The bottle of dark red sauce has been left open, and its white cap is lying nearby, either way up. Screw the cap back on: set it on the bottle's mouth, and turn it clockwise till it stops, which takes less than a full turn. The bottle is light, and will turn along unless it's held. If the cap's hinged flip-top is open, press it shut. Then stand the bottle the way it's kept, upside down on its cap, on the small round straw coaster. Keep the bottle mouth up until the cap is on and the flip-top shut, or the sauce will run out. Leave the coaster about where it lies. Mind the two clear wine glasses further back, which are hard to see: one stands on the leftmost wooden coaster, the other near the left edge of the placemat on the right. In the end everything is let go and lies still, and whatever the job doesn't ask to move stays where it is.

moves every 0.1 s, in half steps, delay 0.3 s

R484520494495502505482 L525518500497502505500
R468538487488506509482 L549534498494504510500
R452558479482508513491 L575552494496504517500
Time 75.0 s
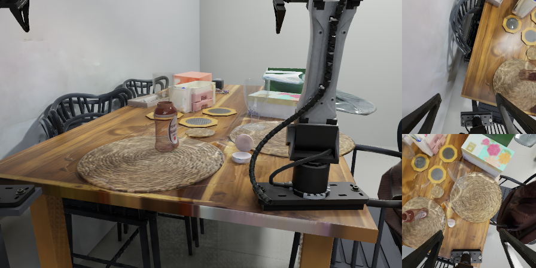C518 R559501452497588548600503502093 L384500447500587549600500499093

R444560473483512514500 L576552492501498522500
R444564466482516513500 L571548489511494526500
R446564464482520513500 L564542491519490526500
R446568464480522509500 L559540488527490524500
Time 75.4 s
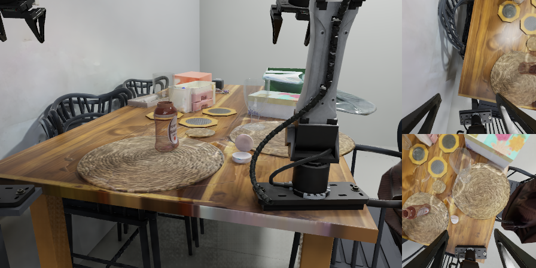C518 R553509450493592539600508501076 L395507445500590544599504490093

R448572463479524507500 L556536486534488521500
R449576467479524505500 L553530483541490517500
R452578471480526503500 L553526483546490511500
R452576479481526498500 L551522479551492506500
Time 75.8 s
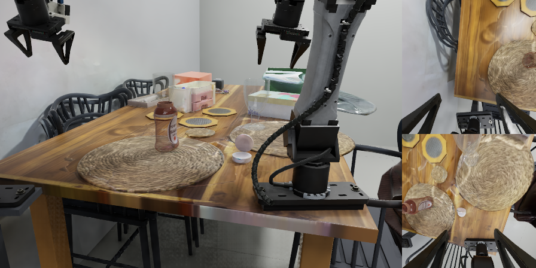C518 R543522442489596526599513494076 L410517440492588546597518482093

R453574483481526496500 L551518479556494501500
R455572486482524494500 L564518482562498491500
R462572487482524492500 L580516489566502482500
R468564487485522489500 L606520511561502473500
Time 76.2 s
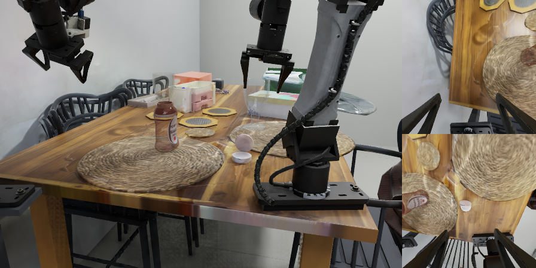C518 R535534437490598514598512485076 L420525434489581558594528479093

R472556486489520488500 L629522530557502465500
R478546487491518490500 L639526546550500461500
R485540487493516489500 L643530547548500460500
R492528492496514491500 L633528540543502459500
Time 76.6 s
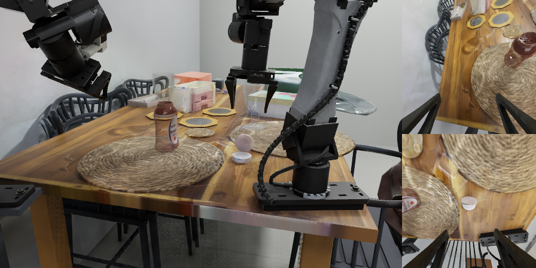C518 R528546433494600503597507476076 L434533428499565576592531475093

R498520492498510492500 L623522534543504457500
R503510495499506494500 L603522524541504459500
R505506495499504494500 L587520518540504459500
R505504495499502494500 L566516509538502460500
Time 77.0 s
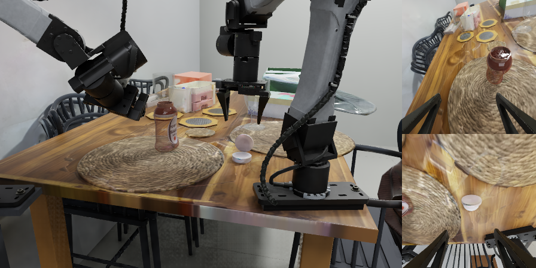C518 R524553431497600499595502469076 L457546433509548587594524477093

R505502495499500494500 L550510502535500458500
R507502494499500494500 L533500498532498461500
R507504494499500494500 L520494497528496462500
R505502495499500494500 L507486496523496468500
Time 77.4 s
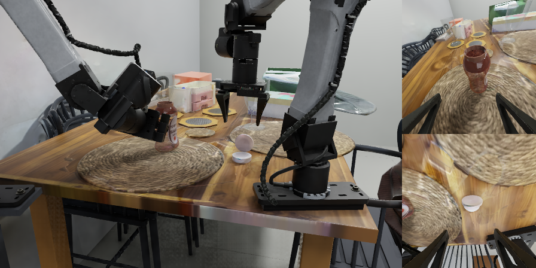C518 R524553431497600499594502467076 L469556434519534592595516475093

R505502495 L499484496520494472500
R503502497 L495480497514494480500
R503502497 L496482499509494486500
R503500497 L494484501506496490500
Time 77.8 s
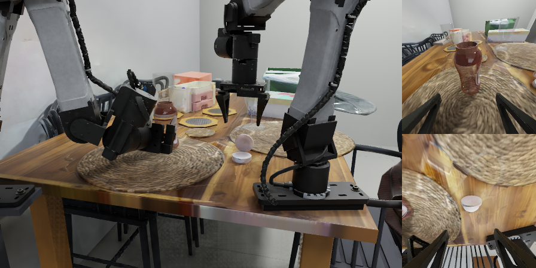C518 R524554431499600500594501467076 L472560434523523595596508475093

L494492499505496497500
L492496500
L492500500
L492502500
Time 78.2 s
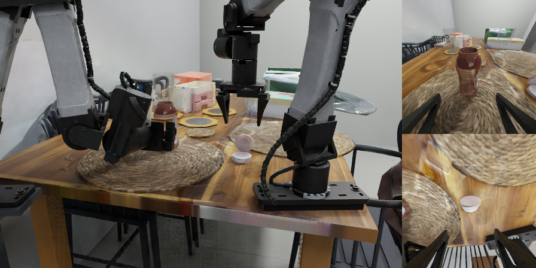C518 R524554431500600499594500467076 L473558433524516596597501476093

L496502499
hold
hold
hold
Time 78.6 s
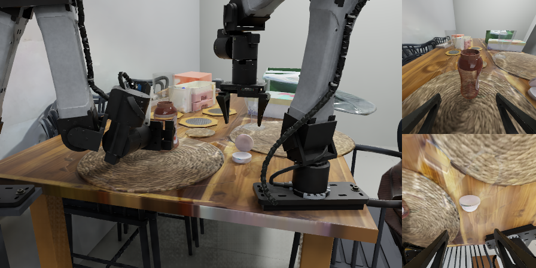C518 R524554430500600499594499467076 L472557433523514596597501477093

hold
R499530502 L508514523502496500500
R499556502 L513526544504490499500
R497572505 L520530555506488499500
R495568512 L521516559507486494500
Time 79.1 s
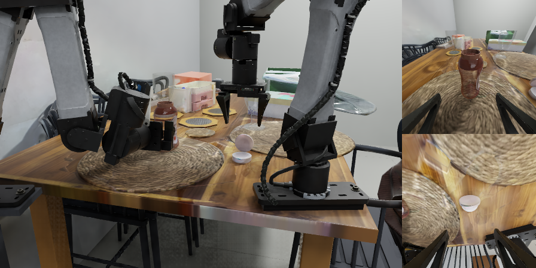C518 R524554430500600499594499467076 L472557433522514596597501477093

R490554519507500504500 L520502549508490490500
R491544521507500504500 L518498541508492490500
R490538519507500504500 L513500536506492492500
R492530516507500504500 L510500531505494495500
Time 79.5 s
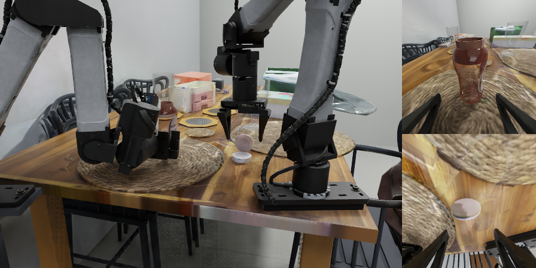C518 R525564429502600495594497467076 L474564440516513598598504483093

R493526512505498503500 L507498527505494495500
R494522510 L506498525503494495500
R494522510 L506500525503494495500
R498522507 L506500525503494495500
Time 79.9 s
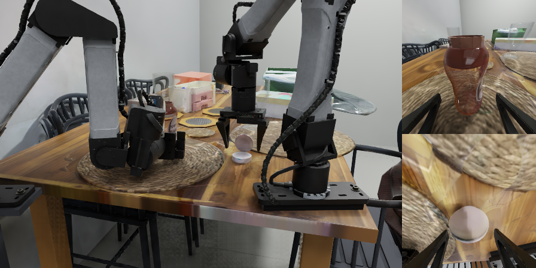C518 R525569430501600497594498467076 L476566444514510599599503486093

R497522505 L504502526503494497500
R497518505 L501500522501496498500
R497512505 L500496516
R497506505 L501494512
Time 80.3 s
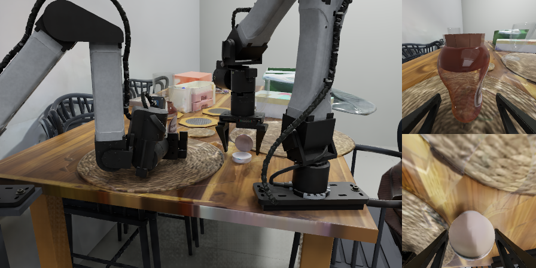C518 R524572430501600497594498467076 L477567446511509599599502488093

R497504503502498501484 L503494512501498496487
R499504502502498501484 L503494512501498496487
R498504500500500502491 L503494512501498496493
L502496510
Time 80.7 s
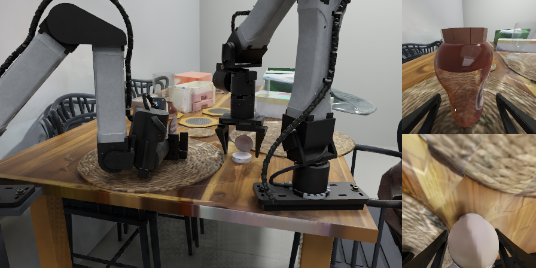C518 R524574431501600498594499467076 L477567447510509599599503489093

L501498506
hold
R500500498500500500460 L502500500500500500460
R500500498500500500460 L502500500500500500460
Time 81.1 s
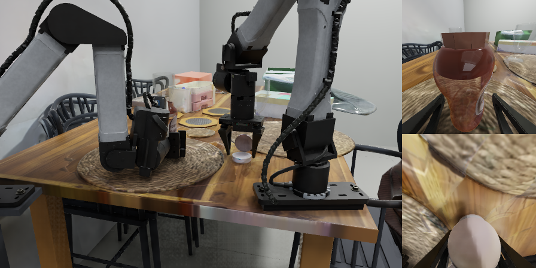C518 R524574431500600499595499468061 L477567448509508599600501490081

R500500498500500500460 L500502500500500500460
R500500500500500500460 L502502500500502500460
R500500500500500500460 L502502500500502500460
L502500500500502500460
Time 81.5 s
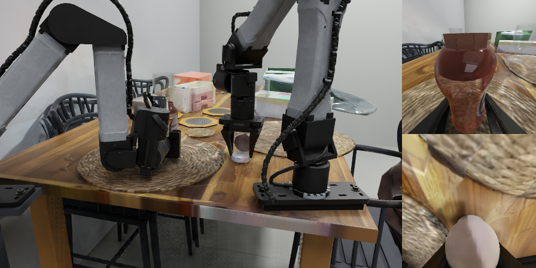C518 R524574431500600499595499468047 L477566449509508599600501491054

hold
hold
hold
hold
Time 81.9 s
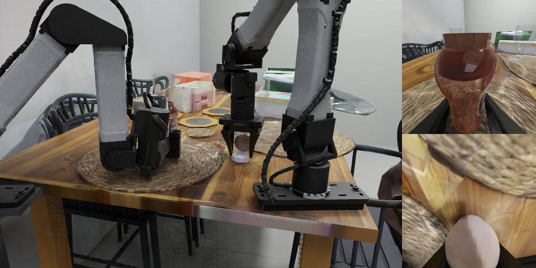C518 R524574431500600499595499468047 L477566449509508599600501491054

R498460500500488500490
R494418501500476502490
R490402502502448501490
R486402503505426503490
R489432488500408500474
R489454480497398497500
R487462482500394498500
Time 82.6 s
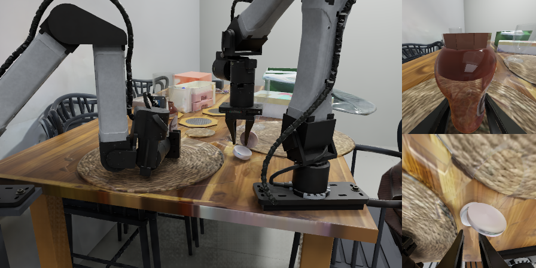C518 R523565433499600501598501480014 L477566449509508599600501490054

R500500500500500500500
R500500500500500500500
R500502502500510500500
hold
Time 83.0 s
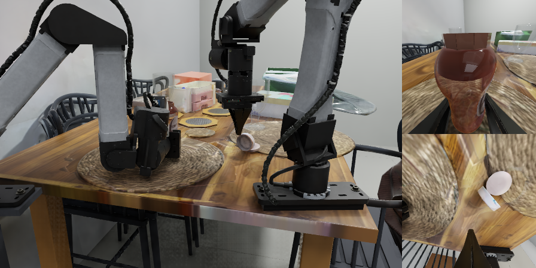C518 R522560430500600499597500522000 L477566449510508599600501490054

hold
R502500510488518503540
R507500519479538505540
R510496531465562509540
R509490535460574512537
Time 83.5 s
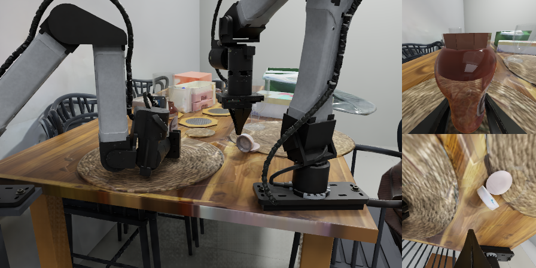C518 R522560430500600499598500520000 L477566449510508599600501490054

R505486530456580513530
R505486519454582513512
R500484510456574513500
R499484506458568512500
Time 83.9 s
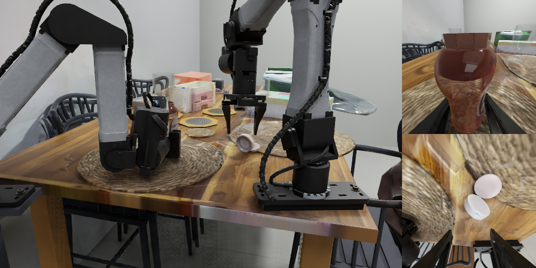C518 R525562437496599484600503491069 L477566449510508599599501490054

R497484503463556509500
R494484501467548508500
R493484496477532506500
R492484492484520504500
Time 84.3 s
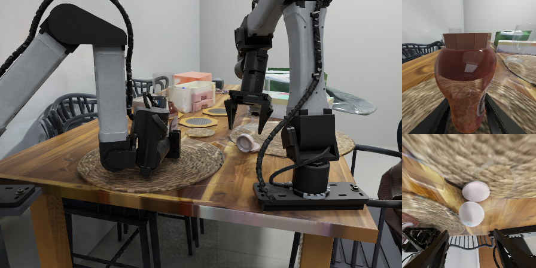C518 R527562442482593469589503455075 L477566449510508599599501490054

R491484490490510502500
R492486492492508502500
R494488493492506502500
R495488495494504501500
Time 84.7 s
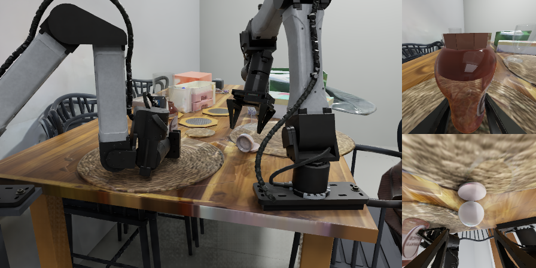C518 R527561443475590465582500443075 L477566449510508599599501490054

R495490497494504501500
R497494497
hold
hold
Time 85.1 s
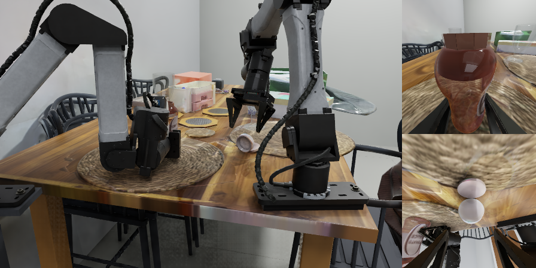C518 R527560442474589464581499441075 L477566449510508599599501490054

hold
hold
hold
hold
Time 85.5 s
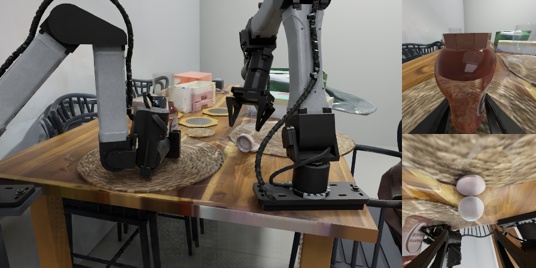C518 R527559442473589462580498440075 L477566449510508599599501490054

R501520504
R503536503
R503544503
R502546501
R502540501
R503536503
R504532501
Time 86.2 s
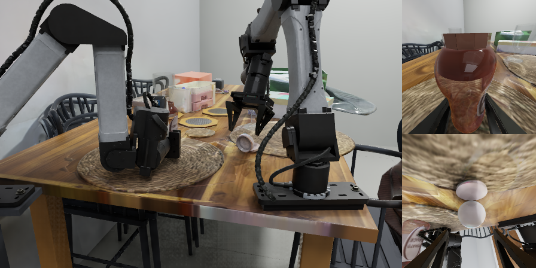C518 R527563442473588461580498440075 L477567449510508599599501490054

R504526501
R504524499
R503526497
R503528497
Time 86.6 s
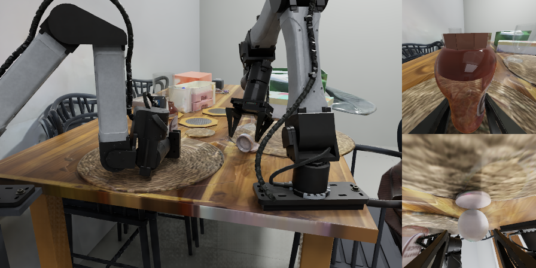C518 R527567442473588462580498440075 L477567449510508599599501490054

R503526495
R503520497
R503514495
R503510495502498500485
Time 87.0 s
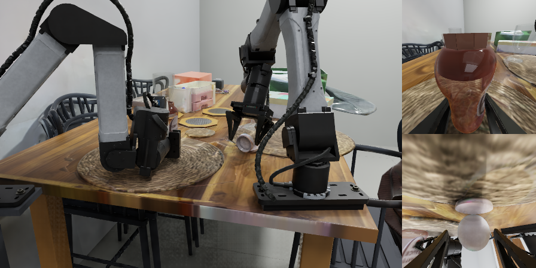C518 R527569443473588462580498440075 L477567449510508599599501490054

R503510495502498500485
R505510495500498500491
R503506495
R502504500
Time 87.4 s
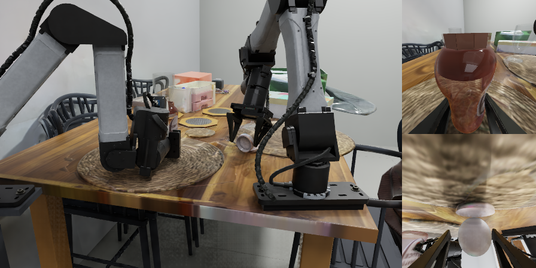C518 R527571443473589462580498440065 L477567449510508599599501490054

hold
R502500500502498500460
R502500500502498500460
R502500500500500500460
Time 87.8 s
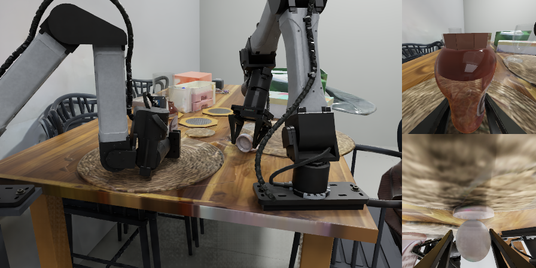C518 R527571442473588462580498440060 L477567449510508599599501490054

R502500500500500500460
R502500500500500500460
hold
hold
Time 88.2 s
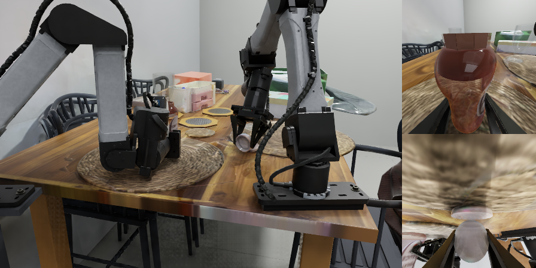C518 R527572442473589462580499440047 L477567449510508599599501490054

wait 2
R494466493506492509490
R489432488513484518490
R486432487524468531490
R484442485534456545490
R482470486539448552490
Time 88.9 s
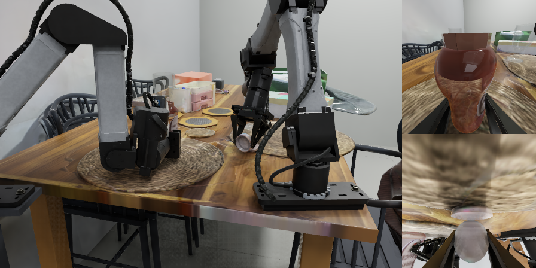C518 R527571442472589463581501442047 L477567449510508599599501490054

R481490488546442555490
R478494501557440556490
R476492512565438556490
R476488518573440554490
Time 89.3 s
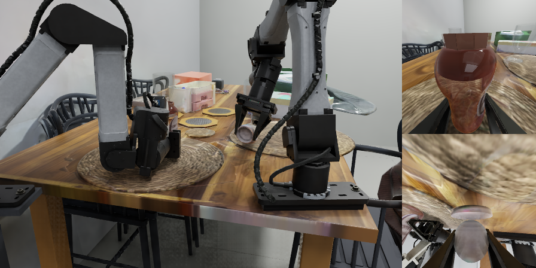C518 R527565439463587468588523459047 L477567449510508599599501490054

R476488518576440551490
R475486516582440548490
R476484520584442548490
R476480520587442545490
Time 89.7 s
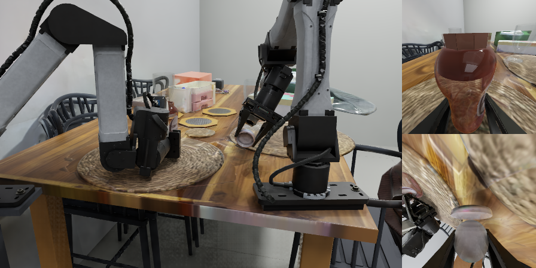C518 R526567436449583477586550492047 L477567449510508599599501490054

R478480520590444540490
R478476518593446537490
R480474517595448535490
R480472517596448532490
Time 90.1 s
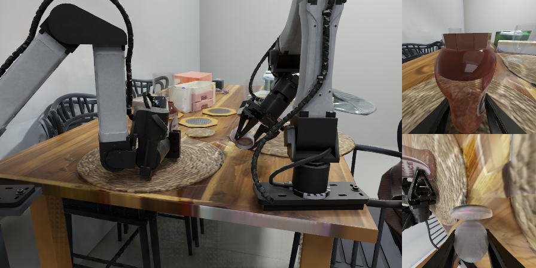C518 R526568434437577489571562532047 L477567449510508599599501490054

R481472515597450528490
R481474513599452525490
R482474513598456521490
R483490514589462519490
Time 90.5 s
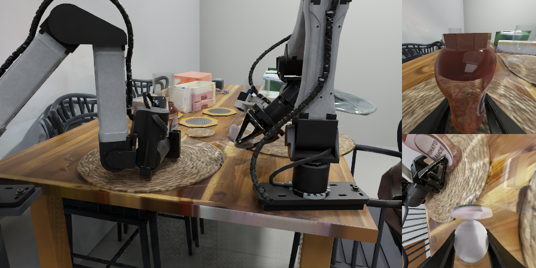C518 R525568433429571501554554565047 L477567449510508599599501490054

R485504516582466517490
R486518518563476513490
R488528519548482511490
R489512523533490510490
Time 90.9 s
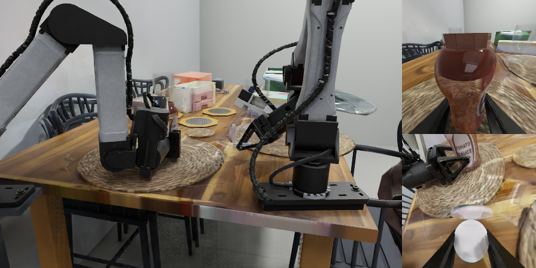C518 R524570431422561513533523592047 L477567449510508599599501490054

R492496527527494510490
R495488522518496508490
R494486516512498507490
R492486510506498509490
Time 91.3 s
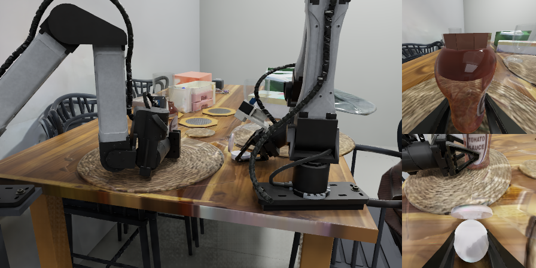C518 R523575430419556517524506597047 L477567449510508599599501490054

R492486510506498509490
R494486508504500507490
R496488507503500505490
R497492505
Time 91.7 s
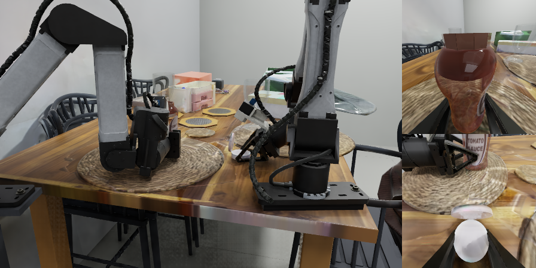C518 R523575432419555519523501597047 L477567449510508599599501490054

R499494504
R499496504
R501498504
R501498504
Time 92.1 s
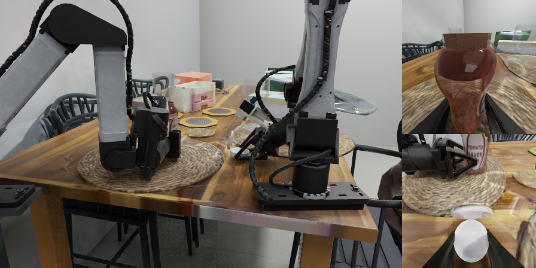C518 R522574432417553519523501597047 L477567449510508599599501490054

R501498504
hold
hold
hold
hold
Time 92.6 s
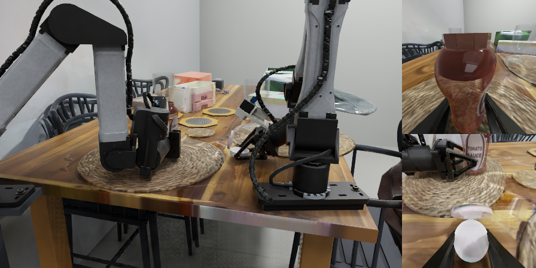C518 R522574433417552520523501597047 L477567449510508599599501490054

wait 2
R500506500
R500512500
R501516498
R501520496
R500522492
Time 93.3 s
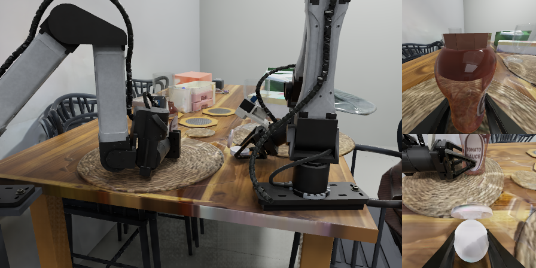C518 R523574433417552521524500597047 L477567449510508599599501490054

R498522492
R500518490
R499516488
R499514486494500501490
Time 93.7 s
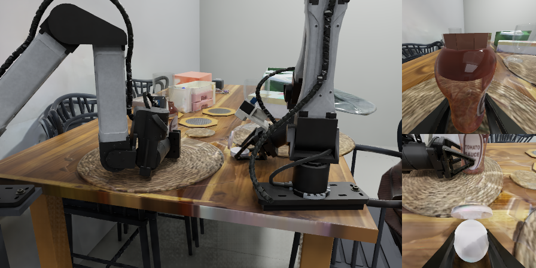C518 R523575434417552521524498597047 L477567449510508599599501490054

R499514486494500501490
R498512484492500502490
R498512484494500501490
R498512484494498499490
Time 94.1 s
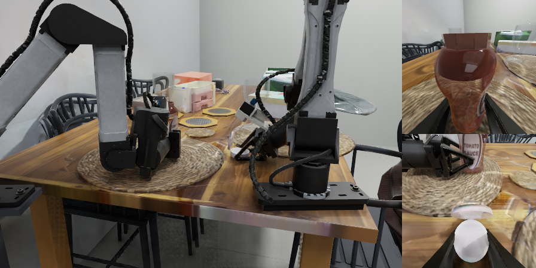C518 R523576435418552522524497597047 L477567449510508599599501490054

R500500500500500500490
R500500500500500500490
hold
hold
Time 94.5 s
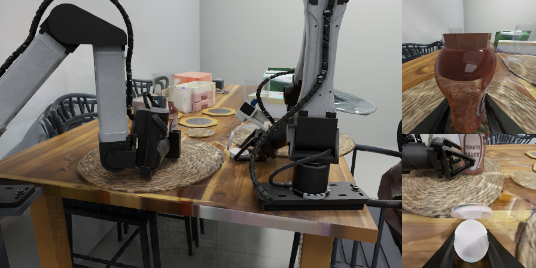C518 R522576434416551521524499597047 L477567449510508599599501490054

R502500501499500494514
R502500501497500488511
R504498501491502465523
R504496501484502444512
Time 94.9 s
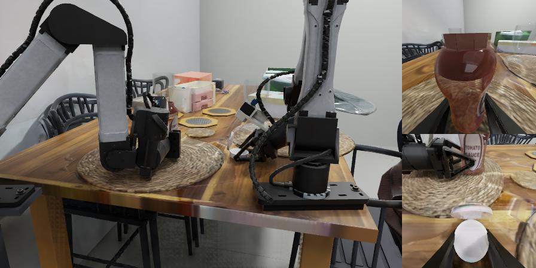C518 R522576434416550521524499597047 L477567449510508599599501490054

R509496502479504423507
R518498506472510410500
R528502504468516403500
R535502500467520399500
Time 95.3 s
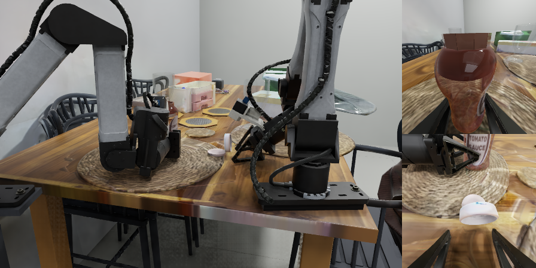C518 R521575433425563517520497598069 L477567449510508599599501490054

R541500498473522406500
R545500497477522413500
R545500497482520426500
R538496497487516437500
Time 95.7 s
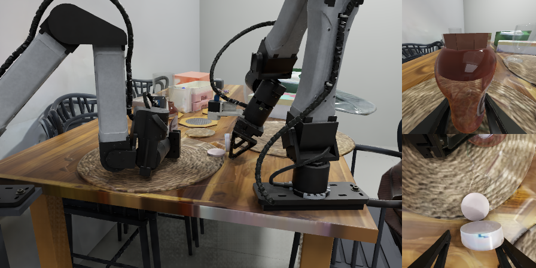C518 R520574434459591507517501599069 L477567449510508599599501490054

R531490501494512458500
R524488505500510473500
R516488506503508485500
R509488510504504491500
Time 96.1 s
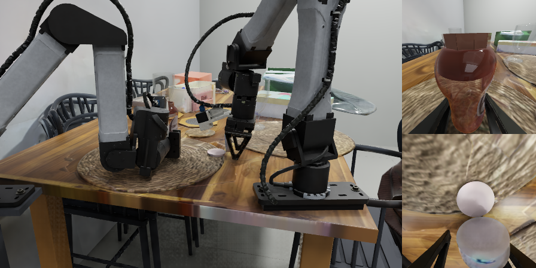C518 R523574433489599498522504597069 L477567449510508599599501490054

R503488512505502495500
R499488513505502497500
R497492513
R498494507
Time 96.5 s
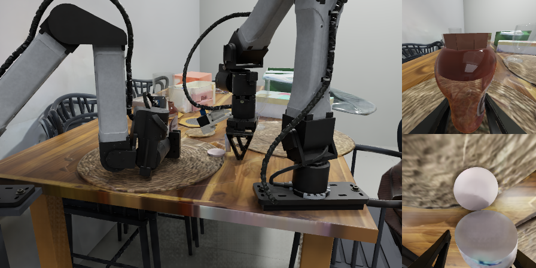C518 R526574432499600496526504597069 L477567449510508599599501490054

R499498504
hold
hold
R494498501501496522510
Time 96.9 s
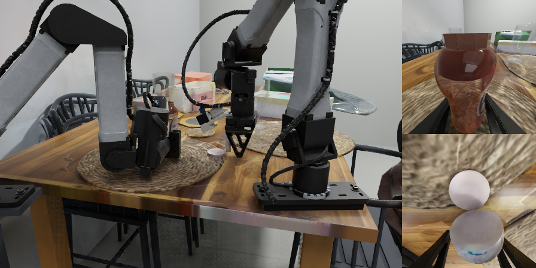C518 R526573434501600498527501596069 L477567449510508599599501490054

R489496505501492545510
R481490507505488573506
R471486507512482590500
R457480508518474599500
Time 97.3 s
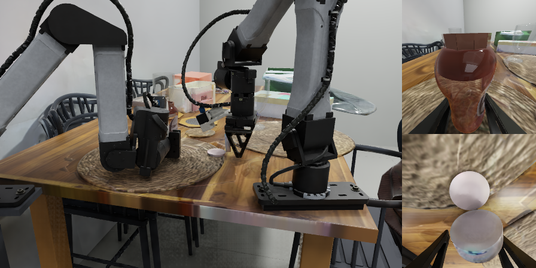C518 R525573434498600498526502596076 L477567449510508599599501490054

R445476511523470603500
R441472510527470603500
R440474506527472601500
R445476501527476592500
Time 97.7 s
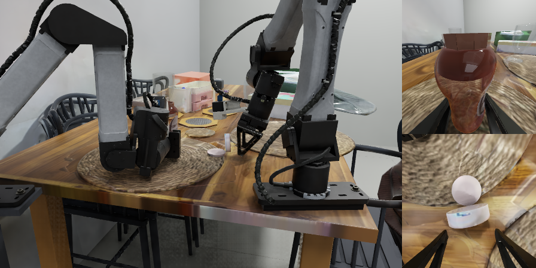C518 R526573435467594499526510596079 L477567449510508599599501490054

R451474500527482584500
R459472500525486570500
R469470499522492558500
R477474499519496543500
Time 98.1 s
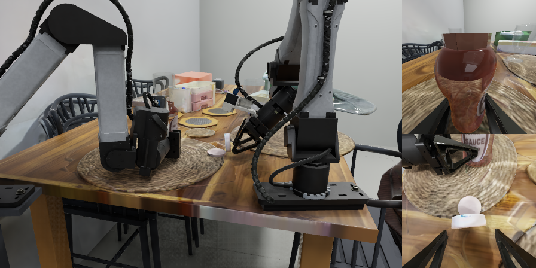C518 R520572437427568501512511599079 L477567449510508599599501490054

R485478497513498530500
R490482494509500520481
R494488493504500516481
R496492491501500514489
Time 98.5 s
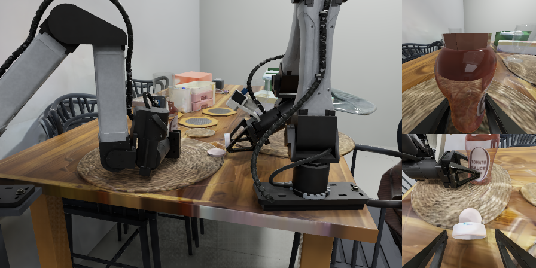C518 R517570438413550503506505600079 L477567449510508599599501490054

R496492491501502512500
R496494491498502509500
R497494495499500506500
R498494500501500504460
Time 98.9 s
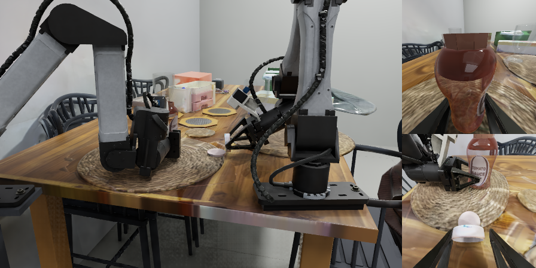C518 R516569438411546504505502600060 L477567449510508599599501490054

R500498502500500502460
R500500502500500500460
R500500500500500498460
R500500500500500498460
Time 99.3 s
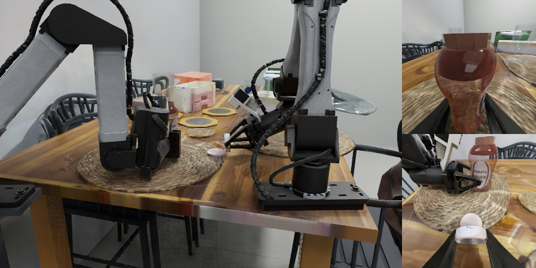C518 R515568437409542504505502600047 L477567449510508599599501490054

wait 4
R506492501499504488490
R514482499498506476490
R532480494495514454490
R546488485489520439490
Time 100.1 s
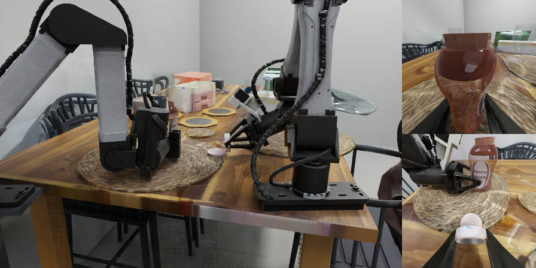C518 R515568437409542504505502600047 L477567449510508599599501490054

R551516479481528422490
R552542475472534412490
R545558481466536403490
R543560492465540397490
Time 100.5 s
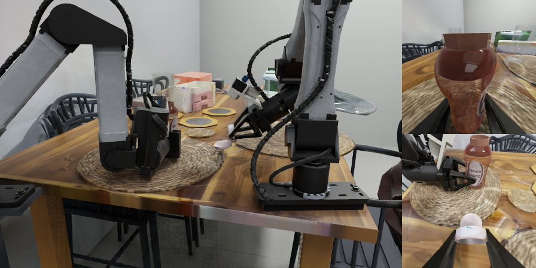C518 R519562438420558511511496599047 L477567449510508599599501490054

R536552506468540395490
R534542512470540394490
R536538514472538396490
R536530514475534399490
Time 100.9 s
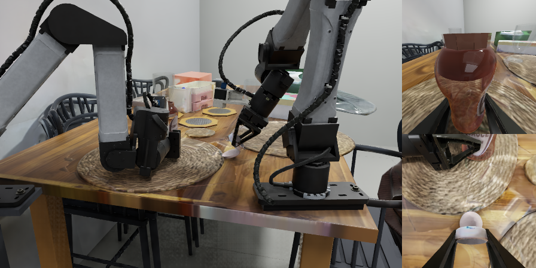C518 R521567435447585508519502598047 L477566449510508599599501490054

R538520513483528412490
R539514509485522421490
R538510505491514438490
R538508503494508450490
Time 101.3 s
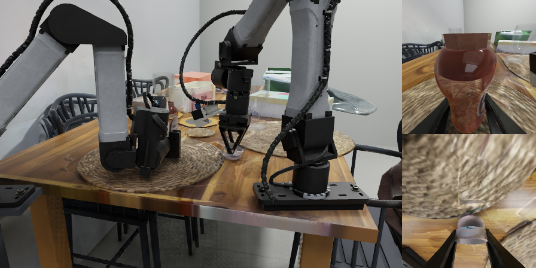C518 R520573436497600492532508594047 L477567449510508599599501490054

R535510500498504466490
R531514499500502475490
R523516501500500482490
R520520499500498484490
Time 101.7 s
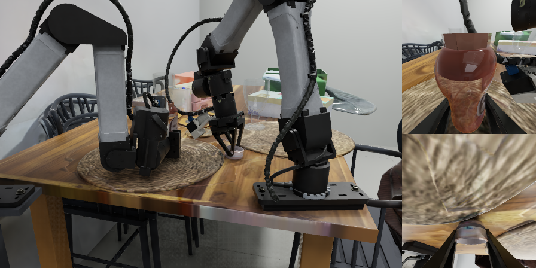C518 R521575437520597485540506592047 L477567449510508599599501490054

R518520500501498485490
R518520500499498488490
R518520500499498488490
R518518500499498488490
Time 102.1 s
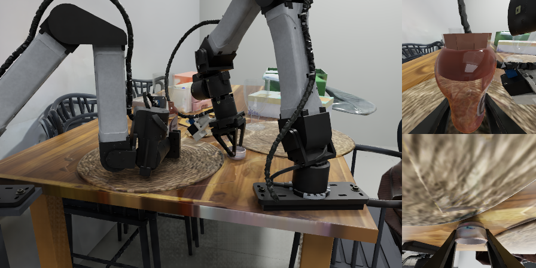C518 R522575437525596485542504591047 L477567449510508599599501490054

R518518500499498488490
R518518500499498488490
R518518500499498488490
R518518500499498488490
R520522499496498483490
R522526499494498475490
R522528499490496469490
R522532499490496467490
R522532497493496473490
R522532497497498478490
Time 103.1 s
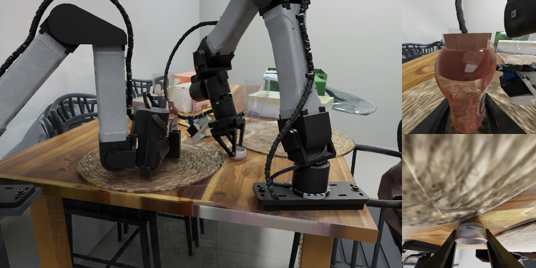C518 R523575437528595483542503591047 L477567449510508599599501490054

R522534499498498484490
R522534499498498484490
R522534497497498486490
R522534497499498486490
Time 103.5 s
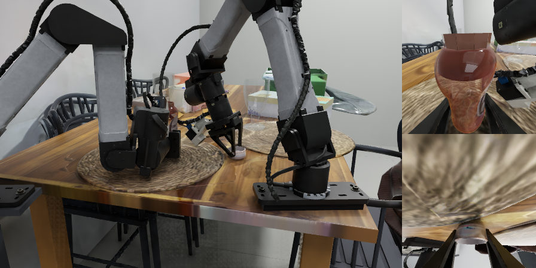C518 R523575437534592481541503591047 L477567449510508599599501490054

R522534497499498486490
R520534497499496486490
R522534497499498486490
R522534499499498486490
R522534499499498486490 L500500500500500500523
R522534497499498486490 L500500500500500500523
R522534497499496486490 L500500500500500500521
R522534497499496486490
R522534499499498486490
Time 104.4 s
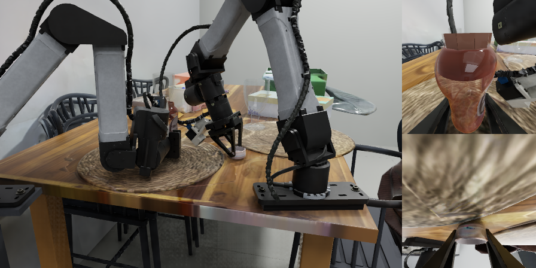C518 R523575437535592481542503591047 L477567449510508599599502490065

R522534499497498486490
R522534499499498486490
R521496495501498496490 L491482473496512493510
R520460491503498505490 L485466446488524486510
R502418483509496527490 L469444433480534470506
R481380480514496548490 L472424437475540448500
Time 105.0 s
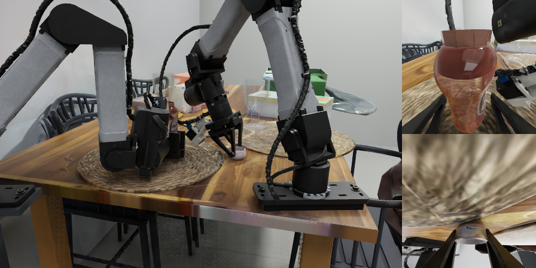C518 R523575437535592481542503591047 L477567448510509599599503489078

R448366472516490566490 L465430451469542433500
R428378460512486575490 L462446462464544427500
R414390453509480580490 L467454475459542424500
R408394450510476582490 L479452482454542421500
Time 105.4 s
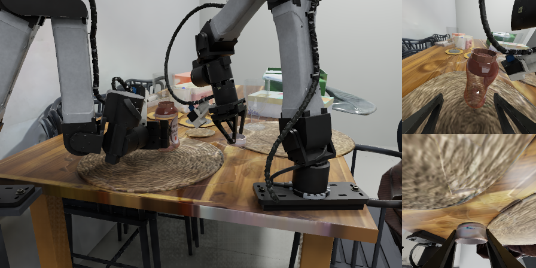C518 R522566436524596486543503590047 L470560440524514596597493477086

R403386449513472585490 L503440489454546421500
R403380449517468586490 L517434494452550423500
R394380460519462586490 L519424493449556428487
R380380474523460585490 L518416489449562432487
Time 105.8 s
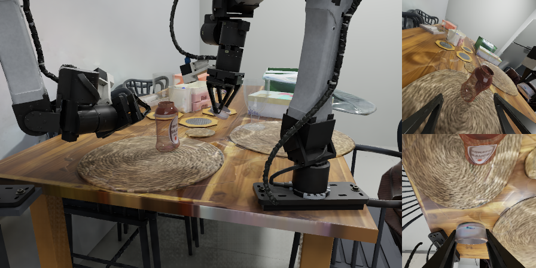C518 R510544430479598496533511594047 L460548437548515586579449466086

R361390495524456581490 L508398473448568437492
R347392515525456578490 L500384459448572441500
R344394526527458576490 L488390433451574452500
R345396530526460574490 L481400414451574460500
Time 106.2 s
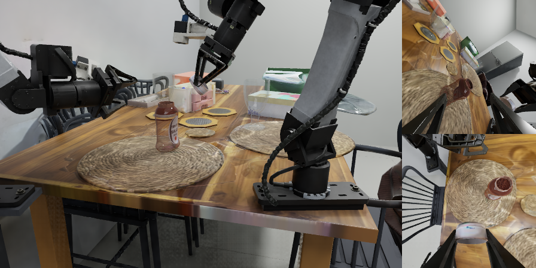C518 R496528423443582496514515598047 L456533441568507573545417467073

R361402521524462566490 L481422404454568472500
R376402514523464562490 L482436401458562479500
R397410509522468554490 L486452409466552486500
R414418502520472549490 L488460418471544491500
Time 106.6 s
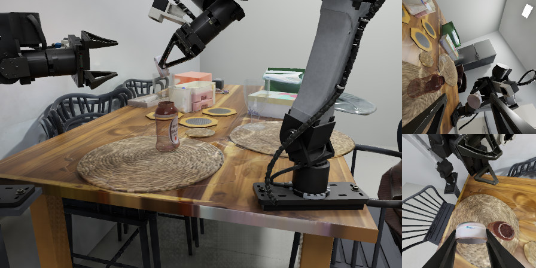C518 R475518424422561487491510599047 L450514436585497552513404474073

R441436502517482537490 L496472443480532495500
R462450505514490525490 L501476463489520497500
R477460506513494519490 L504484481493512498500
R481468507512496514490 L501480487500506498500
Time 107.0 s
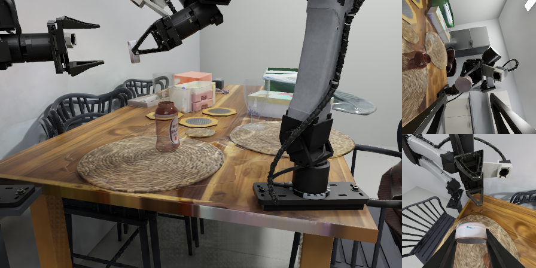C518 R462511424413544477475502597047 L446507425594496534501401487073

R483470508511498512490 L500478492
R483472508511498512490 L499476494506502499500
R487478507509498510490 L499478496506502499500
R491486504506500507490 L500484498
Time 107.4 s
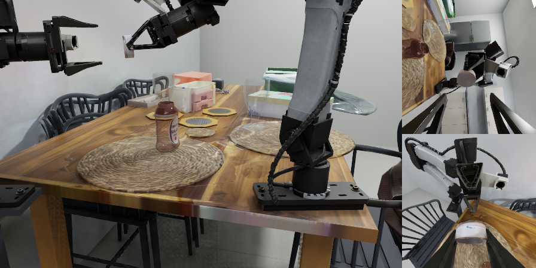C518 R460508424412540475473499596047 L447507422596498528500400493073

R495494503 L500494500
R498498500
R500500502
hold
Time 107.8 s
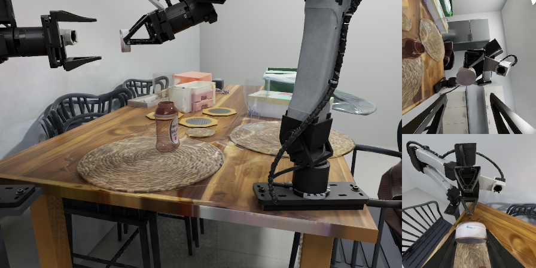C518 R458505425410537476472494596047 L447504421596497527499400491073

hold
L520500507
L536500514
L541500515
L535498518504494499500
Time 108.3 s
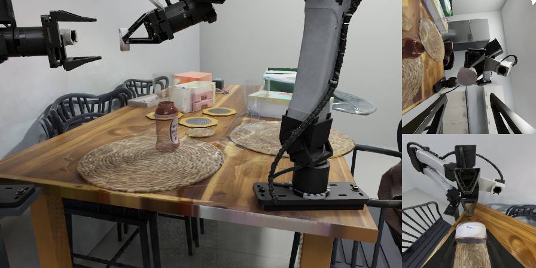C518 R458505425410536476472494596047 L447504421596497527499400491073

L529492520508492498500
L527488518510492498500
L525490517508494498500
L515490513508494498500
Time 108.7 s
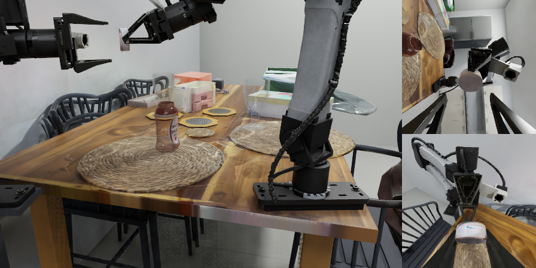C518 R458505425410536476472494596047 L452506422597498524499400495073

L515490511510494498500
L516490508510496498500
L518492508508496500500
L518490508508496500500
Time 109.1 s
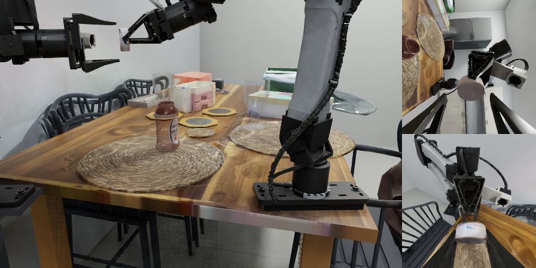C518 R458505425410536476472494596047 L456506424597498526500400495073

L514490507508496500500
L510494506508496498500
L505494505508498498500
L504494501508498498487
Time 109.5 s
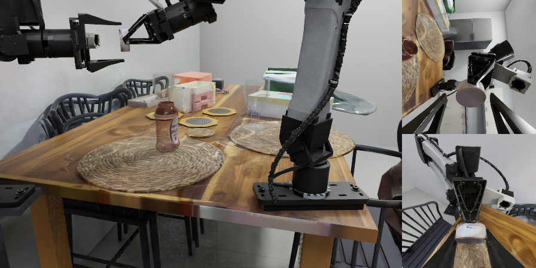C518 R458505425410537476472494596047 L458506425597499526500400496073

L504496501508498498487
L504496499508498500493
L502498500506500501500
hold
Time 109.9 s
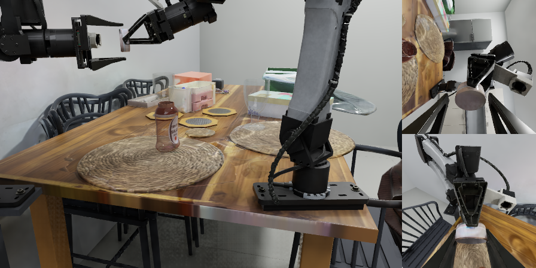C518 R458505425410537476472494596047 L459506426596498527500400495064

hold
L500502500500500500460
L500502500500500500460
L500502500500500500460
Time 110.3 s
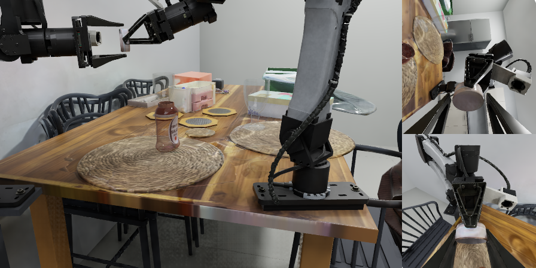C518 R458505425410537476472494596047 L459505426596497527499400492061

L500502500500500500460
L500502500500500500460
hold
hold
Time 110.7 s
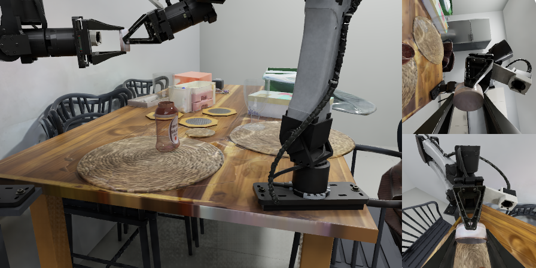C518 R458505425410537476472494596047 L459505426596497527500400492047

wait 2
R500500500500500500518
R500500500500500500518
R500500500500500500516
hold
L500504500
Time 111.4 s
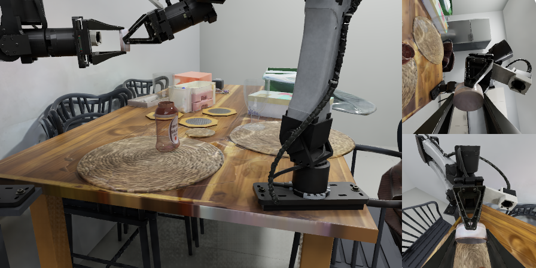C518 R458505425410537476472494596055 L459505426596497527499400491047

L500504500
R520522499502514483530
R540544496503530468530
R540576488506550455516 L497502521479494507490
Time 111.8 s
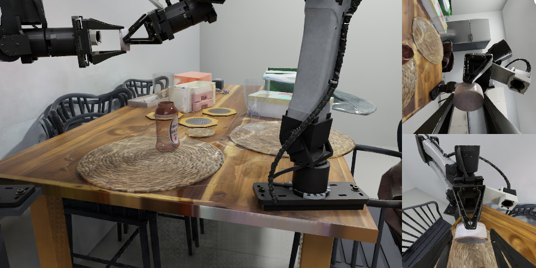C518 R458505425410537476472494596063 L459505426596497527499400491047

R533604475508566449500 L496500542462490513490
R526616481509580453500 L510498567442484522490
R530610503515594461500 L522498583430478527490
R542580529522606482500 L534524582421474538490
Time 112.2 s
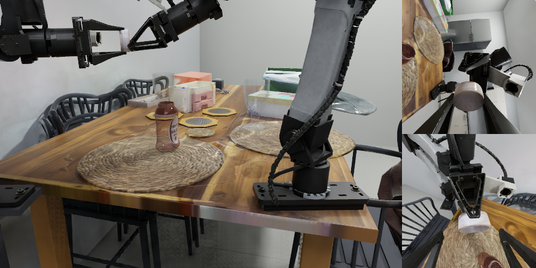C518 R462510423413549490485493599092 L460505426596499527501400494047

R551550539531612499500 L541552574414472546490
R551526549536612520500 L540570554416472553490
R549512556540612536500 L533580543418470559490
R527524570539606548500 L520590524424468568490
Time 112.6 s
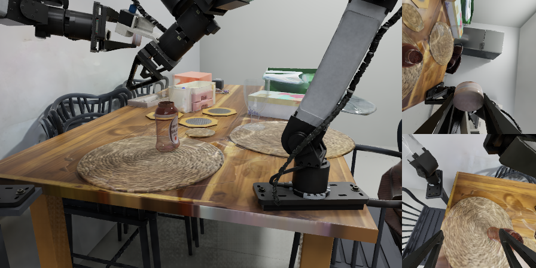C518 R466528415429567522517486598092 L465503440592521534513404523047

R507536579536600555500 L511594512427468573490
R495554581533590558500 L496598493435470580490
R494562576531578558500 L483598481438472583490
R511556561529566561500 L465592467447474585490
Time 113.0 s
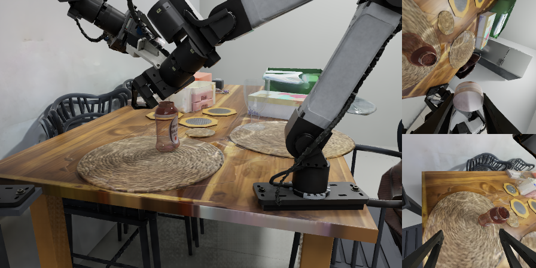C518 R471537419443554562559473576092 L474511450578555530533424556047

R525548552530560563500 L455584459451476586490
R542534537527552561500 L445570452460480582490
R550524529524546556500 L441556451465484576490
R554508520521538551500 L437544452473488566490
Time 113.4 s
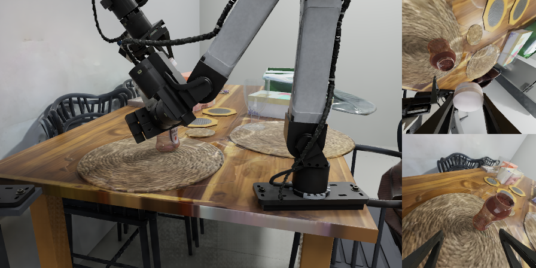C518 R470553428461540583582474551092 L479521451554582521547450573047

R553502514517532543500 L438532457477488559490
R541494508512524532500 L446520464482490544490
R530490505510518522500 L454510472487492530490
R521488503508512515500 L461506476489492521490
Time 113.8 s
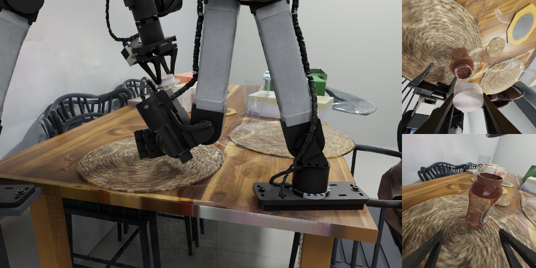C518 R476563433474523594595487529092 L477531447522597510556479580047

R519496502504508507500 L468504479490492517490
R519502502502506501500 L473502482491492514490
R520504499502506500500 L475502483493494512490
R516506500 L480502484493496512490
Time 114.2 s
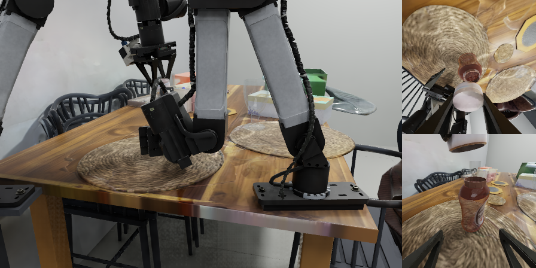C518 R478561434478516596597498523092 L474532446512599508557487581047

R512506499 L485504487494496510490
R506504499 L490504492496498507490
L494504493
hold
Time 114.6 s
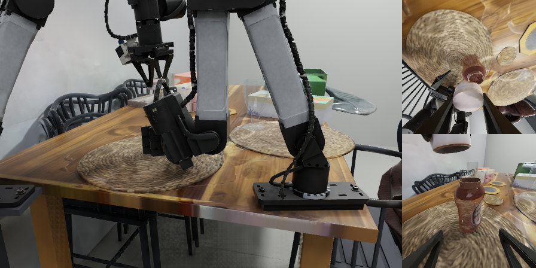C518 R480561434480515597598498520092 L472532445508600506555491583047

hold
hold
hold
hold
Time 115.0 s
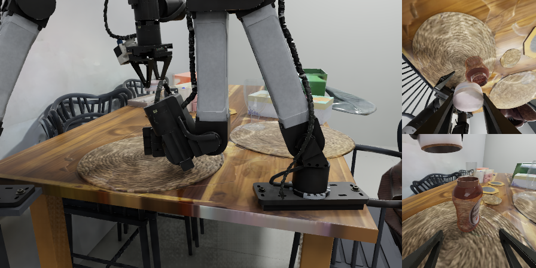C518 R481561434481515597598498520092 L471533444505600504555494583047

R492510525504508499500
R486518545506516499500
R482520554506520501500
R484508553507520502500
R486500543509518504500
R489500538507516502500
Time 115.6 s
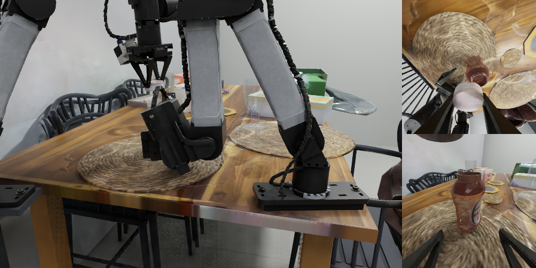C518 R479565437485514598599497516092 L471533443505600504555494583047

R492502533506512501500
R496498528504510501500
R497500523504508499500
R495502522504508499500
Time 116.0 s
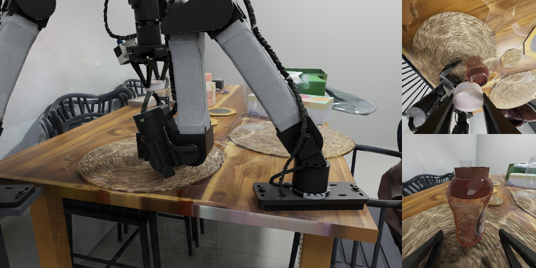C518 R477567442492511599600498508092 L471533443505600504555494583047

R493502522504508499500
R494502524504510499500
R495500522504508499500
R498498517502506500500
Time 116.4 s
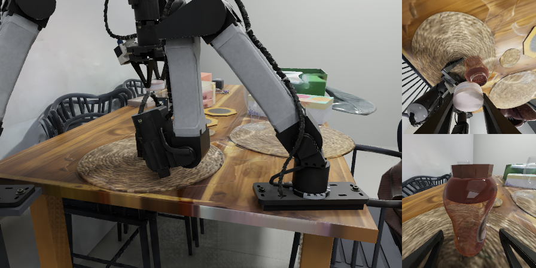C518 R477567445496510599600498504092 L471533444505600505555493583047

R498498511
R500498508501502498487
R498498509501502498487
R498498509501502498493
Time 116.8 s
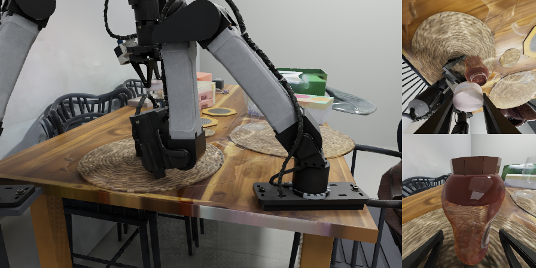C518 R476568448499508600600499501092 L471533444505600505555493583047

R498498507
R499500504
hold
R500502502500500500460
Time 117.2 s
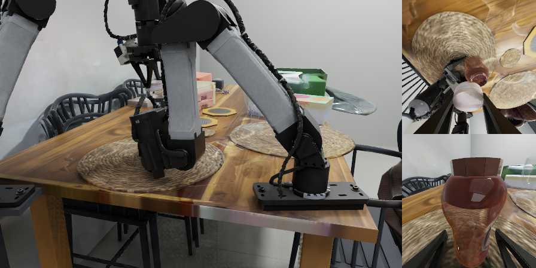C518 R476568448500508600600498500080 L471533444505600504555493583047

R500500500500500500460
R500498500499500502460
R498498499499500502460
R498498500500500502460
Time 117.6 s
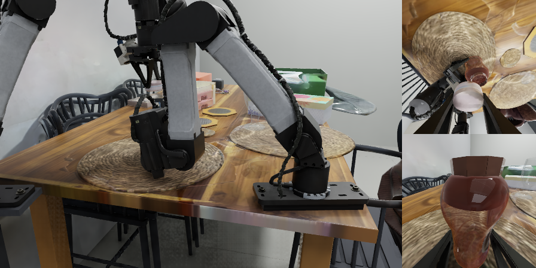C518 R476568449500508600600497500059 L471533444505600504555493583047

R498498500500500500460
hold
hold
hold
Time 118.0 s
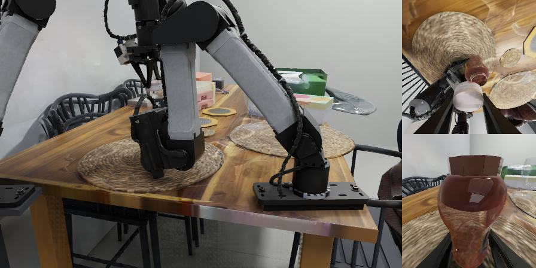C518 R476568449501508600600497499056 L471533444505600504555493583047

hold
R487494491500496500490
R479492482500492500490
R476488479500492500490
R473486476499490502490
R474486478499490502490
R478490485501492504490
R478494487501492506490
R478496487501492506490
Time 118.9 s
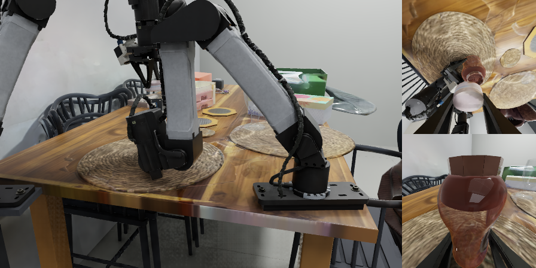C518 R474568447499508600600495502056 L471533444505600504555493583047

R478500485501492506490
R483502488501494506490
R487502491501496506490
R492502494
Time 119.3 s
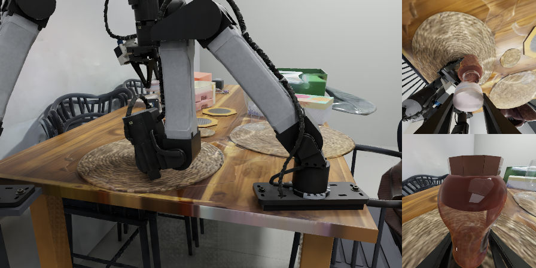C518 R472568445496508600600495504056 L471533444505600504555493583047

R493502496
R493500496
R493500496
R495500495
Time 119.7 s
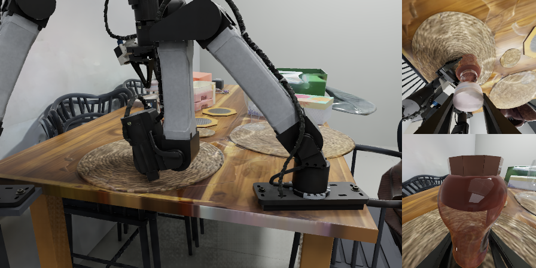C518 R471568444495508600600496505056 L471533444505600504555493583047

R495500497
hold
hold
hold
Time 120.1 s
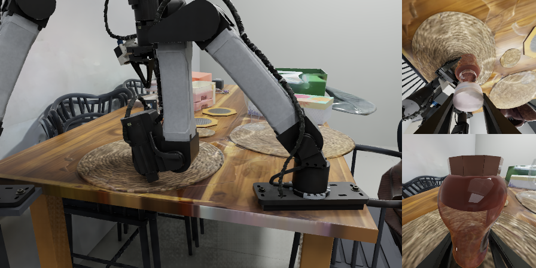C518 R470568444495508600600497506056 L471533444505600504555493583047

hold
hold
L500522500495500505490
L502544500490500511490
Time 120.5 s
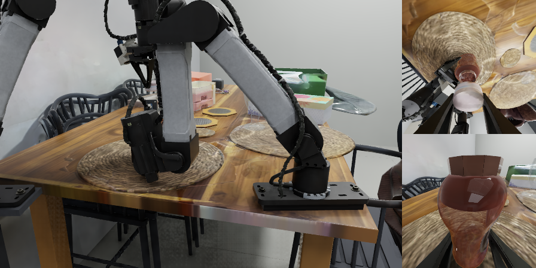C518 R470568444494508600600499506056 L471533444505600504555494583047

L502544500490500511490
L502546500490500511490
L500540500493500506490
L500538500
L502544501
L505530503
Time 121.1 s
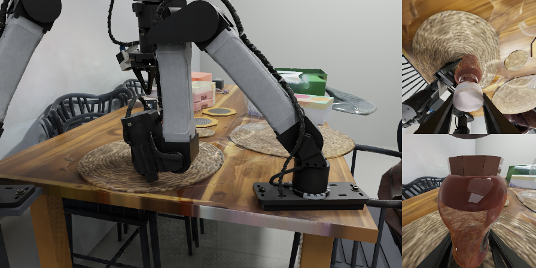C518 R470568444494508600600498506056 L471537444501600501555498584047

L505524503
L500520500
L502524500
L502530500
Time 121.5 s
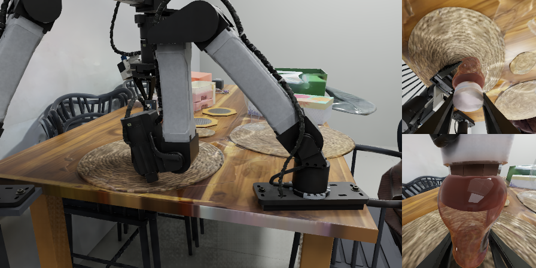C518 R470568444494508599600497507056 L471543444500600500555500584047

L502534500
L502532500497530503490
L502532501495562505490
L502532501495588505490
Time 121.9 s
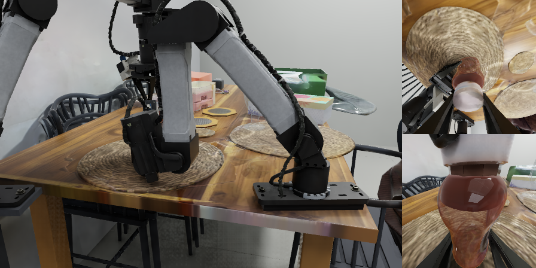C518 R470568444494508599600497507056 L471543444502600502555498584047

L502532501495602505490
L504532501495610505490
L504532501495612505490
L504532501495614505490
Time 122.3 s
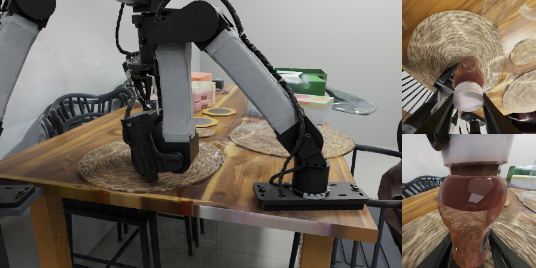C518 R470568444494508599600497507056 L471543444502600502574497567047

L504532501495614505490
L504532501495616505490
L504532501495616505490
L504532501495616505490
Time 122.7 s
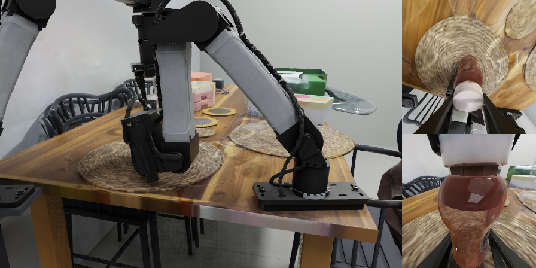C518 R470568444494508600600497506056 L471543444503600502598497522047

L504526501497614505490
L504522499497614505490
L504522499497614505490
L504522499497616505490
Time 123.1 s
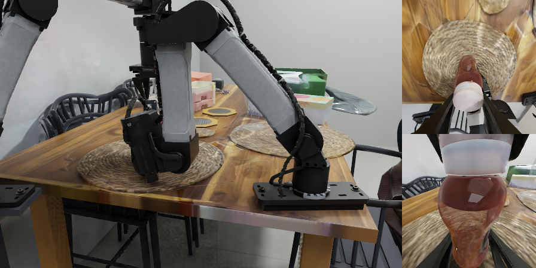C518 R470568444494508600600498506056 L471544444502600501597498475047

L506522499497616505490
L506520499497616503490
L506522499497616503490
L505520497497616503490
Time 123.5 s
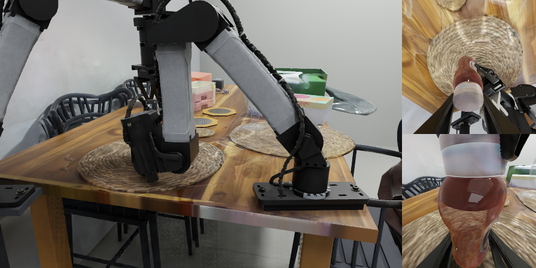C518 R470568444494508600600498506056 L471545444502600501571499430047

L505520497497616503490
L503520497497616505490
L503520497497616505490
L503522497497618503490
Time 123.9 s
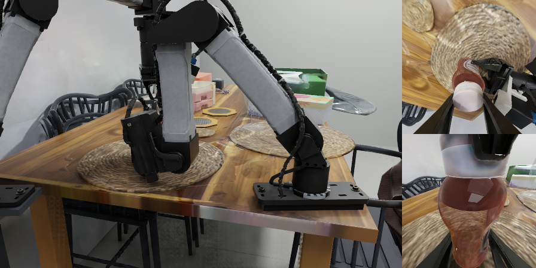C518 R470568444494508600600498506056 L471545444501600501518501402047

L503522497497622503490
L500500500500500500490
R494500499 L500500500500500500490
R491498498499494504490 L496502499500494502490
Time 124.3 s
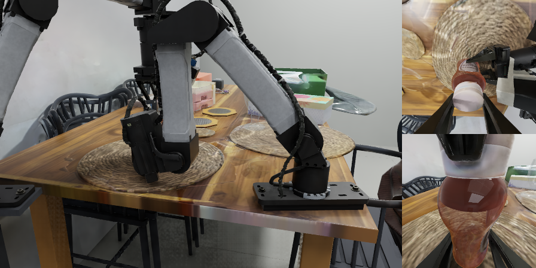C518 R471568444495507600600497505056 L472545444501600500472501404047

R496500499
hold
R498500499498498500518
R498500499500498500518
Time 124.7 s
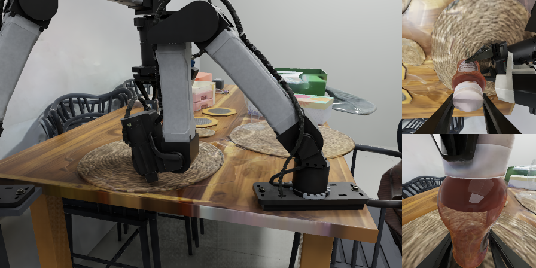C518 R470568444495507600600497505056 L472545444501600501465501406047

R500498498500498500516
R502498500
hold
hold
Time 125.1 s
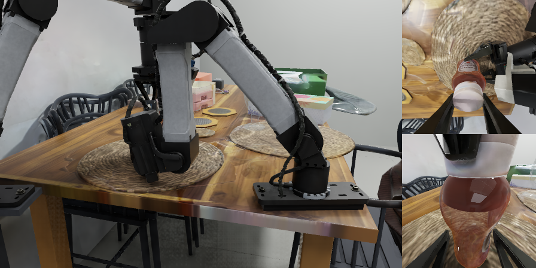C518 R470568444494508599600498507072 L472545444501600501465501406047

R506484472494490501520
R507466445489480505520
R513442433484470518511 L512484516500488482490
R512432437479464532500 L522466530501478463490
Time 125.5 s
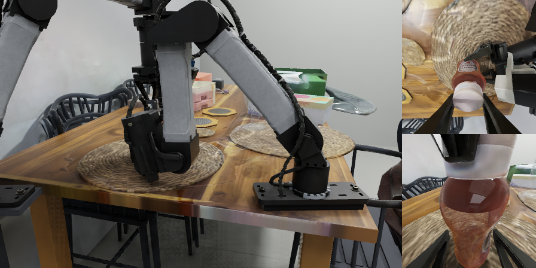C518 R470568444493508599600498507077 L471545444501600501465501406047

R523436457473466542500 L530452548505468437490
R524442472471466548500 L545438565508460414490
R522442480468464555500 L552418580514462398490
R523446484467460559500 L558400587521466390490
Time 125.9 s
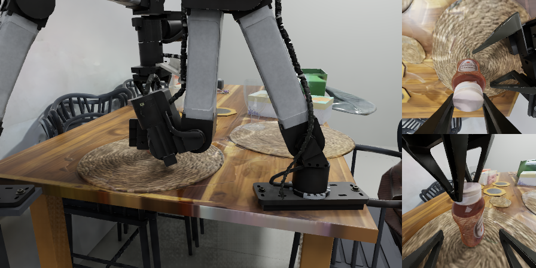C518 R473556434477512597597511522092 L471544444505600500470502404047

R513448495468456563500 L549378581525474385490
R498448499467452568500 L536360573531480381490
R482442509471444569500 L518336557539490379490
R472432511475438568500 L502316543546498378490
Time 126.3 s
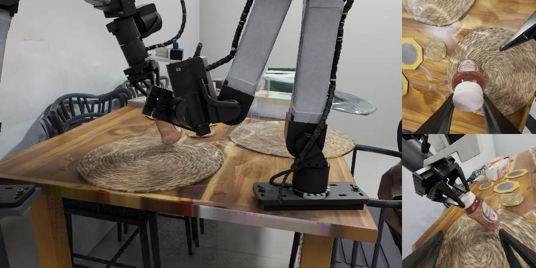C518 R479542431457513589583545534092 L471541452540591507496510401047

R475416508485430565500 L480306511556512383490
R477400499493424564500 L463300482565522387490
R491392482503422555500 L451314444571532404490
R500390465509422547500 L444330415577540418490
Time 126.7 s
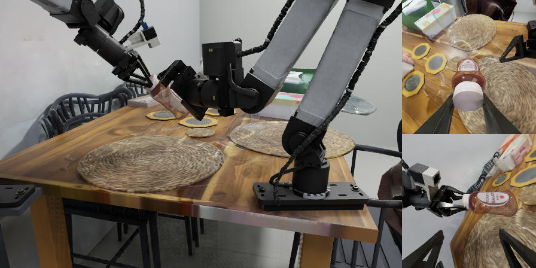C518 R482532437438505578554575538092 L466531457575562523517515403047

R505398453515426535500 L451356401577542438490
R510412448518432524500 L454382396575540453490
R508430449518442514500 L465408406567536469490
R509440451519452510500 L469426415559530479490
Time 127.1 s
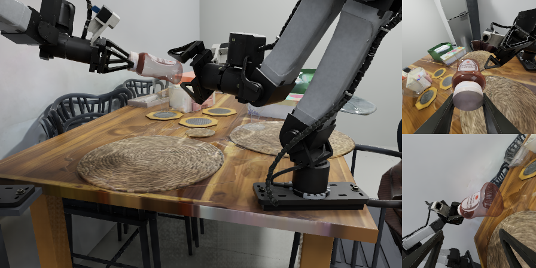C518 R485519440420487559521586546092 L456517450594521528522526406047

R501452461516464506500 L480438443548522486490
R497464472514476505500 L490448465537514491490
R494472483509486504500 L494456485528508495490
R496476493507492504500 L495462495524504496490
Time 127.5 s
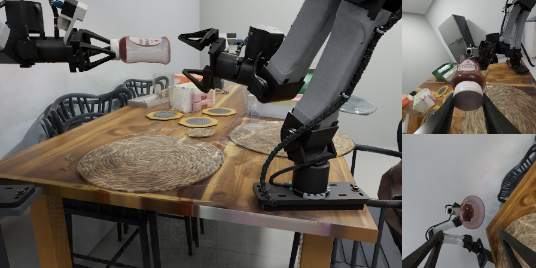C518 R488512436410478538502585553092 L450510437598501517515542410047

R498478500507496502500 L495466497520502497490
R499480502507498502500 L494466499520500497490
R499484504 L496470501518500498490
R499492504 L496474501514500499490
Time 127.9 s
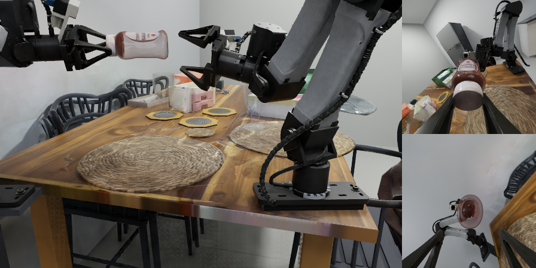C518 R488510433408477530497584555092 L450508434599498513512547412047

R501500504 L499478502512500497490
R499502504 L500486502508500498490
R500502502 L500494502
R500502502
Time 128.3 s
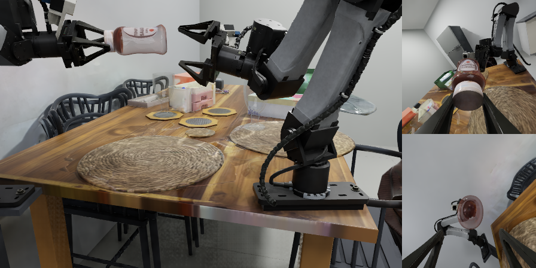C518 R487508432408475528495582557092 L449505433599496511512552415047

L500504502
L500504502
L500504502
L500504502
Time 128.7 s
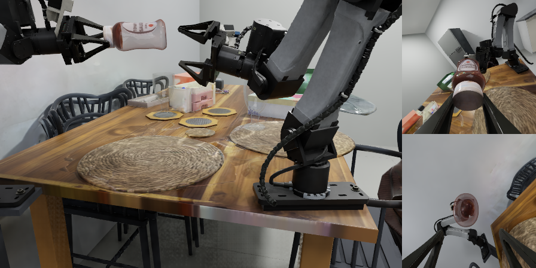C518 R487508433408475528495582557092 L449503433599495511512555417047

L500504502
L500504502
L500504502
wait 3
R477490508
R460482514
R453476518
R459482516
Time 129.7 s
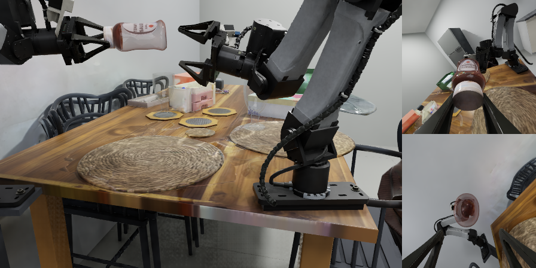C518 R487508433408475529495582557092 L449504433599495511512554417047

R467490516498506499500
R471494515500506498500
R475496514500506498500
R482498511500506498500
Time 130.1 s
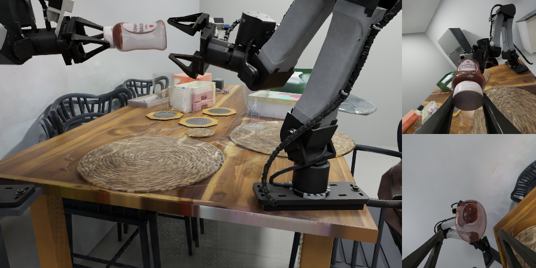C518 R481503435407474527494582557092 L449504433599495511512554417047

R483498508
R483496506
R481494507
R481494505
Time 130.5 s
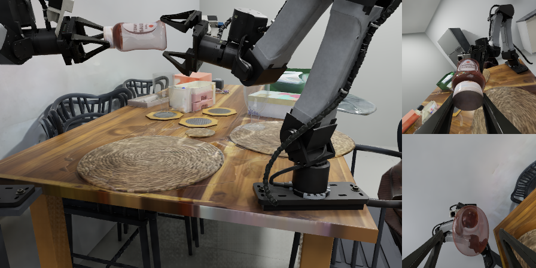C518 R477502436408475529495582557092 L449504433599495511512554417047

R484496504
R490500502
R494502501
R496500499502502500481
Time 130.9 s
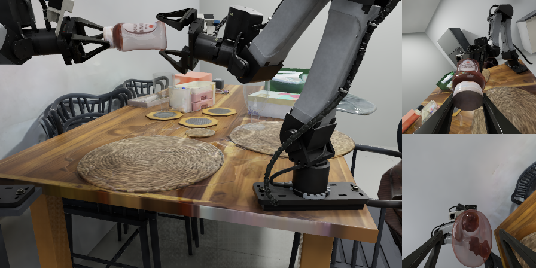C518 R475501437408475530496582556092 L449504433599495511512554417047

R496500499502502500481
R496500499502500500490
R496500499
hold
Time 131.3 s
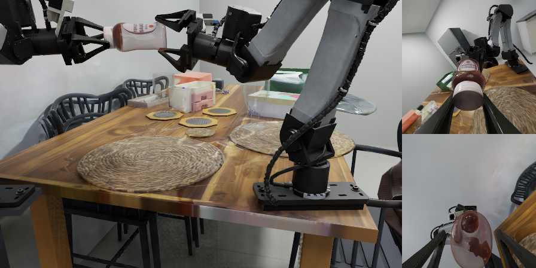C518 R474501438408475530496583556079 L449504433599495511512554417047

hold
R500498498502500500460
R500498500500500500460
R500498500500500500460
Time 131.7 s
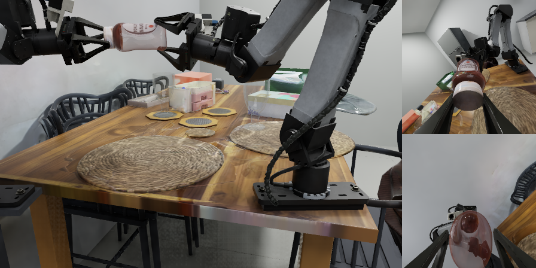C518 R474502437408475530497582557074 L449504433599495511512554417047

R500498500500500500460
R500498500500500500460
hold
hold
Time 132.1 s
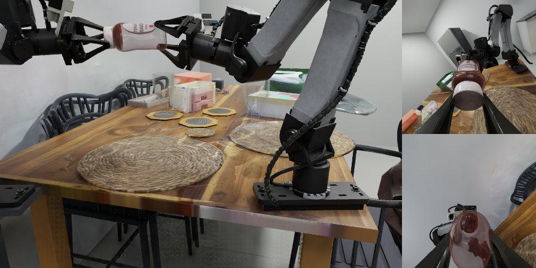C518 R474502437408475530497582557058 L449504433599495511512554417047

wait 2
L500500500500500500524
L500500500500500500524
L500500500500500500522
R503492497
R503486495505500505490
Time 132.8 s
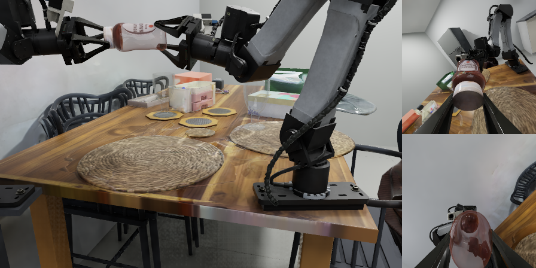C518 R474502438408476530497582557058 L449504434599495511512554417047

R503486495505500505490
R503486495505500505490
R514500534505512488490 L479500499
R526516572506524472490 L456498498498500499500
R536540606506536449490 L436490518491494496500
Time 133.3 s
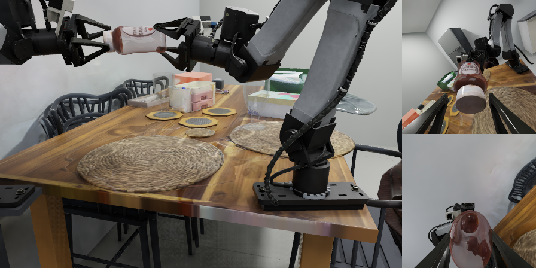C518 R473503438407478530498583555058 L449504434599495512513554417069

R542564623504542431490 L433488529484490494500
R546592614498540416490 L448478548475486492500
R555610606491536405490 L461466559470482489500
R563624592485528397490 L470458563472480488500
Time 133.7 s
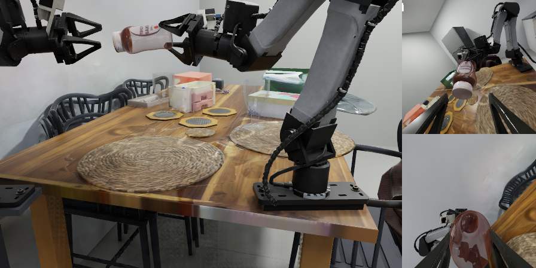C518 R477502448410486541514579560058 L442502437598494517518553417069

R569632582480522392490 L470462571470474487500
R565636571475510389490 L471478567467474490500
R559634564471502388490 L472488560467474490500
R552632553467492391490 L478496544473480492500
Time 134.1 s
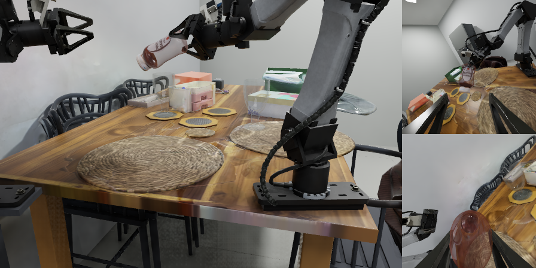C518 R484507466420518558554563556058 L436497445596492526527544414069

R551628541466486395490 L484502529482486494500
R551624523465480408490 L490502517489492497500
R551618506466478418490 L491500513493494498500
R550610492467480434490 L492498510496496499500
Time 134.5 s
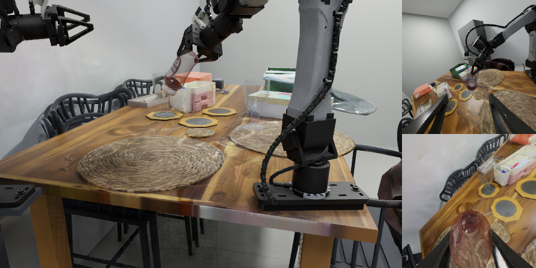C518 R489518480439552559579536550058 L433494452593491536537533413069

R544600485470482445490 L492498510
R536574479476488463490 L496498507
R528550479480492478490 L497500505
R520530479485496487490
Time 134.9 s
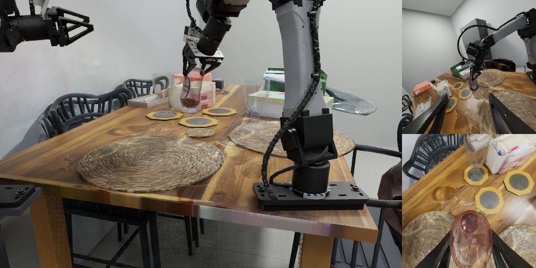C518 R494532487462580547583506556058 L432495454592492539540529413069

R514522482488498493490
R511522485488500495490
R511524485486500495490
R511522485487500497490
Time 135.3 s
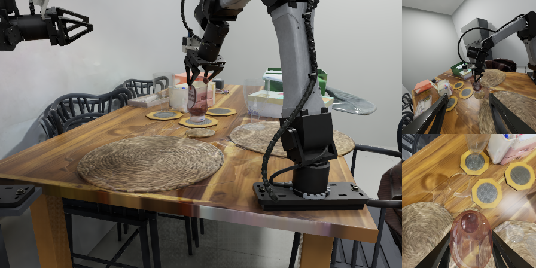C518 R496537486469585542580499559058 L432495454591492540540528413069

R508518490491500498490
R502510493
R501504498
R501504498
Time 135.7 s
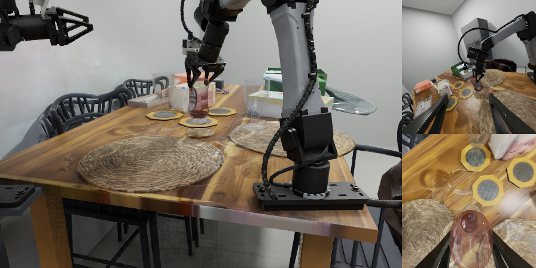C518 R497539485471587539580500560058 L432495454591492540541528413069

hold
hold
hold
R500504498
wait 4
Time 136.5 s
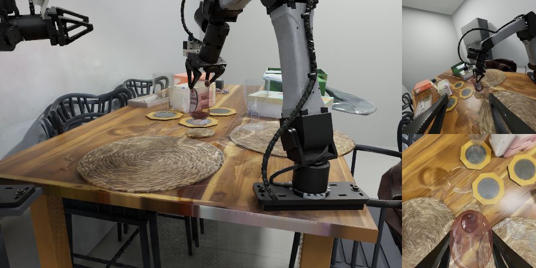C518 R497540485471588538580500560058 L432495454591492540541528413069

R498498500
R498496500
R498496500
R499496502
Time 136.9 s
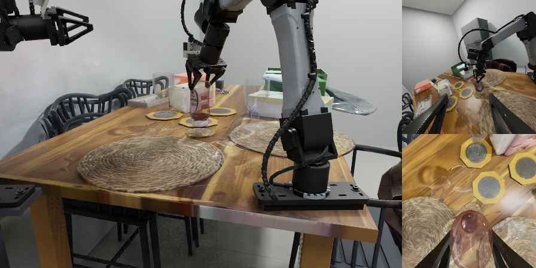C518 R497540484471588538580501560058 L432495454591492540541528413069

R499496502
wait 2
R510496514
R518496524
R525496533
R521496534
R512498524
R508500517
R507500513
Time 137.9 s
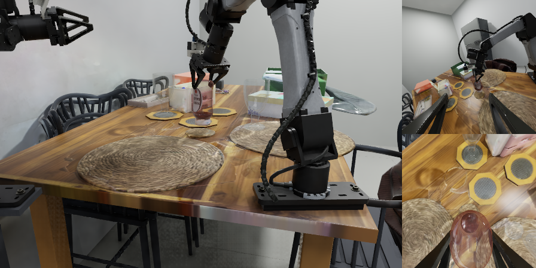C518 R501540488471588539581501558058 L432495454591492540541528413069

R507500513
R508498515
R510498516
R507500511
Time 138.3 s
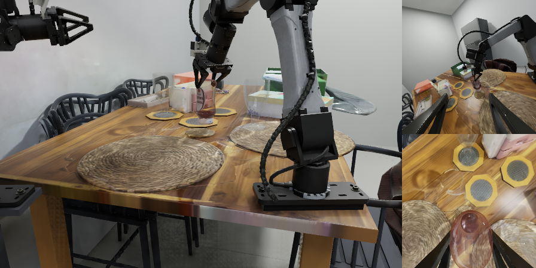C518 R502540491471587539581501559058 L432495454591492540541528413069

R503500505
hold
hold
hold
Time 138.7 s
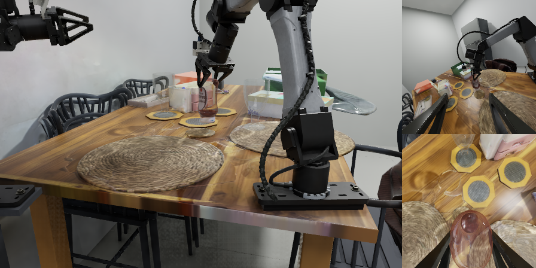C518 R504540493471587539581501559058 L432495454591492540541528413069

hold
hold
hold
hold
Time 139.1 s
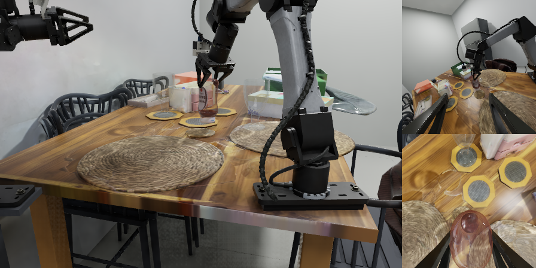C518 R504540493471587539580501559058 L432495454591492540541528413069

hold
hold
hold
hold
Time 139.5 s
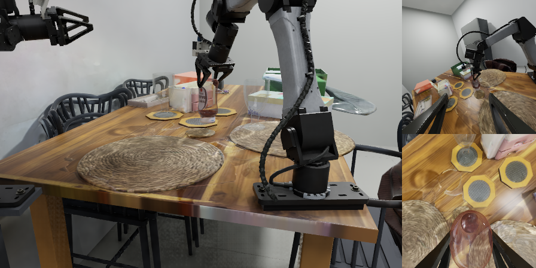C518 R504540493471588538580501560058 L432495454591492540540528413069

R495502495
R490504492
R487504489
R488506486
R485508481
R482508478
R482504478
R488494486
R491492488504504501490
R493492487506504501490
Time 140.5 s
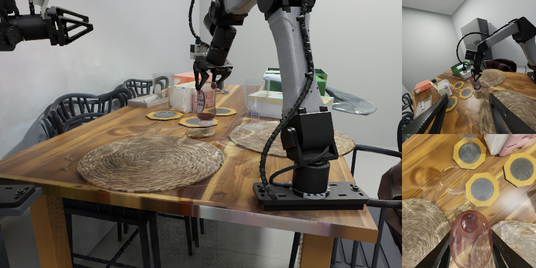C518 R503542491471589536580502560058 L432495454591492540540528413069

R492496483506504499490
R489494480506504499490
R489488482508504500490
R493488487508504500490
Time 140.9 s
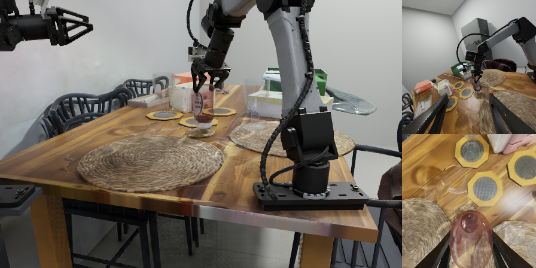C518 R501544490470589535580503561058 L432495454591492540540528413069

R496490493509504502490
R499494494508504500490
R499496494508504500490
R499502494506504501490
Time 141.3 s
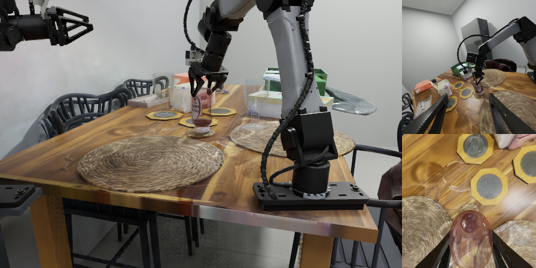C518 R499546487471589534579503561058 L432495454591492540540528413069

R501508494506504499490
R500514492
R502520489
R500500500500500500490
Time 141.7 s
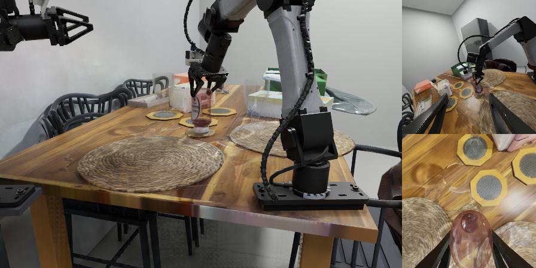C518 R499547488470588536580502561058 L432495454591492540540528413069

hold
hold
hold
hold
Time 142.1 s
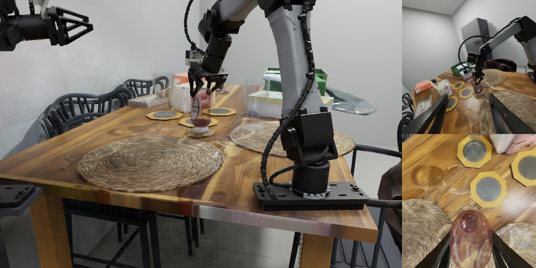C518 R498547488469587538580502561058 L432495454591492540540528413069

hold
hold
hold
R500502500
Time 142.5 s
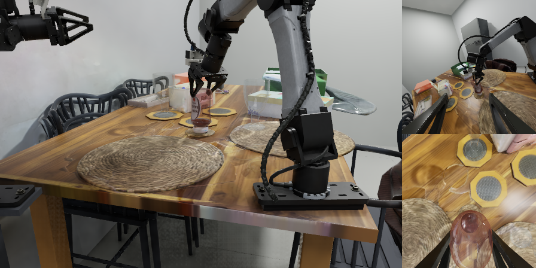C518 R499547488470588537580502561058 L432495454591492540540528413069

R500504500
R500504500502500500525
R500504500502500500525
R500504500502500500522
R501506498
R501506498
R501508496
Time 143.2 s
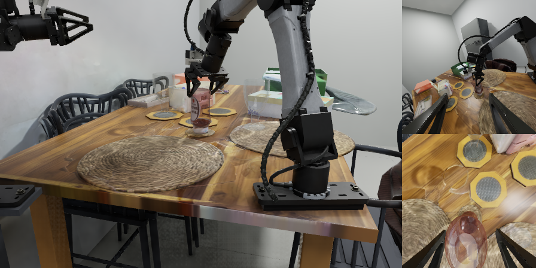C518 R498546488469587538580502561081 L432495454591492540540528413069

R509482486
R517456475
R528416462
R535378457
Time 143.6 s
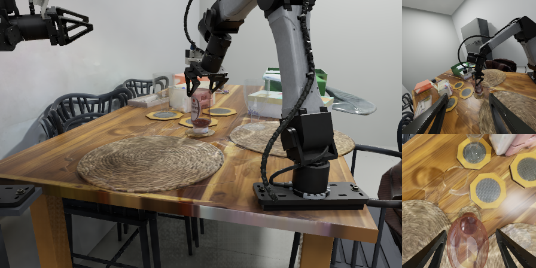C518 R498546489469587538580502561081 L432495454591492540540528413069

R527388467
R519426477
R513474478
R508500484493500498500
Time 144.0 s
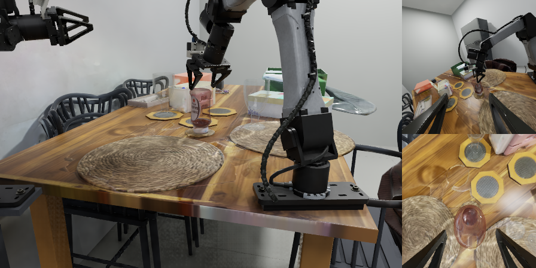C518 R500540485470588536579502561081 L432495454591492540540528413069

R505498488
R504496493
R505494495
R503492497
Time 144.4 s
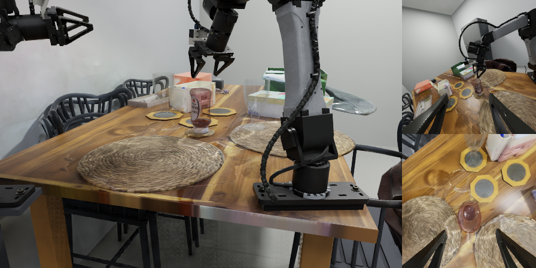C518 R502532483469587539579501561081 L432495454591492540540528413069

R502492500
R499490502
R499490502
R499490502
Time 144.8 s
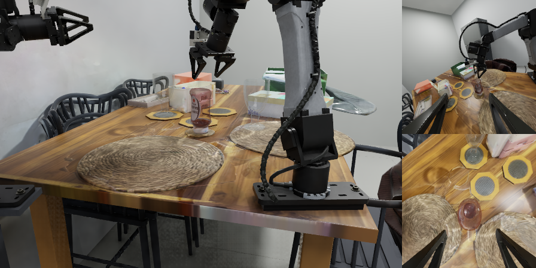C518 R502532482470588537580502561081 L432495454591492540540528413069

R498494500
R498494500
R500494500
R500494502
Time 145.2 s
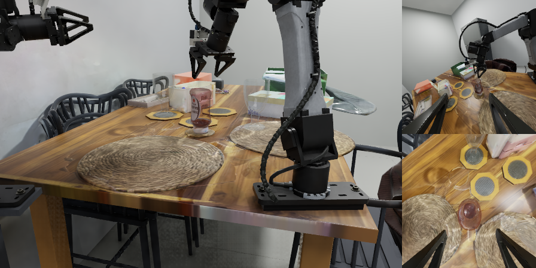C518 R502532482470588537580502561081 L432495454591492540540528413069

R499496502
hold
hold
hold
hold
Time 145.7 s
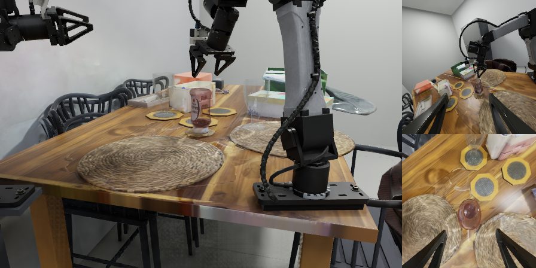C518 R502531482470588538579501561081 L432495454591492540540528413069

hold
hold
hold
hold
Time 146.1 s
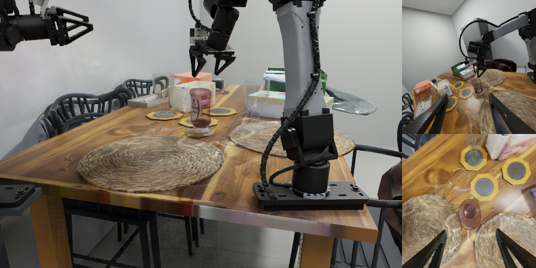C518 R502531482470587538579501561081 L432495454591492540540528413069

hold
hold
hold
hold
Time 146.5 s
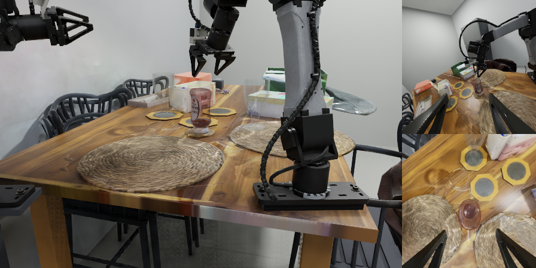C518 R502531482470587538579501561081 L432495454591492540540528413069

hold
hold
hold
hold
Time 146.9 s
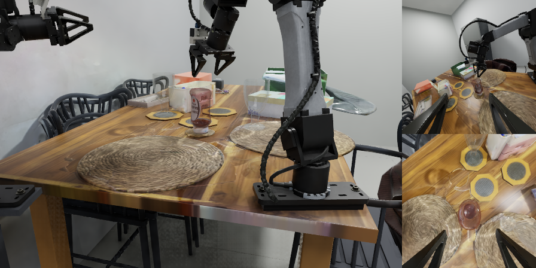C518 R502531482470587538579501561081 L432495454591492540540528413069

done
